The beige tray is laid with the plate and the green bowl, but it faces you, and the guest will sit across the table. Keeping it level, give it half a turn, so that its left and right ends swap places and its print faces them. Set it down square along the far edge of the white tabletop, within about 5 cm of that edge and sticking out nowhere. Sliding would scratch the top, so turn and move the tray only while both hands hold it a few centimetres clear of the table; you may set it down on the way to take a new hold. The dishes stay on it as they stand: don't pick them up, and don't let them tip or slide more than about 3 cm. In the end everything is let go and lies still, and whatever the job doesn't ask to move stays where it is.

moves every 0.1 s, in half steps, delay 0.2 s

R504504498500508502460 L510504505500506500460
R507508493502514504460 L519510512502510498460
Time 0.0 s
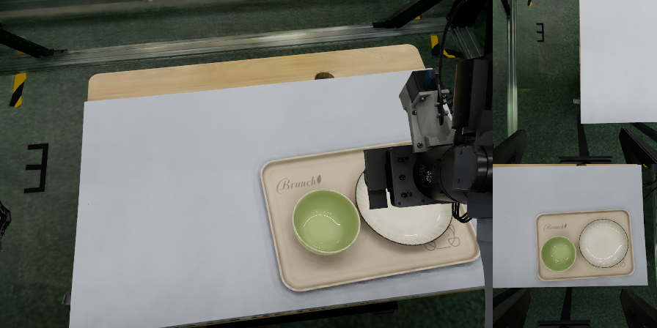C561 R551628317496589545599499511092 L415629300495589545599500512092

R515518487505528508466 L544524526502522498471
R522520480509540509484 L566532541506532496489
R536524473511554513492 L595546554505540494495
R548530472513564513500 L614554563505544492500
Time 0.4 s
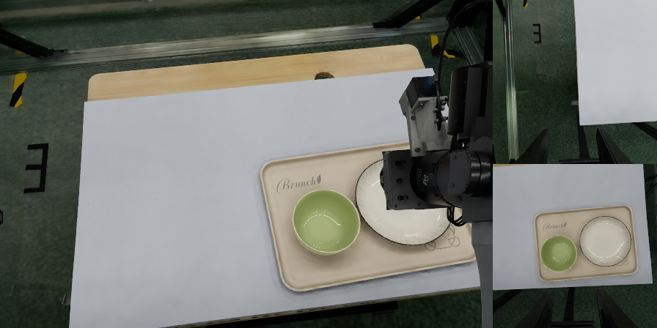C561 R552631316496589545600501506041 L419631303497589545600500506045

R554538471511566513500 L626564566503546492500
R554542471509566515500 L626570568501542492500
R554542475509562513500 L626572566501538492500
R554544477509560513500 L626572564501536490500
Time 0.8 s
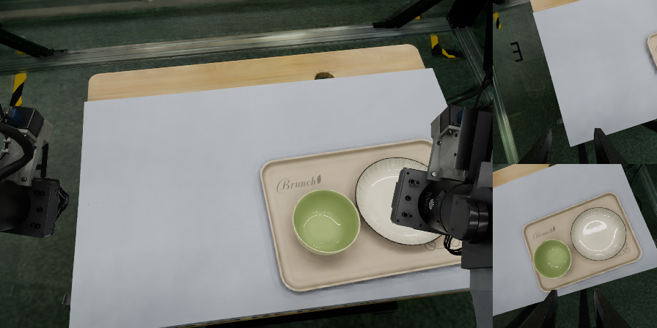C561 R558638312504587550597508479037 L437641314510587548598499481043

R554544477509558513500 L624574562499534490500
R554546477509558513500 L624576562499534490500
R554548479511556511500 L624576562499534492500
R555552481511556511500 L625576560499536492500
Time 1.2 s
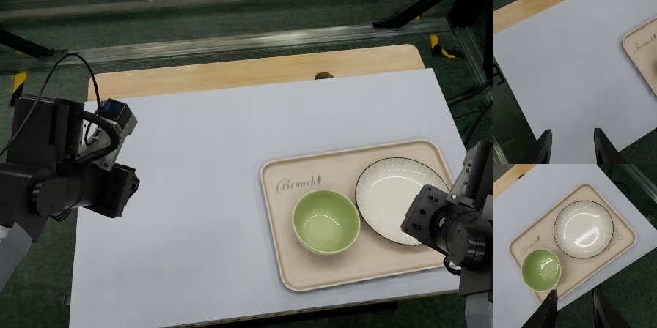C561 R566646309512586550586516452037 L457653327523586546592497461043

R555556481509556511500 L626574562501538492500
R555560481509558511500 L626562568505540492500
R555566481509560513500 L629550574511544489500
R555570481509562513500 L631546575511546489500
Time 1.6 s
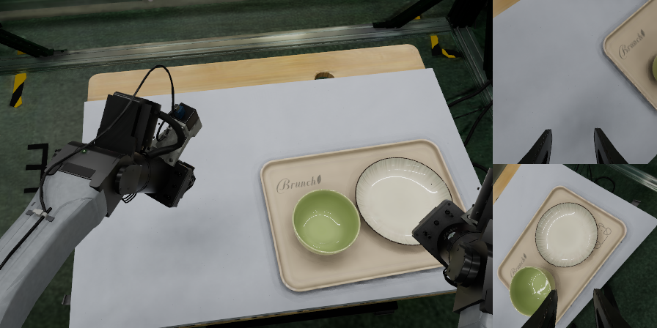C561 R574656307520584550570523432037 L476670337532586539584493446043

R555580483511564513500 L631550573511550489500
R555590485511568513500 L630552571511552487500
R547594486507566515500 L613542559513550487500
R541588487505562516500 L596532548513548487500
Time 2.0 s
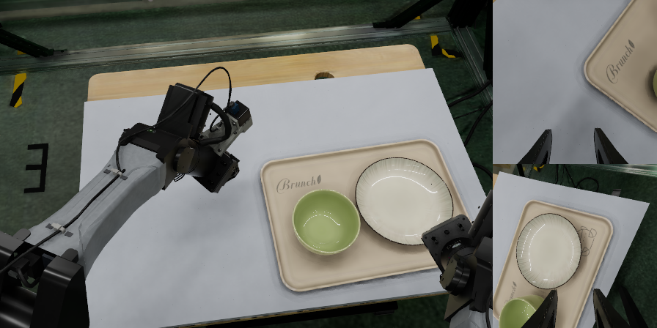C561 R583671306530583547543533416037 L497684350543585531568492427043

R535574489503546510500 L577516536511536489500
R531566489502532506500 L565508529509524491500
R523552490500520502500 L549502516507516491500
R517542491500512500500 L539500511505512494500
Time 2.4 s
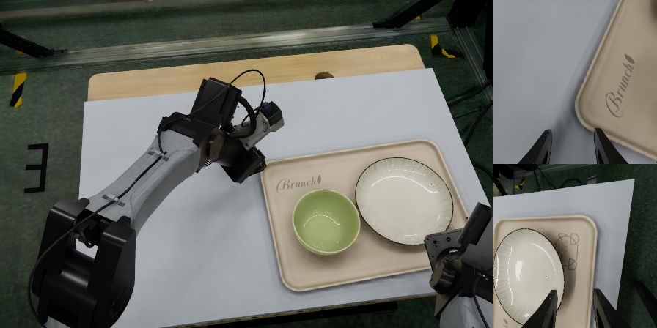C561 R587684306534584542523536410037 L507692357550582526556492417043

R511522493500508498500 L529494508503508494500
R509510493500508498500 L523488508505506494500
R510502495500508498500 L520488504503506494500
R510502495500508498500 L520488504503506494500
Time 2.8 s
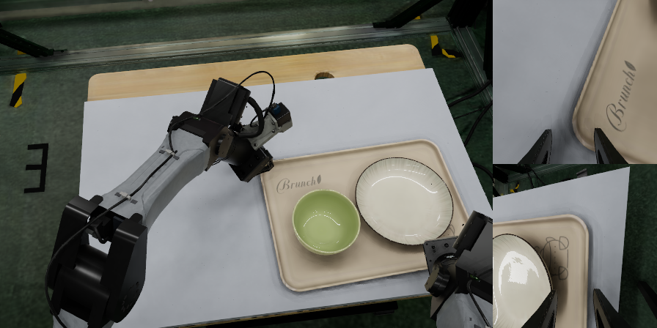C561 R588690306534584541519537409037 L510694358552582525553492416043

R510502495500506498500 L520488504503506494500
R510500495500506498500 L520488504503506494500
R510500495500506498500 L520488504503506494500
R510500495500506498500 L520488504503506494500
R510500495500506498500 L516490503504506496500
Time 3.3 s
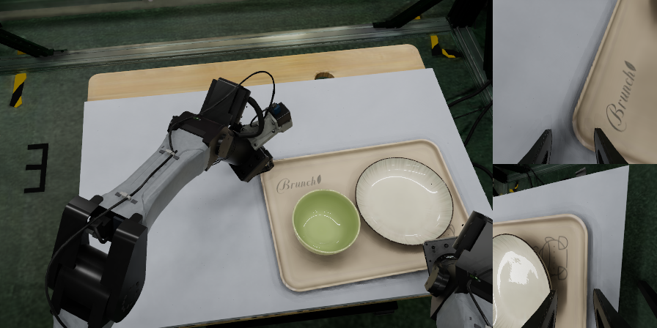C561 R588690306534585541518537409037 L511693358552582525553492416043

R510500495500506498500 L510494501
R508500497500506498500 L504498502
R506498500
R504498500
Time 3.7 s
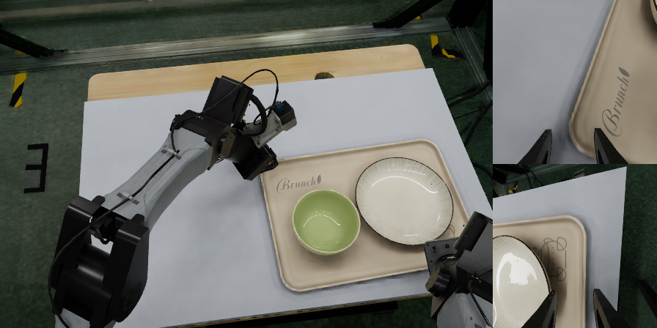C561 R589690305535585540517536408037 L513692358554580525551492414043

hold
hold
hold
R504510500 L504514500
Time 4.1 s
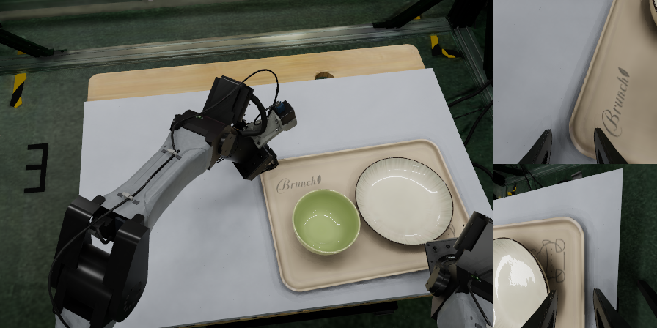C561 R589690305536585539516536408037 L513692358554580525551492414043

R506524498 L506528498
R503536492 L505540492
R501540486 L502554482492502503500
R499536488 L498564476488500505500
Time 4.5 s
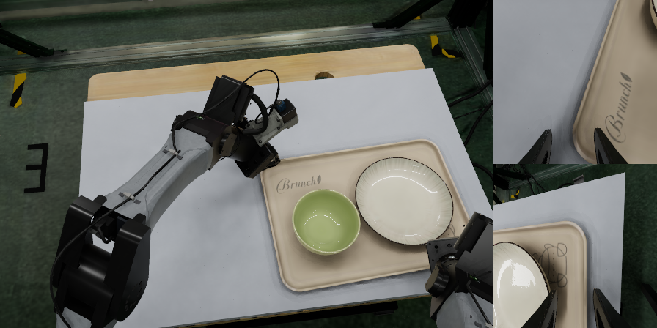C561 R591692306537583541515538409037 L514692360556578528550495414043

R495536492 L494564476488500505500
R491534493494496502500 L492558477488500505500
R489532493494496502500 L492552479490500505500
R492524495 L492546481490500505500
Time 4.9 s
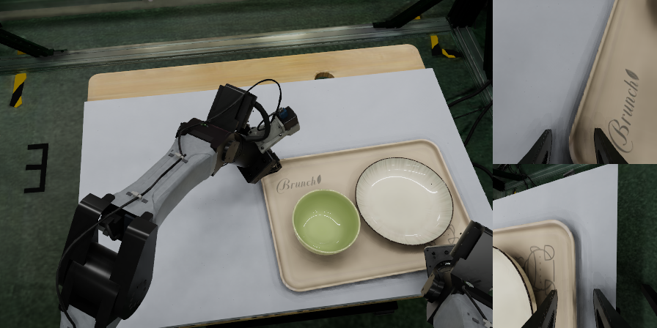C561 R591697304538584540514537408037 L515698359555579526550494413043

R494518497 L492540481490500503500
R489522491494496502500 L492542479490500505500
R487528489492496505500 L490548477488498505500
R485534485490496505500 L488554475488498505500
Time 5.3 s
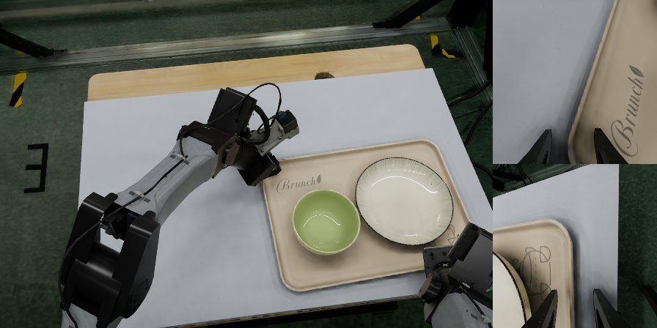C561 R592699305538583540514538408037 L515700359555579525549493413043

R483538483491496507500 L488560473487498507500
R480538480489496507500 L486560471485498507500
R478538478487496509500 L483558469485498509500
R476538476487496509500 L483558469485498509500
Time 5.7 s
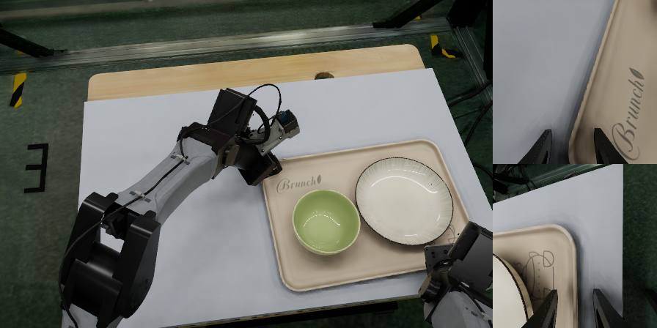C561 R593699306540582541514539409037 L515700360556578526549494413043

R476538476487496509500 L483558469485498509500
R476538476487496509500 L483558469485498509500
R478538474487496509500 L485558469485498509500
R476538476487496509500 L483558469485498509500
R476538476487496509500 L483558469485498509500
R478538476487496509484 L483562469485498509484
R478538476487496509484 L483564467485498509484
R476534478489494509472 L483564467483498509465
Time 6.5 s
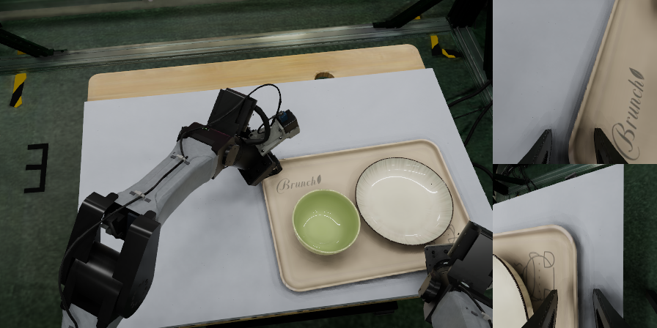C561 R593699306541582541514538409029 L515700360556578526549494413034

R476530482491494511479 L481562469483498509472
R476530480491496509495 L479564470485496511492
R476530480491496509500 L478566472485496513492
R476530480491496509500 L478566472485494513492
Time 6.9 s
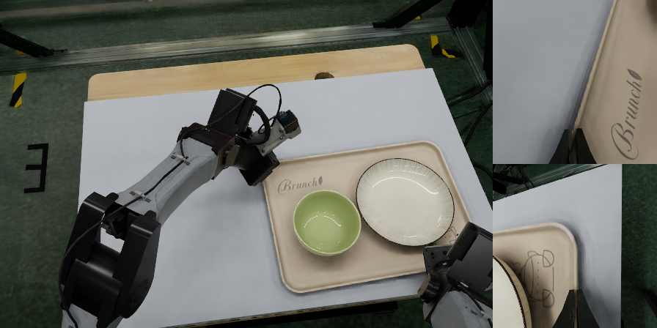C561 R593700306540582540514538409004 L516699359558577525548493412008

R478530480491496509500 L478566472485494513492
R489512493496498504497 L487530485493496509492
R501494508504498500497 L498492500502496502492
R512476523512498495497 L507456515512496497492
R523458536517498491497 L516420529519498492492
R524444542521498488497 L519396533523498490492
R528428546523498486497 L521374536527498488492
R521406538519498488497 L514362525523498488492
R519380535519498488497 L509346517519496490492
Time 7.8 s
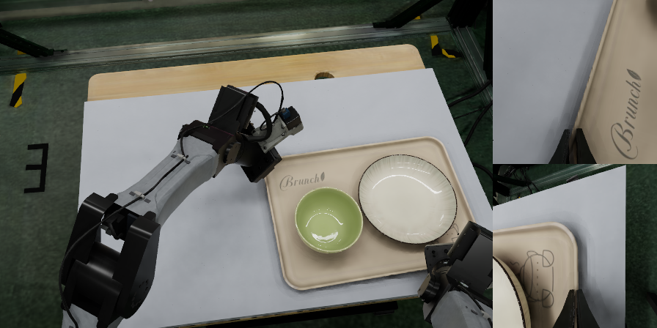C561 R594699307542581542515540409004 L517696361559576527547495412008

R515360535521496488497 L505326514519496490492
R515348539523496488497 L501310514521494490492
R509394535519494492497 L495372508514492495492
R504446528514494497497 L490444503506492500492
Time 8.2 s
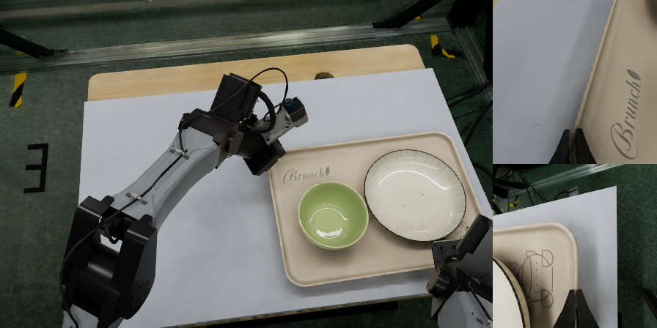C561 R594690305542582539513537408004 L519689361560576526545494411008

R502468524510494499497 L490466499504492500492
R502466522510494499497 L490464499502492500492
R502464524512494497497 L490464501504492500492
R502460526514494497497 L492458503506492500492
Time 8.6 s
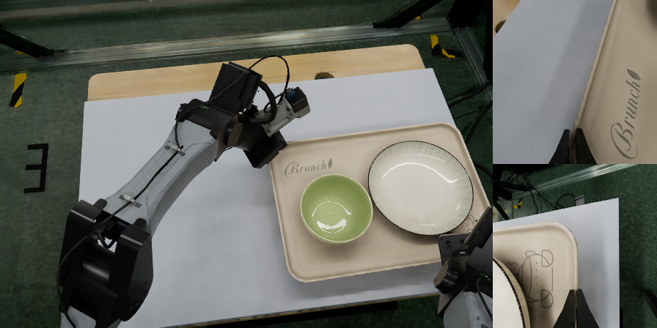C561 R594686306542582540514537408004 L519684361560576526546495411008

R504460528514494497497 L492458505506492500492
R504460528514494497497 L492458505506492500492
R504460528514494497497 L492458505506492500492
R504460528514494497497 L492458505506492500492
R504460528514494497497 L492458505506492500492
R506460526514496495497 L492458505506494500492
R504462524514496497497 L494460504506494500492
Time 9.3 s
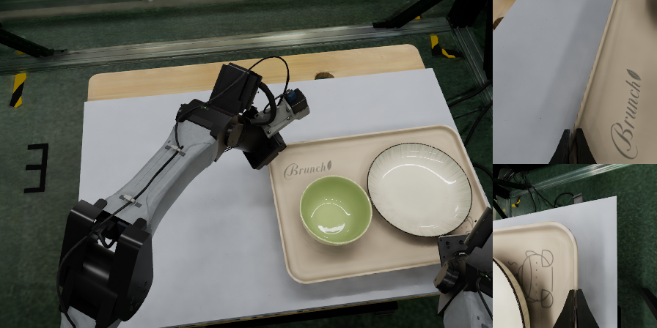C561 R594686305542582539514537408004 L518684360560576526546494411008

R504468520512496497497 L496466502504496498492
R503472518510498497497 L496474502
R503474516510498497497 L496476502
R503474516510498497497 L496476502
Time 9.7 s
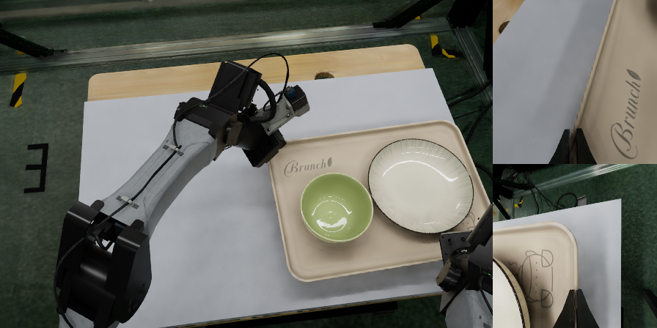C561 R595684307542581541515538409004 L518682361559576527547495412008

R503474516510498497497 L496476502
R503474516510498497497 L496476502
R503474516510498497497 L496476502
R503474516510498497497 L496478502
R501478514510498497497 L496480502
R499484510508500497497 L496488500
R499490506 L496494500
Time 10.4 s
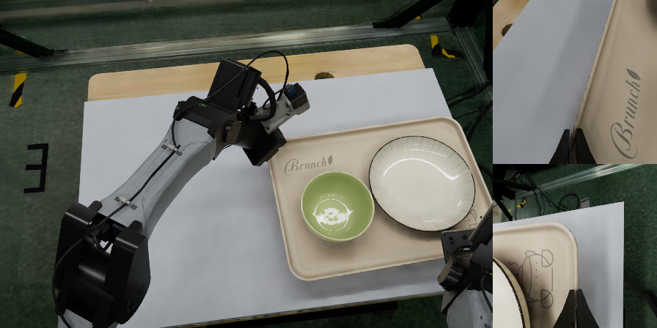C561 R595683307542580542516540410004 L518680361560575529547496412008

R500492506 L496498500
R502492504
R502492504
R500492506
R500494506
R499492512504496498497 L485500493500492500492
R498492520504490498497 L473500484500486500492
R493490537504480498497 L453504472498476500492
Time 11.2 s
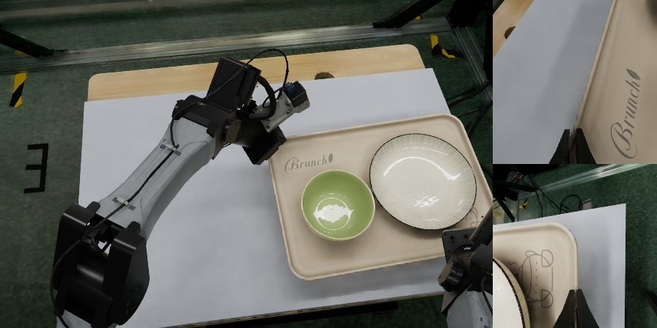C561 R595682308542580543516540410004 L518679361560575529547496412008

R490492549502474498497 L439508463496470498492
R483496560500466498498 L430516454492466499492
R477502564498464498497 L425528448490464501492
R477504558498468498497 L434530455490468501492
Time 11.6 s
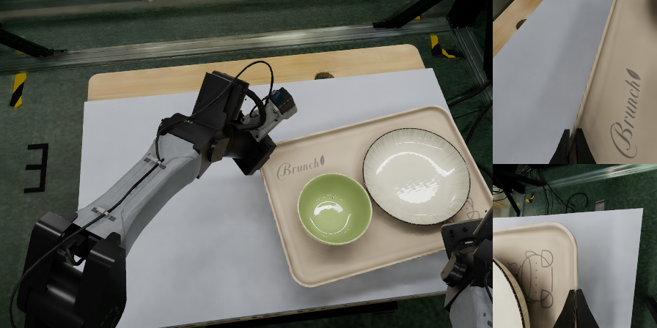C561 R594680312538579548527541413004 L512678356557573537557497418008

R473504562498466496497 L436530453490466501492
R470500569498464496498 L436530449490464499492
R471502561498468496497 L444528454492468501492
R465502565500466498497 L444526451492466501492
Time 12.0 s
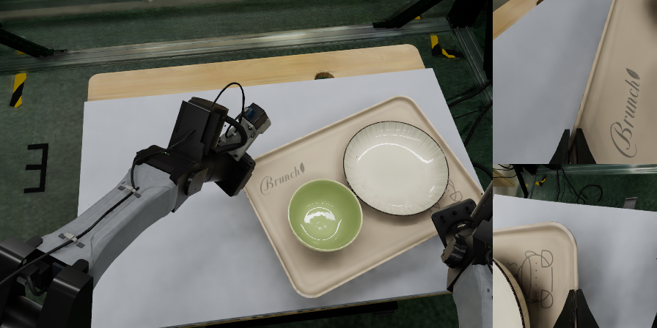C561 R591680321529579553543539419004 L501679348550574545571494430008

R462502569500462498498 L443524445494462500493
R467506557500468500498 L454522454494468500493
R461506559500468500498 L454522452496466502493
R455506564500464500498 L453524446496462502493
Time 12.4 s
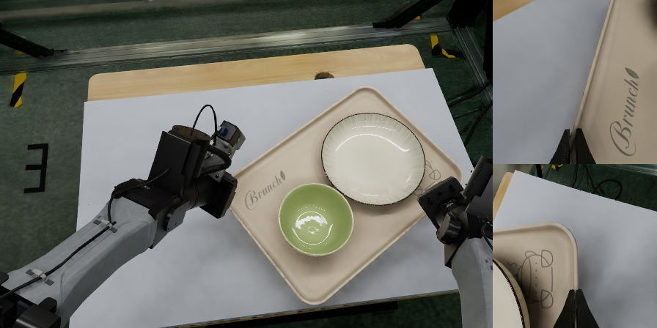C561 R586679331519579558559537429004 L493680339543574551583491445008

R460510553498470500498 L458524455496466504493
R456510554498468500497 L462524453496464504493
R451510558498466498498 L464526449496462504493
R452512552498470500498 L464528455494464504493
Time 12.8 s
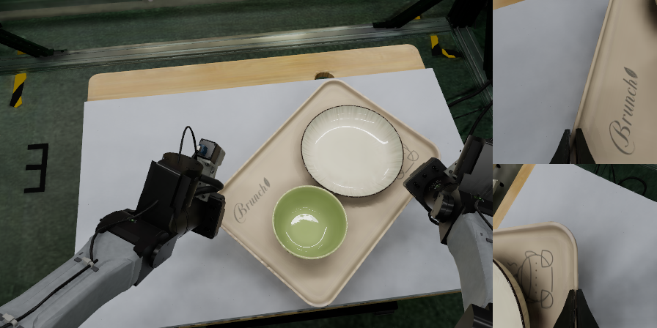C561 R580678341508578562572538442004 L487680330533574559592489462007

R446512551498468500498 L466526455494464504493
R442512553496466500498 L470528448494462504493
R442514549496468500498 L468530451494462504493
R436514549496466500498 L470530452495462506493
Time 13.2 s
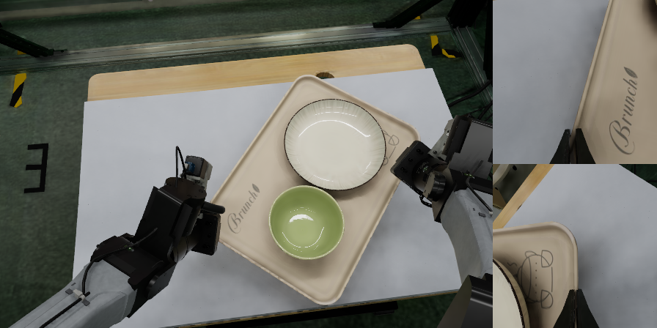C561 R573678349499578562581537455004 L483679324524574563597489476007

R432514550496466500498 L474530450493460507493
R434514548496468500498 L472530454495462506493
R428514546498466502498 L472532454495462506493
R424514547498464502498 L476532454495460506493
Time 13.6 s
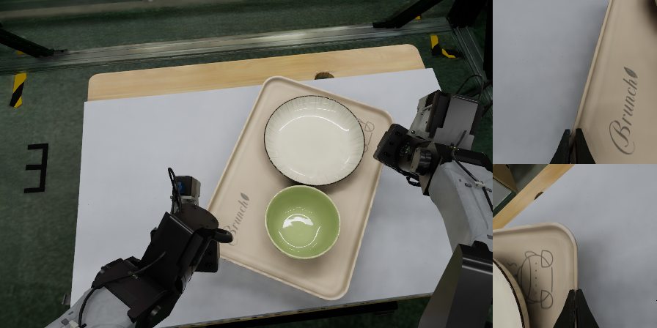C561 R563678358487579560589536472004 L480680315511575566599488497007

R425514544496466502498 L476532456495462508493
R419512545498466502498 L478532458495460508493
R415508545498464504498 L479530460495460508493
R419508541498466504498 L481524465497462508493
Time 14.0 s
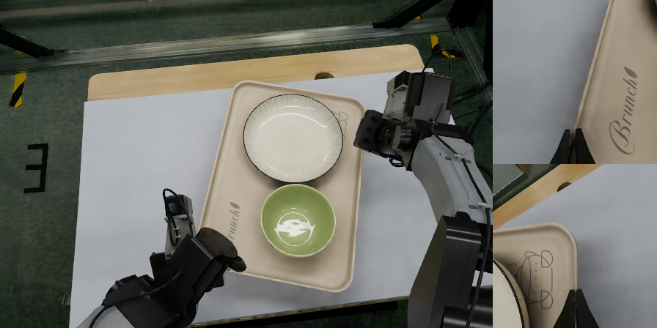C561 R555678365479580557593534486004 L480680309501575566598487513007

R417504541498466504498 L486524471497462510493
R417504541500466504498 L492526473497462510493
R421508539500466504498 L494528474497462510493
R419510535498466504498 L494532474497462510493
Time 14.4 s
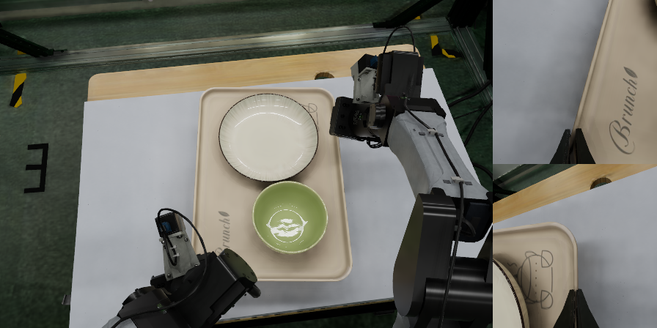C561 R542678372469580551594534504004 L479680303490576564594486531007

R415508535498466504498 L494532474495462510493
R416506533498466504498 L496532476495462510493
R414508529498466504498 L496534478495462510493
R412510527498466504498 L498536478495462510493
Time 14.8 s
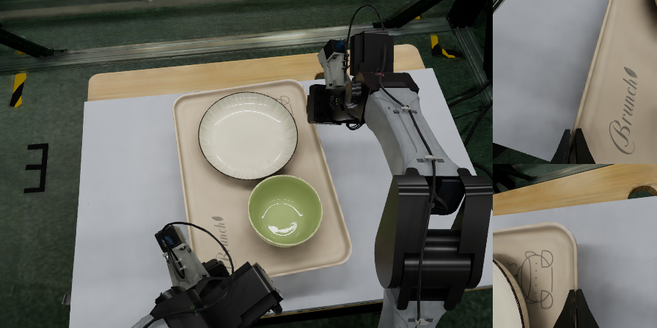C561 R529678378460580544592534521004 L480680298478576561587486548007

R439512515498476504498 L495538484493474511493
R453514510498482504498 L493538487493478511493
R458514505496484502498 L497536488491482511493
R472532498492488503498 L497548488489486511493
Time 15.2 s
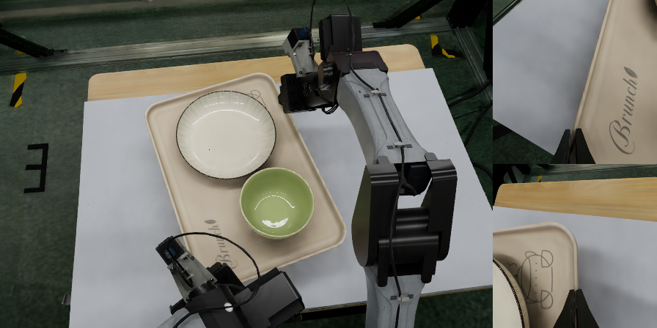C561 R517677382454580538587534536003 L481680296469576557578486561007

R485554491488494501498 L493562489489490511493
R495570482484498499498 L489570487485494511493
R500578476480500498498 L485574487485496513493
R502584474478500498498 L479576484483496515493
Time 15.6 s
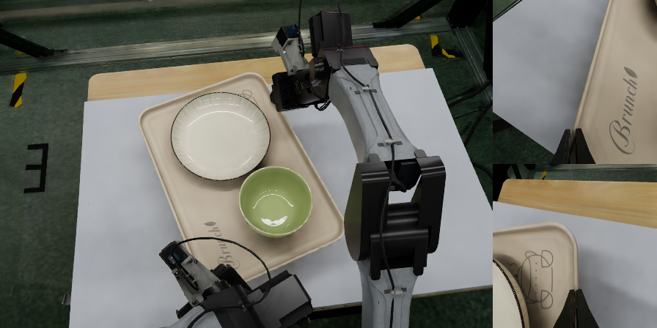C561 R513678384452580536585533541003 L482681295466576556574485565007

R500590470478502500498 L476576482483498517493
R497590468478502500498 L474574482483498517493
R497590468478502502498 L472572482484498519493
R499586468478502502498 L471568484486498519493
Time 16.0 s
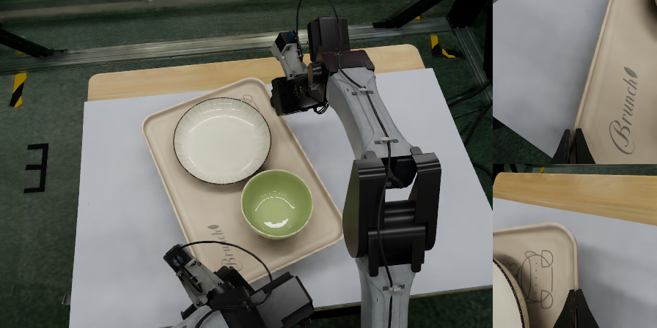C561 R514682384453581535585532541003 L483686295467577555573484566007

R499588466478502500498 L469568485486498519493
R499588466476502500498 L468568483486498519493
R499590464476502500498 L466568483486498521493
R499592464476504500498 L464568483486498521493
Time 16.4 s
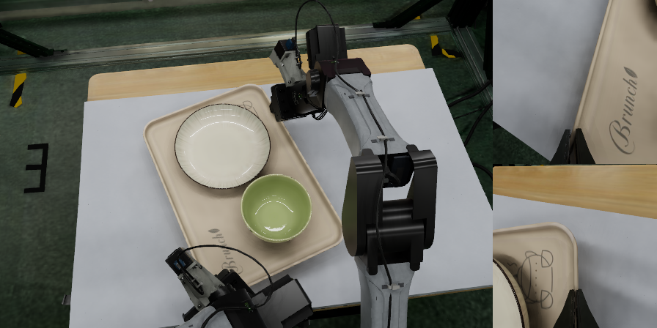C561 R514687384453581534585532541003 L484689295467577554573485566007

R501592462476504500498 L462568481486500523493
R501592460476504500498 L460566481486500523493
R500592458476504500498 L458564481486500523493
R502590458476504500498 L456562482486500525493
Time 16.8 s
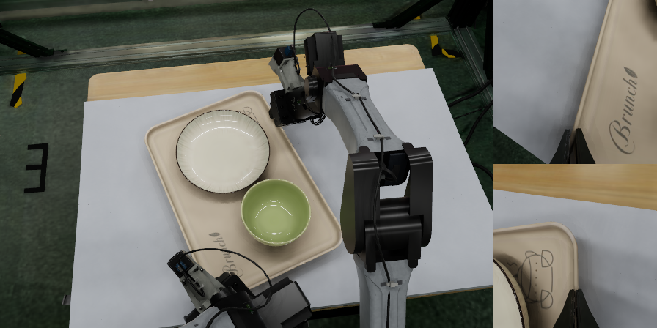C561 R513692383453582533585533541003 L484693295467578553573486567007

R502586458476504500498 L456560482486500525493
R502582458476504500498 L456558482486500525493
R504582455476504498498 L456556482486500525493
R504582455474504498498 L454556482486498525493
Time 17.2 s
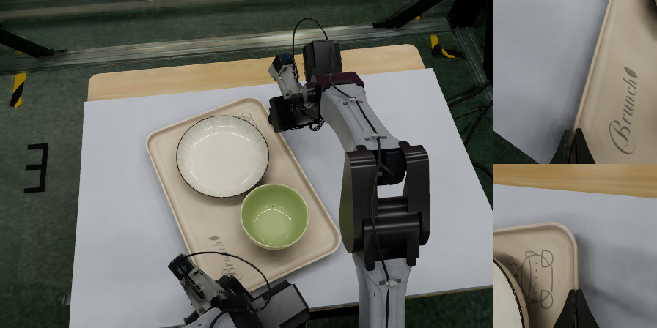C561 R513696383453582532585534540003 L483696294466578552573487567007

R504582455474504498498 L454556482488500527493
R504578455476504498498 L452554482488500527493
R504570457476504498498 L452550484488500527493
R504566457478504498498 L452546484490498527493
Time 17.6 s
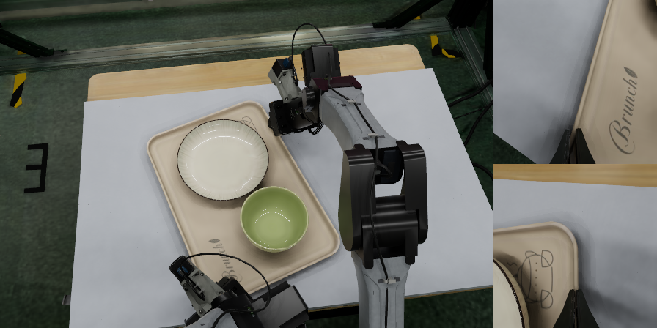C561 R513699382453583530585534540004 L483698294466579551573488567007

R504564457478504498498 L452546484488498527493
R504564457478504498498 L452544484490500525493
R504564457478504498498 L452544484490500525493
R504564457478504498498 L452546484488498527493
R504564457478504500498 L452544484488500527493
R505560459478504500498 L453542486490500527493
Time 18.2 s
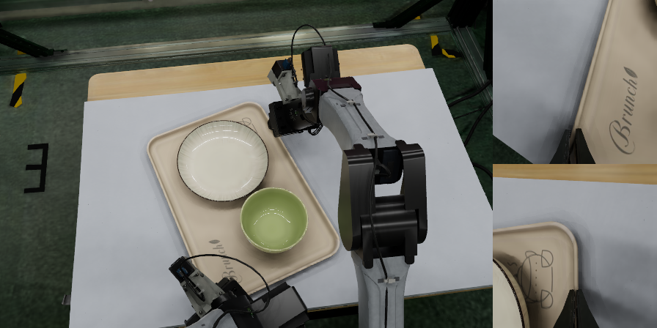C561 R513700382453583530585534540004 L483699293467579551573488567007

R505560459478504500498 L453542486490500527493
R503560460478504500498 L453542486490500527493
R505560459478504500498 L453542486490498527493
R505558459478504500498 L453542486490500527493
R505560459478504500498 L453542486490500527493
R505560459478504500498 L453542486490498527493
R505560459478504500498 L453542486490500527493
R505560459478504500498 L453542486490500527493
R503560460478504500498 L453542486490500527493
R505560459478504500498 L453542486490500527493
R505560459478504500498 L453542486490500527493
R505560459478504500498 L453542486490500527493
R505560459478504500497 L455536486490500525493
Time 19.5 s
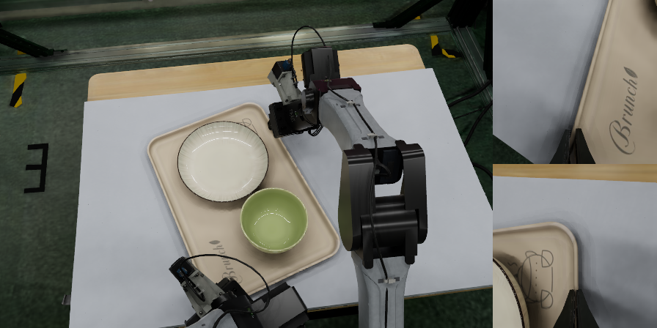C561 R513700382453583530585534540004 L483699293466579551573488567007

R505560459478504500497 L457536486490498523493
R505558459478502500497 L457536486490498523493
R505558461478502500497 L457536486490498523493
R503548468482502500497 L465530489492500519493
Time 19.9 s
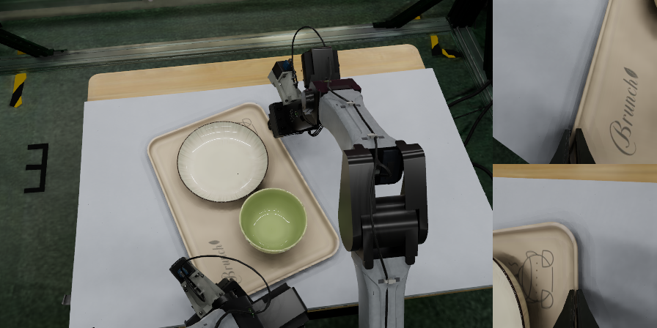C561 R513700382453583531585534539004 L483699293465578552573488567007

R502538474486502499497 L473524490493500515493
R501510490492498501514 L488508495495496510514
R499480506498496500507 L500492498499492508507
R499468514504496500515 L504488498500494504516
R502460528512496499509 L520486504503498494509
R508464521510496499518 L518482502503500492518
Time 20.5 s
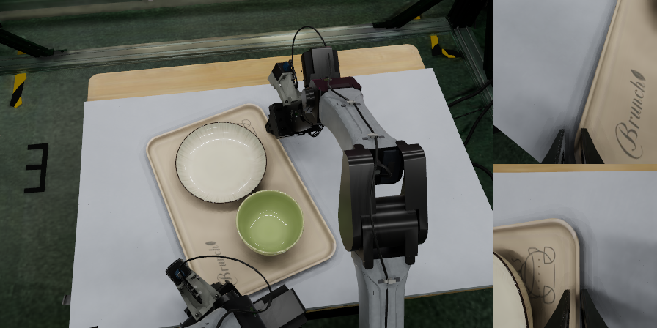C561 R513697382452583529585536539015 L480698292459577549572493570020

R510458521510496499513 L516474501503502490512
R512444519512496497513 L516456499505502490510
R511436515510496497507 L514442497503504490505
R526432498510504497496 L507452513501506488500
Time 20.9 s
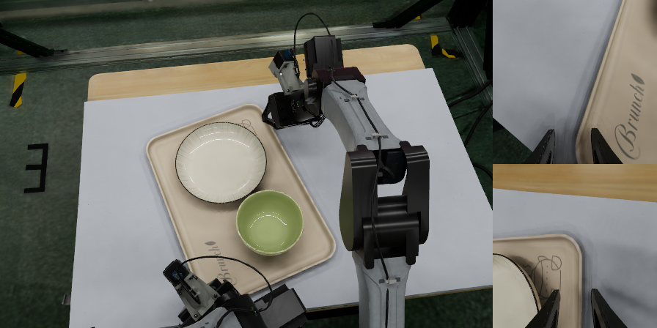C561 R513693383451582531585536539035 L479697292459577549570493571038

R541426487512512499493 L505462532501508484500
R560424455510532499500 L491470555495516482500
R571426434508548499500 L474478568488522481500
R573438412502562500500 L462484575480532482500
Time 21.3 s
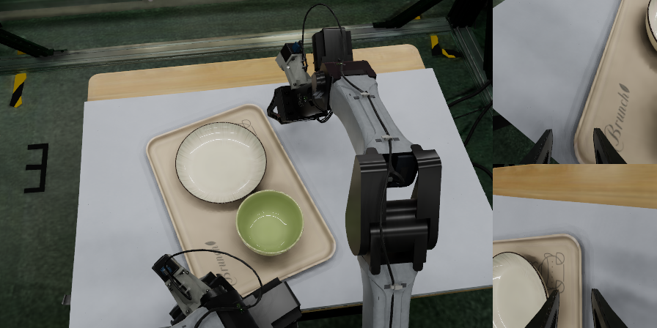C561 R516686382451580534586536536034 L477690294463578551569487571041

R574452402500568498500 L462488579477538484500
R573472390496574498500 L467494585476544482500
R575484385494576499500 L473498591476546480500
R572494380496578498500 L480494602480548478500
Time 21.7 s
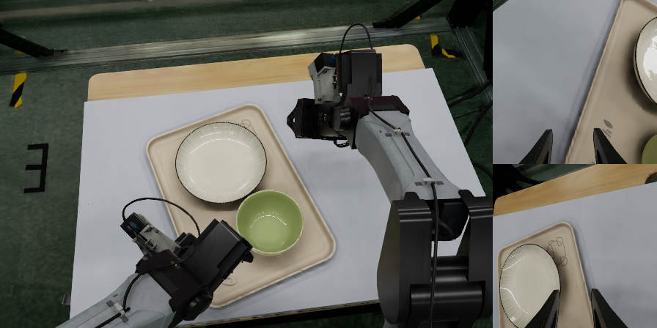C561 R525676367460577549591539513034 L468687309474583549569481569041

R568498378498578498500 L492488615484550473500
R560508377498578498500 L496494623486550471500
R552512379498578498500 L498500621488548471500
R540522382498578498500 L502502618489548469500
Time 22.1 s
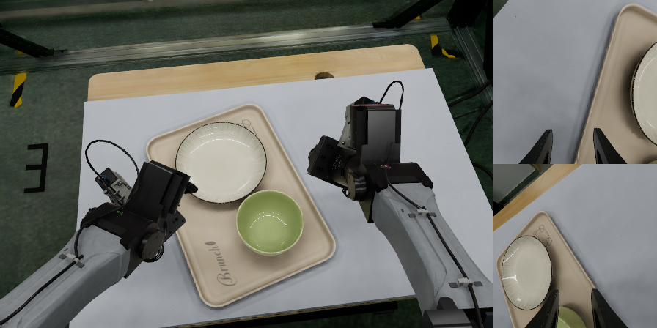C561 R535674342481578560587542473034 L457687327490591541575480563041

R538528382498580496500 L503502614489546469500
R533540387498582496500 L507504610491546467500
R529542395500584496500 L509504606493544466500
R527540415501580494500 L515504589497540468500
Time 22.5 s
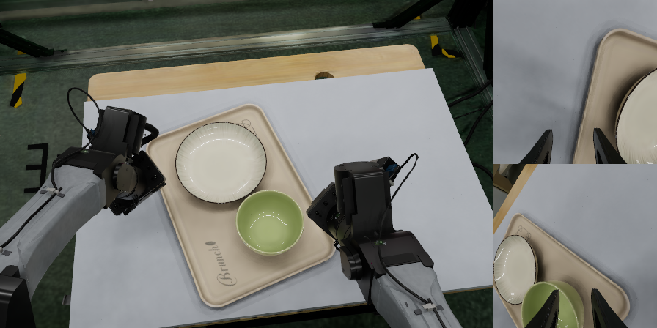C561 R536677322499580561572543445034 L451689344506594533580476555041

R527536434505576494500 L520504577500536470500
R524528456509566491500 L525502558502532474500
R521524466509556491500 L526500550504528476500
R518524474507540489500 L523500540506522481500
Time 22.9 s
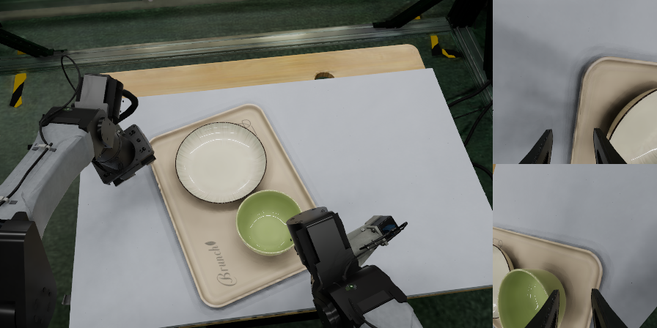C561 R535684310514582556552541426034 L450691353519595526582470549041

R514522479507526487500 L521502536507518485500
R517514485505514486500 L518500527507514487500
R521508490505508484500 L516500523505512490500
R522504494503504484500 L514498519505512490500
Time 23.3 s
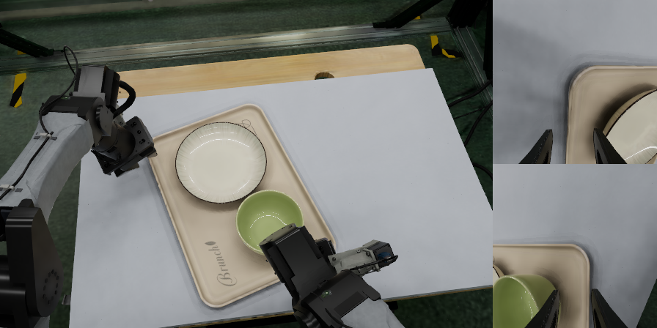C561 R533687306522582553537544418034 L451691357525594524583466544041

R522504494503502484500 L514498519505510492500
R520502496501500484500 L512500519505510492500
R518502497500498482500 L512498519507510491500
R518500499500498482500 L512500519505510492500
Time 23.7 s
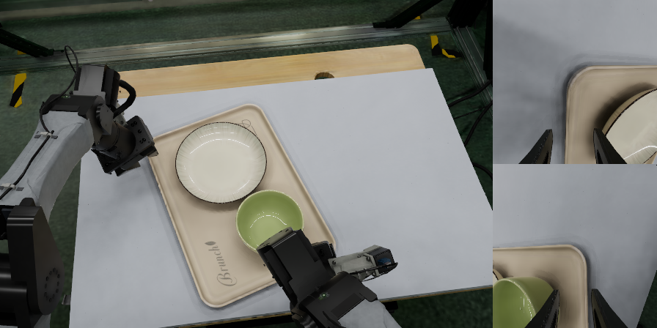C561 R534688305524581553534545417034 L452691358526594524583466544041

R518500499500498482500 L512500519505510492500
R518500499501498484500 L512500519505510492500
R518500499501498484500 L512500519505510492500
R518500499501498484500 L511498517505510492500
R518500497500498482500 L512498519507510491500
R518500497500498482500 L512498519507510491500
R516502497501498484500 L512498519507510491500
R514502497501498486500 L511498517505510492500
R514502497499498486500 L512498519507510491500
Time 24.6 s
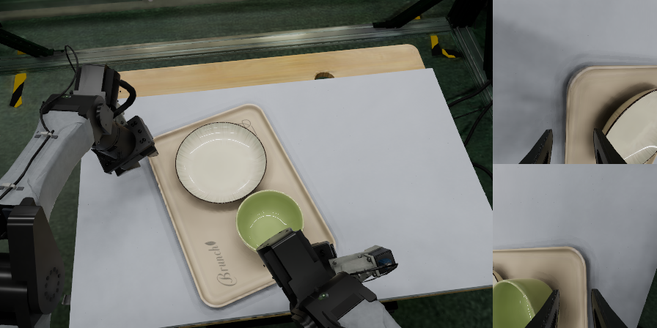C561 R535688305525580554534545417034 L452691358526594523583466544041

R512502497499498488500 L512498519507510491500
R512502497499498488500 L511498517505510492500
R512502497499498488500 L511498517505510492500
R512502497499498488500 L512498519507510491500
R512502497499498488500 L512498519507510491500
R510502497499498488500 L511498517505510492500
R506502498499496490500 L512498519507510491500
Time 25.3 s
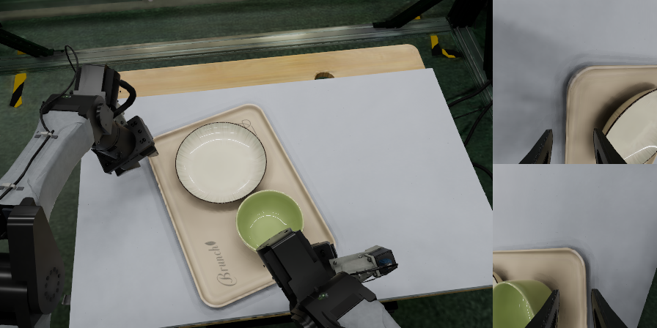C561 R535688305527580554535544417034 L452691358526594523583466543041

R504502498500496494500 L512498519507510491500
R504500498 L512498519505510492500
L512498519505510492500
L512498519507510491500
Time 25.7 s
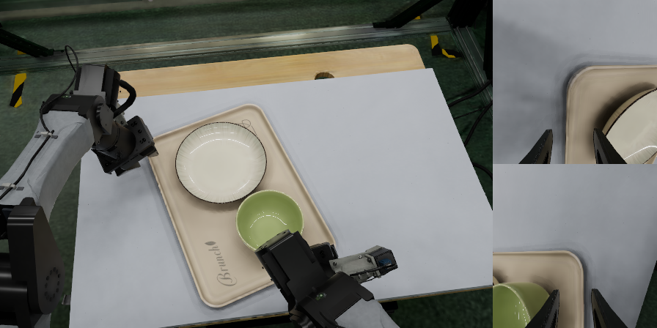C561 R536688305529579554536543417034 L452691358526594523583466543041

L512500519507508491500
L511500517505508492500
R496514498 L512516521507512489500
R488530497500502498500 L512532525507514489500
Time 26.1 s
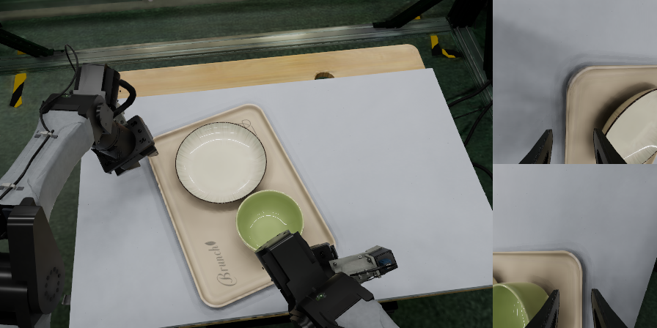C561 R536688305529579554537542417034 L452691358526594523583466543041

R484540495 L514546525505516490500
R483542493500506500500 L513556517501516490500
R490526497502508502500 L513542515503514490500
R494524499502508502500 L513534511503512490500
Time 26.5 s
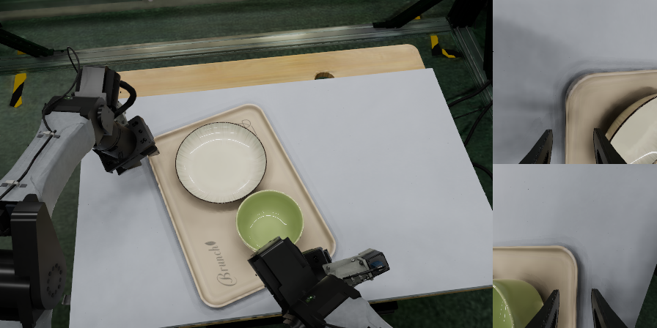C561 R534694303530579553540540418034 L452696360528593524584465541041

R496522502504508502500 L513532507501512490500
R498526500502506502500 L512538503499512490500
R500516500502506502500 L512536503499512490500
R500514500 L512534501499510490500
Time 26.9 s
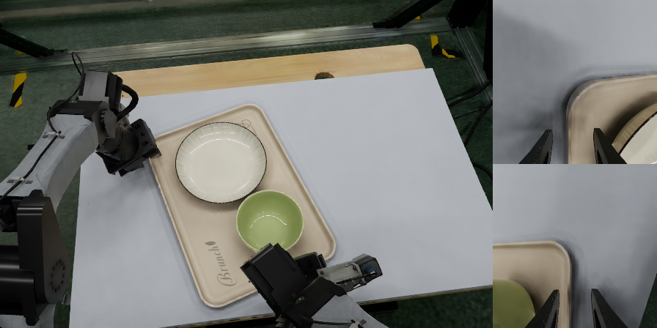C561 R533697303531579553539540417034 L452698361529593524584464540041

R498514502 L512538499497510492500
R500520500500504502500 L514544497497510492500
R500522498 L514548495495510492500
R501526494 L513552491493510493500
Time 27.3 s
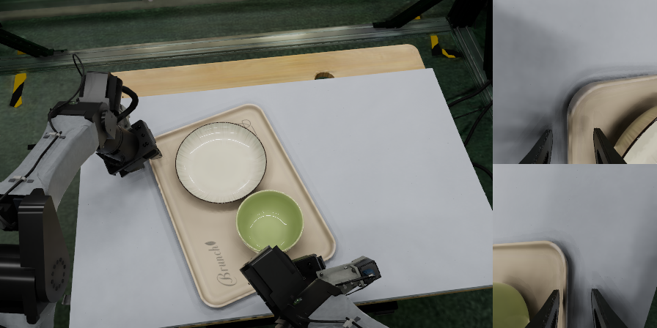C561 R533699304532578554539541417033 L452699361530592524584463540041

R501526490492502503500 L511552489493510493500
R501526486490502503500 L511552489493510493500
R501526484488502503500 L511552489494510495500
R499526484488502503500 L511552489494510495500
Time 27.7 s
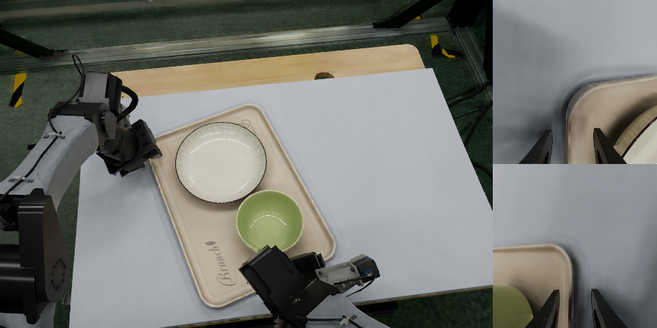C561 R534699305533576556539543418033 L452699361530592525584462539041

R499526484488502505500 L511552489494510495500
R499526484488502505500 L511552489494510495500
R499526484488502505500 L513552489494510495500
R499526484488502505500 L513552489492510495500
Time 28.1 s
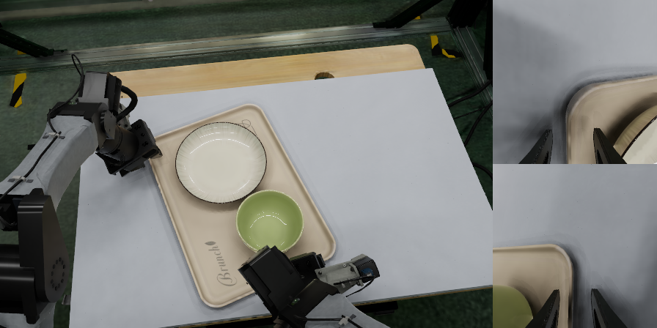C561 R534699305534576556539543419033 L452699361531592525584462539041

R499526484488502505484 L511552489494510495484
R500528482488502505484 L511552489494510495484
R499524484488502505475 L511548491494510495466
R499524484488502505482 L513546491494510495474
R502526480486500503500 L514540495496510496493
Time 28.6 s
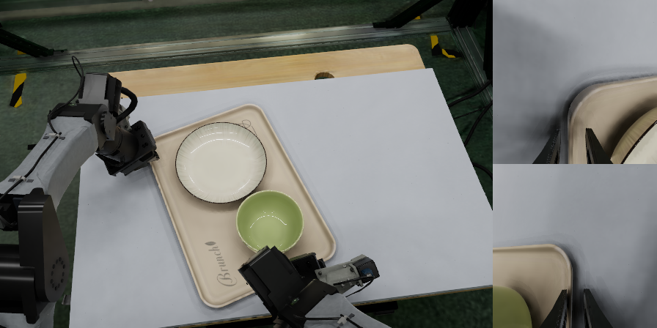C561 R533699305534575556539544419011 L452700361531592524583462540016

R500526480486500503500 L514538495496506494500
R500526480486500503500 L514538495494506495500
R500526480486500503497 L514538495494506495500
R493504507499500506497 L514480521509502493496
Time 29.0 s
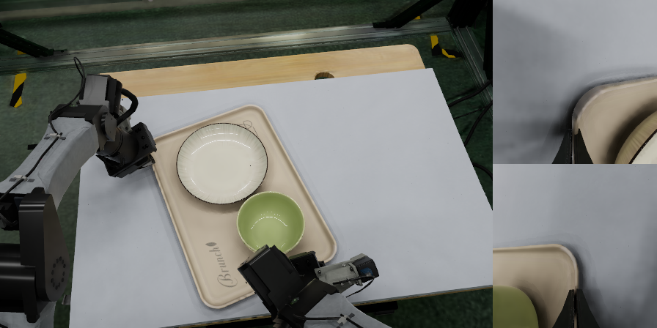C561 R533699306534575557538545419004 L452700361530592524585462538005

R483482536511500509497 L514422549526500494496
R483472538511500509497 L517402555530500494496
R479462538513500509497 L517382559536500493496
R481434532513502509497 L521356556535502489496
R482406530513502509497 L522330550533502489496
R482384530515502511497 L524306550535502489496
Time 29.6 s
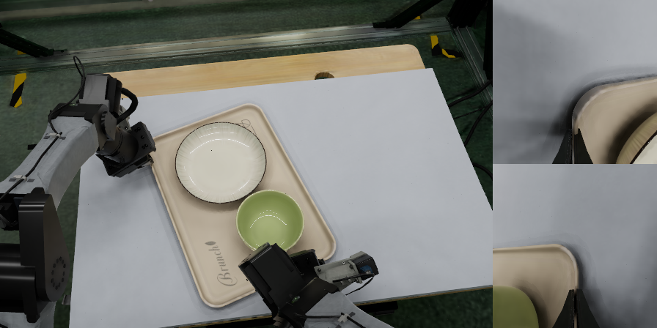C561 R533698307533575557538545419004 L451700361528593524585464538004

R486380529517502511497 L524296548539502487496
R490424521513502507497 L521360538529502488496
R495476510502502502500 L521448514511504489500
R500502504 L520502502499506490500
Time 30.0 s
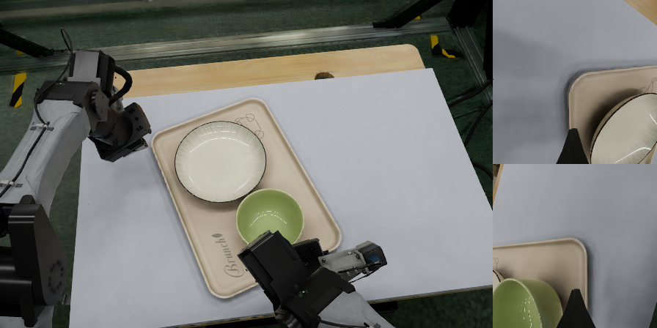C561 R532683308531574560537548421000 L451680365528591532584461537000

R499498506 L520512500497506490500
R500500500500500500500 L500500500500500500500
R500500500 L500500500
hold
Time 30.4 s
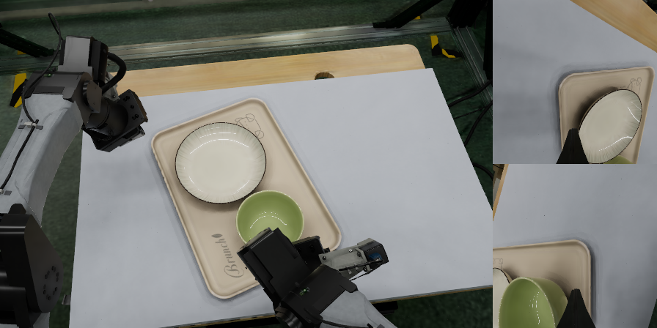C561 R533684307533574558538546420000 L451678364528590532584461538000

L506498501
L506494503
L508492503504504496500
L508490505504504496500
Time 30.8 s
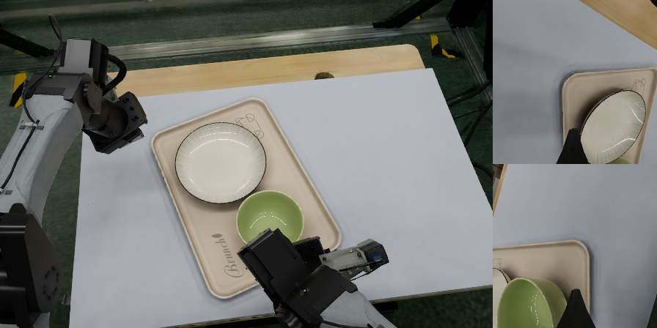C561 R533684307533575558538545420000 L450679364526591531584462539000

L508490505504504496500
R500500502498500502531 L510498505504506496540
R500504500498498504531 L513504507503506494540
R498508498495496508519 L518520504501508492525
R500514494491496513500 L523532506499508492500
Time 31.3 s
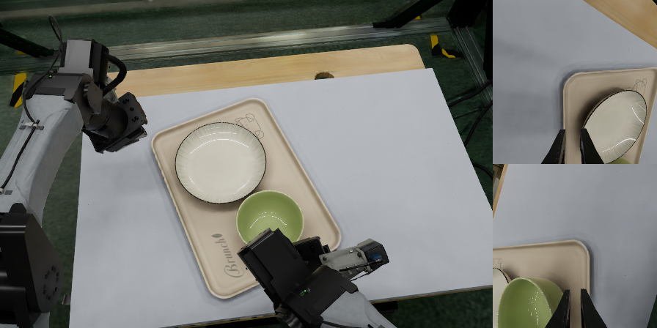C561 R533684307533574558539546420031 L450680363526592531584463540039

R497518492489494515500 L525542506499510490500
R495520492487492517500 L529550506499510490500
R493518493489492515500 L530554501495512488500
R491516493489492515500 L532552501495512488500
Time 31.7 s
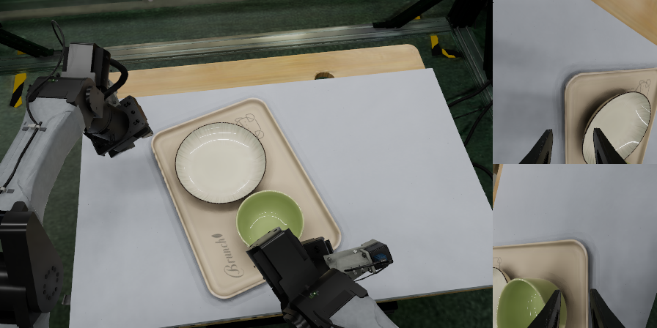C561 R534685307529577557538546420031 L450682363526591531584462540041

R491514493491492513500 L530542503497512488500
R492512495491494511500 L530534503497510488500
R492508497493496509500 L528526504499510490500
R492508497495498506500 L527522506499510490500
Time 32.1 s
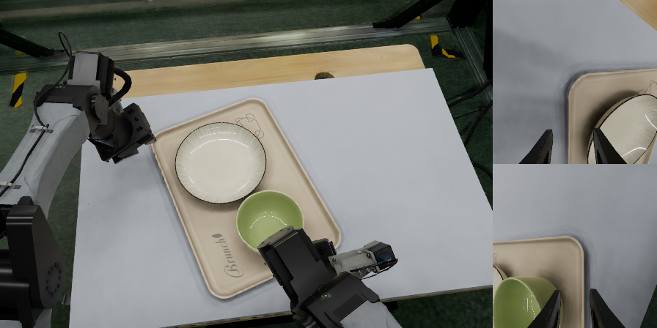C561 R534686306524580555537545419031 L451687363527592528583463541041

R492506499496498504500 L525520506501510490500
R494504499496498504500 L525520506501510490500
R494504499496498504500 L525518506501510492500
R494504499496498504500 L524518504499510492500
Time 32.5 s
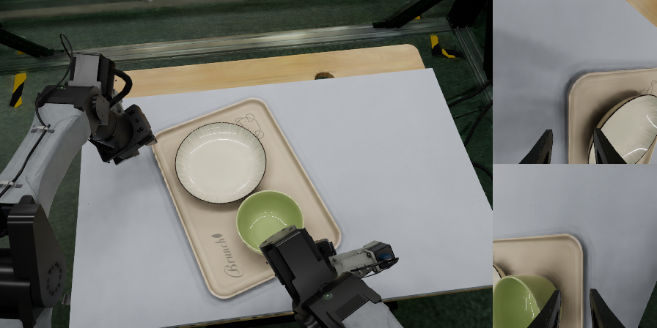C561 R534687306522581555538545419031 L451688363528592528583462541041

R494504499496500504500 L525516506499510492500
R494504499496500504500 L525516506501510492500
R494504500 L525516506501510492500
R496504500 L525514506501510492500
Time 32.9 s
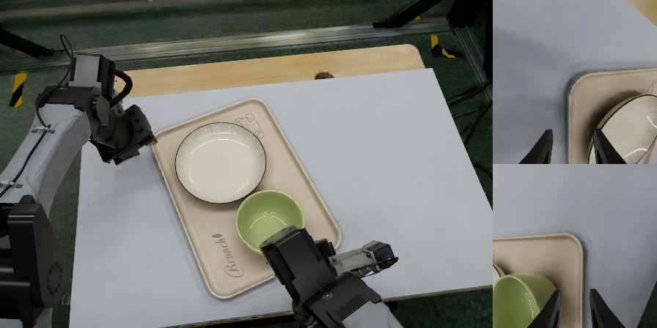C561 R534687306522581555538544419031 L451689363528592528583462541041

R496504500 L525514506501510492500
R496504500 L525514506501510492500
R496502500 L525514506501510492500
R496504500 L525514506501510492500
R496504500 L522514504501508492500
R496502500 L518508502501508494500
R496504500 L512502501502506498500
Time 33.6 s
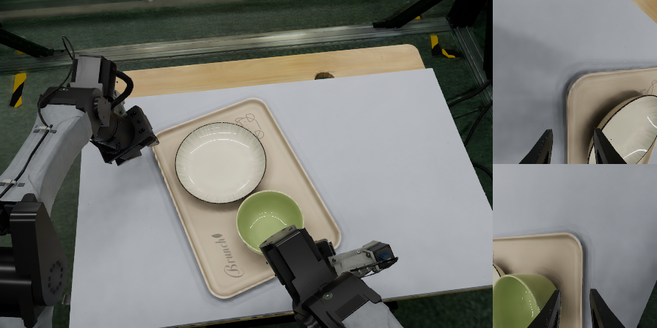C561 R533687306522581554538544419031 L452690363530591527583461540041

R496502500 L508500501
R496504500 L506502500
R496502500 L506502501
R496504500 L504502502
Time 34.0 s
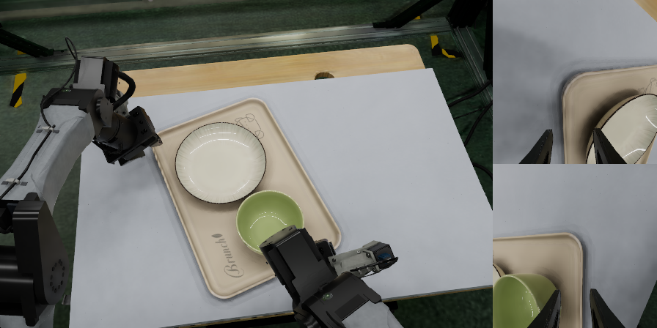C561 R533687306522581554538544419031 L454690363532591527583459539041

R496502500 L506500501
R496504500 L506500501
R496502500 L504500502
R496504500 L504500502
R494518500 L506516501
R492532503496500504500 L508530501500504500500
R494544499494500504500 L508542497496504500500
R496546494492500503500 L507546493494504500500
R496544494492502503500 L507544493494504502500
R498544494492502501500 L507540493
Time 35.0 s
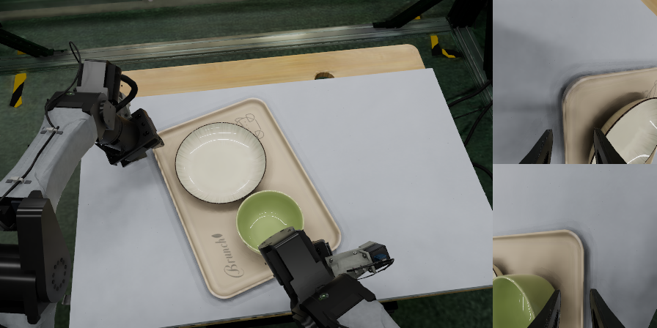C561 R532691307520581555538546419031 L454694364532591527583459538041

R498542494492502501500 L507538491496502502500
R500536494492502501500 L505534492
R500530494494502502500 L503534490494502502500
R500522494 L503534486492502503500
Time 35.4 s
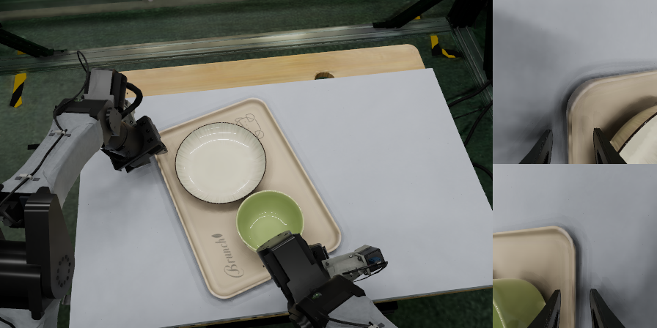C561 R532697307521582553538543418031 L455699364532591526583459538041

R500522494494502502500 L503540484492502503500
R500522494494502502500 L502544482490502503500
R500526494494502500500 L502550480488502503500
R501530490492502501500 L502556478488502503500
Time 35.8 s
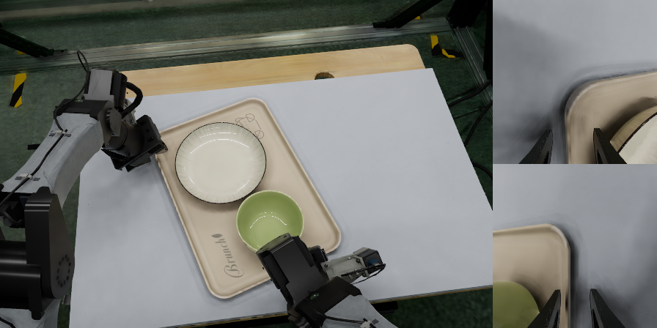C561 R532699307521582553538544418031 L455698364532591527583459538041

R503530486490502501500 L502556478488502503500
R504530482488500501500 L502556476486502503500
R504530480486500501500 L502556474486502503500
R504532480486500501500 L502556474486502503500
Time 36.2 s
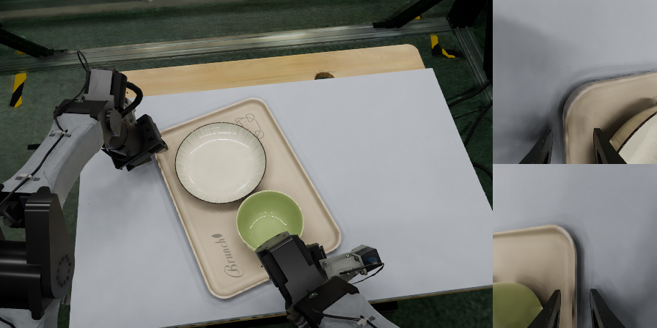C561 R532699308521580556537546419031 L455698365533590528583458537041

R504532480486500501500 L502556474486502503500
R504532480486500501500 L502556474486502503500
R504532478486500501500 L502556474486502503500
R504532478486500501500 L502558474486502503500
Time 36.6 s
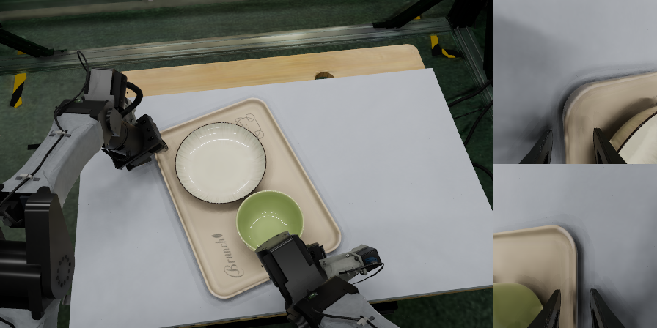C561 R532699308521580556537546420031 L455698365533590528583458537041

R504532478486500501500 L502556474486502503500
R504532478486500499484 L502556474486502503484
R504532478486500499484 L502556474486502503484
R502528480486500501477 L502552474486502503466
R500524482488500503485 L500548476486502503474
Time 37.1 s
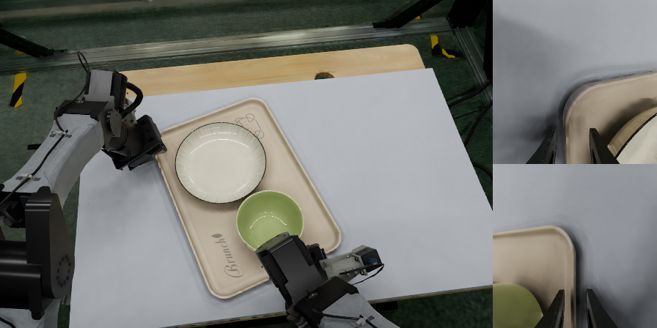C561 R532700308521581555538545419019 L455699365533590528583458537030

R502526478486500501500 L502542480488502503493
R502526478486500501500 L504538480488502501500
R502526478486500501500 L504540480488500501500
R502526478486500501496 L504540480488502501500
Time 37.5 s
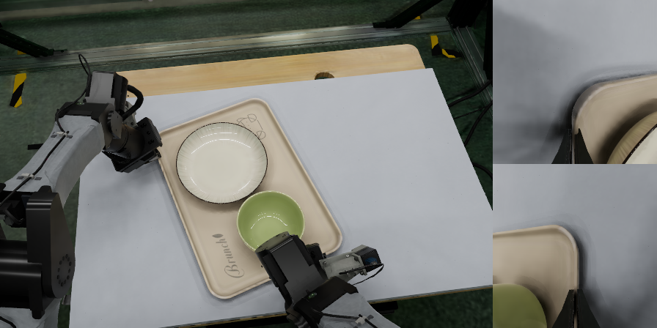C561 R532699309521580556537547420005 L455700364532591527583459537005

R497514492492500503496 L508508497498502500496
R491502507499500506496 L509478515508502497496
R486490519505500508496 L513448531518502497496
R481478532511502509496 L516420547526504494496
R479466536513502511496 L516398553530504494496
R477454540517502511496 L519376557536504493496
R479428534515502511496 L518356549531504491496
R481402532515500509496 L513340537529502492496
R482380530515500511497 L511320533529502492496
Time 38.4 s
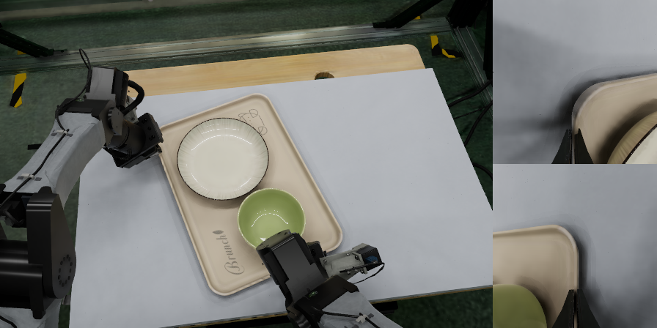C561 R532699310521580557536548420005 L455698366532590529584459535005

R482374530517500511497 L508310529529500492496
R482414526513500509497 L506364524523500492496
R484460519506498505496 L505428516516500495496
R485478515504498506497 L503450512512500495496
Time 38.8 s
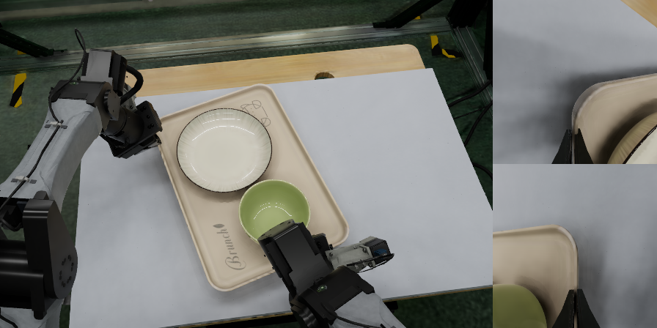C561 R533687309522580556536547419005 L457688366532591527584459535005

R485474515504498506497 L503446512511500493496
R483474515504498506497 L503446512511500493496
R485474517506498505497 L505446514513500493496
R486472519506498505497 L505444516513500493496
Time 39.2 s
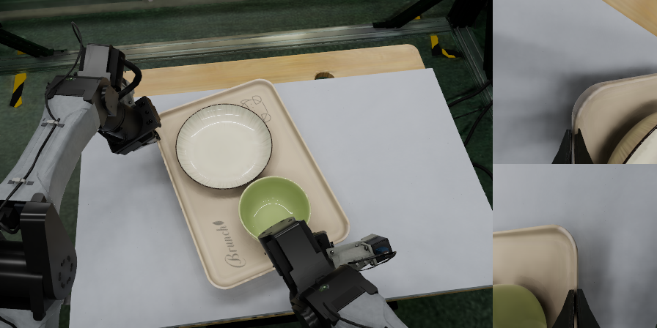C561 R533686309521580556535547419004 L456686366532591527585460535005

R488472519506498505497 L505444514513500493496
R485472517506498503497 L505444516513500493496
R485472517506498503497 L505444516513500493496
R486472519506498505497 L505444516513500493496
R488472519506500505497 L507444515513500493496
R486472519506498503497 L507444515513500493496
R486472519506498503497 L505444516513500493496
R486472519506498505497 L505446516513500493496
R488472519506498505497 L505446516513500493496
R486472519506498503497 L507446515513500493496
R486472519506498503497 L505444516513500493496
R486472519506498505497 L505446516513500493496
R486472519506498505497 L505444516513500493496
R485472517506498503497 L507446515513500493496
R486472519506498503497 L507444515513500493496
R486472519506498505497 L505444516513500493496
R488472519506498505497 L505444516513500493496
R486472519506498503497 L507444515513500493496
R486472519506498503497 L507446515513500493496
R486472519506498505497 L505444516513500493496
R486472519506498505497 L505444516513500493496
R486472519506498505497 L507444515513500493496
R488472529506492503497 L499446510513494493496
R491472539506488503497 L490446505513488493496
R497470558506476503497 L475452490511478493496
R496470575506468505497 L458446479512470495496
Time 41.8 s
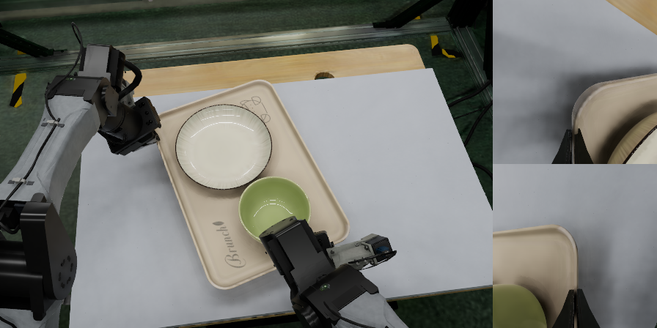C561 R533686309521580556536546419004 L456687366532591527584460536005

R492468591508456505497 L445440468512460497496
R491468603509452507497 L440442459510456497496
R487466583506462505497 L455442470510466497496
R486460592508460505497 L462442473510466497496
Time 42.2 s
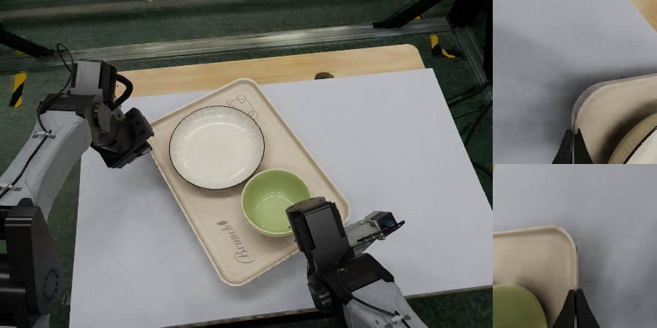C561 R536687318513581557549545425004 L451689361528591531577460549005

R487454603512458505497 L464438475514462495496
R484454598514462505497 L468434481516466497496
R478452602517460507497 L468432479516464497496
R477450610517456507497 L470436476516460497496
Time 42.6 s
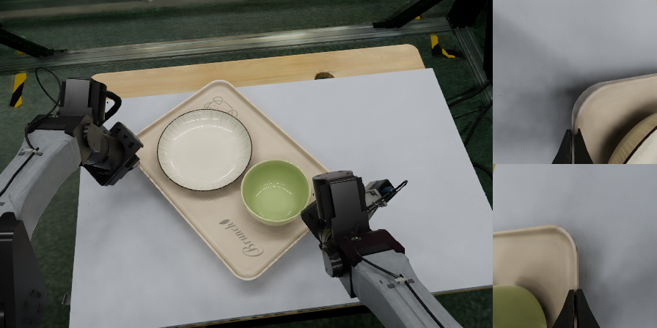C561 R537688329501583556563542435004 L445690353520592534565462565005

R477452604515460507497 L474440478516464497496
R471450607517458507497 L478440478516462497496
R469448611517456509497 L480442478516460497496
R471450605517460509497 L482442479516464499496
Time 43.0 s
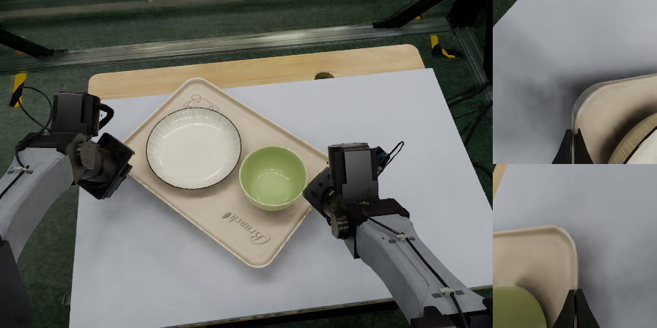C561 R536688340492583555574542447004 L442690348514592537553462576005

R467450605515458509497 L486444479516462499496
R467452607515458509497 L490448477516460499496
R468454601515460509497 L493448483516462499496
R462454599515460511497 L495448482516462501496
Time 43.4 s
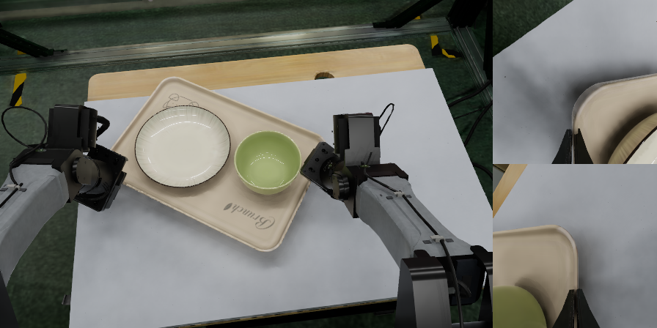C561 R534687352482583553582542461004 L439689343507592539539462584005

R458450604515458511497 L499448482516460501496
R458450600515460511497 L499450486516462501496
R452450598515460513497 L503450488516462501496
R448450599515458513497 L505450486516460503496
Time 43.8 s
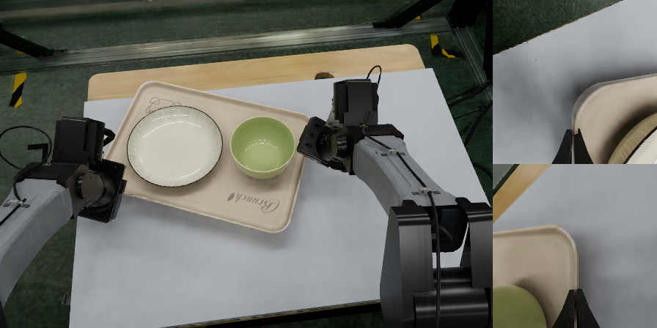C561 R531687364473584548588542477004 L439689338500592539523462590005

R446452593515460515497 L505452486516462503496
R439454589513460515497 L505452486514462505496
R435454588511458515497 L507454485514462505496
R438454579513464517497 L503454490514464505496
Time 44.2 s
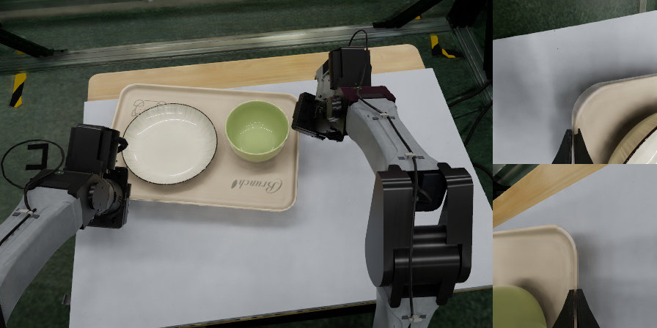C561 R526687377465584542591541493004 L442689334493592538506462592005

R442454569516470519497 L495454492517470507496
R453472542511480517497 L489470493513480507496
R464488525507486515497 L487486491511486507496
R473504510503492514497 L487500489506492505496
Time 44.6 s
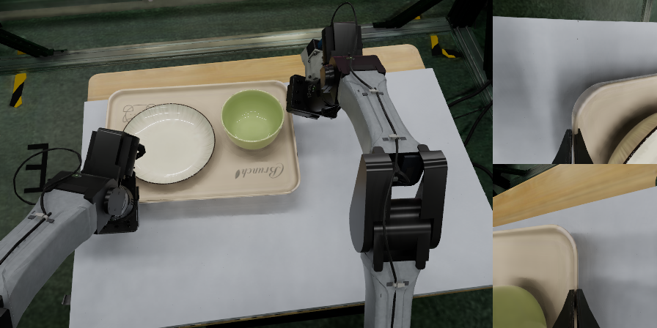C561 R522688386459584535591542506004 L444689332488592536492463593005

R477510508501494514497 L485506491504494506496
R479512508501496514497 L486506495505496508496
R478518506499496514497 L486510497505498508496
R480524504499498514497 L486514497503498508496
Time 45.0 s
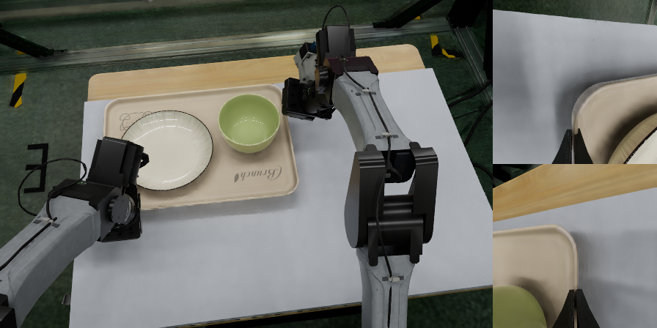C561 R520691386458585533591541509004 L444692329487593535489464593005

R482526503499498512497 L486516499503498508496
R484526501499498512497 L488516499503500508496
R484524503499500512497 L488516501503500508496
R484524501497500512497 L486516499503500508496
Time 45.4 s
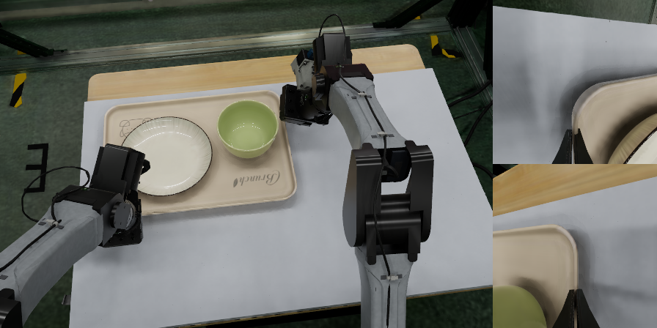C561 R519696386457585532590542510004 L444696328487593534489465593005

R484524501497500512497 L486516499503500510496
R486526499497500512497 L486518497501500510496
R486534495495500510497 L485522493499500508496
R487540491491500511497 L485524489497500508496
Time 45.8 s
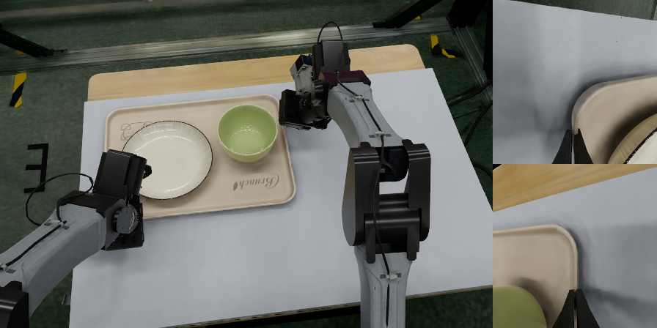C561 R519699386457584533590542510004 L444700328486593534489464593005

R487546487489502511497 L485524487497500510496
R487550485487502511497 L485528485495500510496
R489556483487502511497 L485534483495500510496
R488562481485502509497 L484538481493500511496
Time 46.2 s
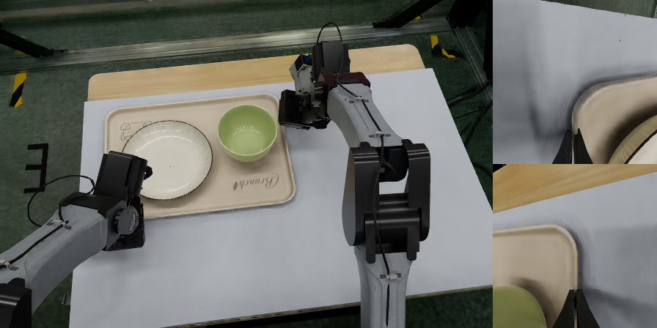C561 R519700386456584534590542511004 L444701328487593534488464593004

R488568477483502509497 L482544477491500511496
R488570475483500509497 L484546475491500511496
R490570475483500507497 L484546475491500511496
R490570475481500508497 L484546473489500511496
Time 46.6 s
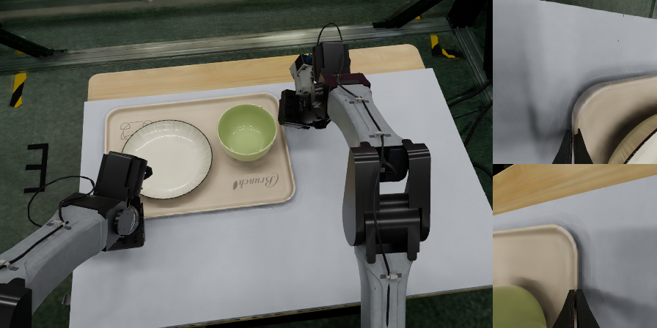C561 R519700387456583535590543512004 L444701329486593535488463592004

R490570475481500508497 L484546473489500511496
R490570475481500508497 L484546473489500511496
R490570475481500508497 L484546473489500511496
R490570475481500508497 L484546473489500511496
R490570475481500508497 L484546473489500511496
R490570475481500508497 L484546473489500511496
R490554481487500507497 L489532483493502507496
R493538487490500505497 L495518490496502502496
R496512496497498506514 L500502498500500504514
R497486508503498508507 L504486504506498505507
R499476512505498510516 L504480502508498505516
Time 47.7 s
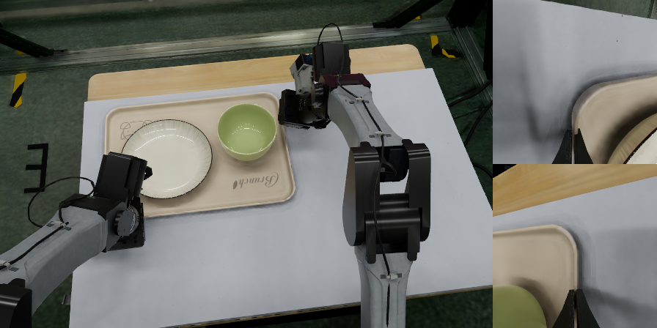C561 R519700387456583535589543512007 L444700329486592536488462592007

R501464516507498509509 L505476494506498505509
R504448520509498509517 L499466490508496503518
R502434524513496509512 L497458488510494503512
R500418524513496509506 L493446483508494505513
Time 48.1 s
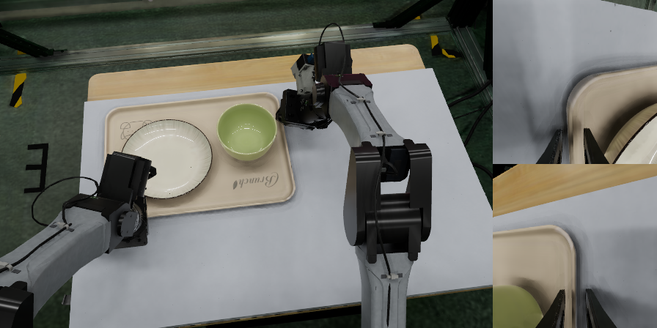C561 R520699387456583535589543511025 L446699330487591539489460591026

R501406518513496509500 L490442479504494506508
R505384512513496509506 L486422471504496506509
R508364503513496509506 L481402469506496505505
R513358491517498509521 L479396464512496505512
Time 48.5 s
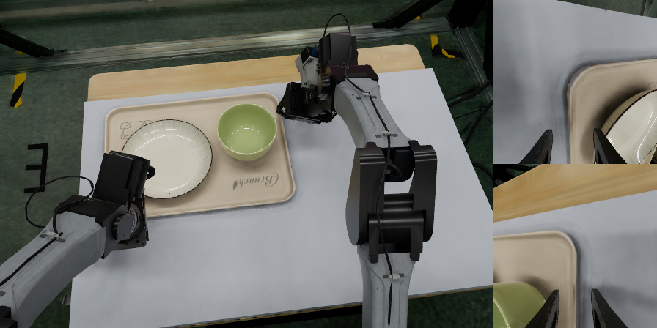C561 R522694387456583534589543511036 L446692325487592538489461591044

R514364481519498510518 L479402460514496505511
R506400481515496509508 L480436472510496505505
R499446486507496509500 L483468483506496505500
R493482489499496508500 L485492491503496508500
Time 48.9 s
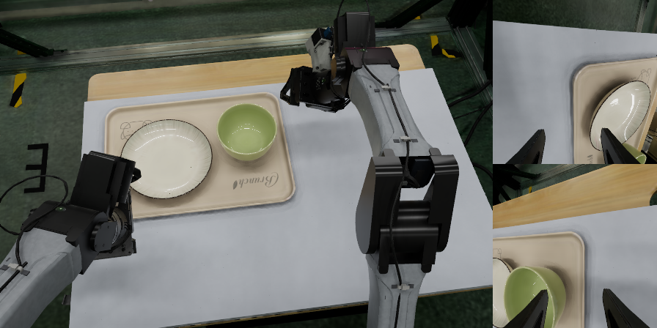C561 R525678386456581539589543513057 L445679320488590541488458590056

R491494489497496508500 L485496491501496508500
R492490495499496508500 L485496491501496508500
R492488495501496508500 L485496491501496508500
R492488495501496508500 L485496491501496508500
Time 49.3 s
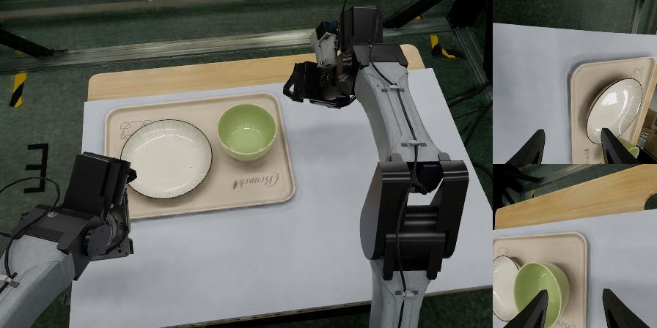C561 R525675385455580540589543514057 L445677319488590542488456589056

R492488495501496508500 L485496491501496508500
R492486497501496508500 L487496493500496506500
R492486497501496508500 L491498493
R494486497501498508500 L496500494
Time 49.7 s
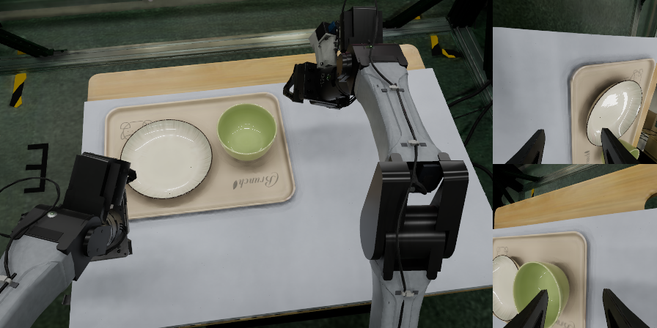C561 R525675385455580540589543514057 L444677319486590542488456589056

R496488498500498506500 L496500496
R496488498500498506500 L498500496
R496488498500498506500 L498502496
R496488498 L498500496
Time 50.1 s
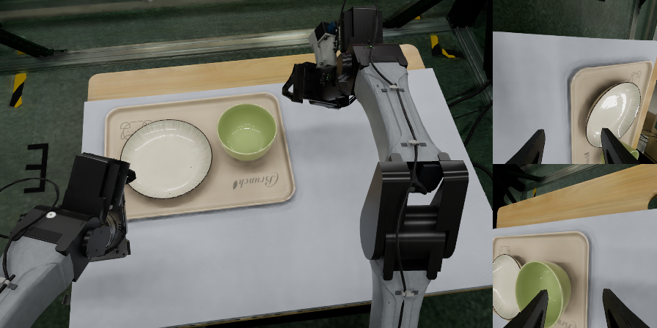C561 R525675385454580539589544515057 L443677319485589542488456589056

R496488498 L498500496
R498488498 L498500496
R498488498 L498500496
R498488500
R498488500
R498490500
R498490500
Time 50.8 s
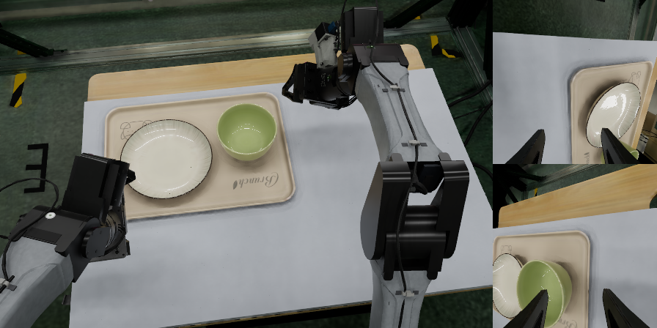C561 R525675384453579539588545515057 L443677318485589542488456589056

R498490500
R498490500
R498490500
R498490500
R498490500
R498490500
R498490500
R498492500
R500492502
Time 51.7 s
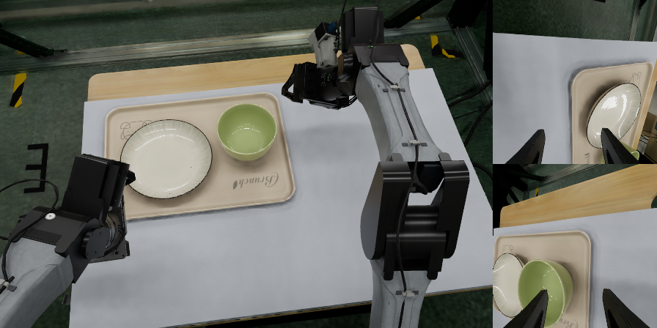C561 R524675384452579539588546515057 L443677318485589542488456589056

R500492502
R500492502
R500492502
R500492502
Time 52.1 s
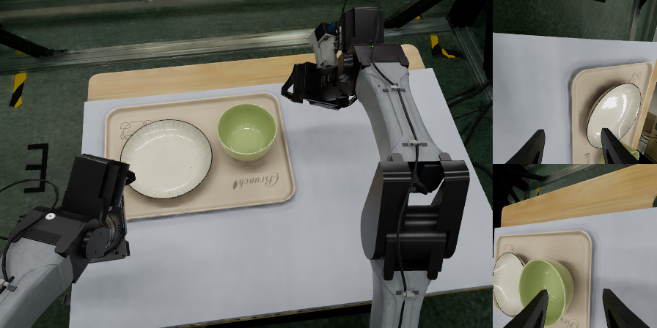C561 R524675384452579538587546515057 L443677318485589542488456589056

done
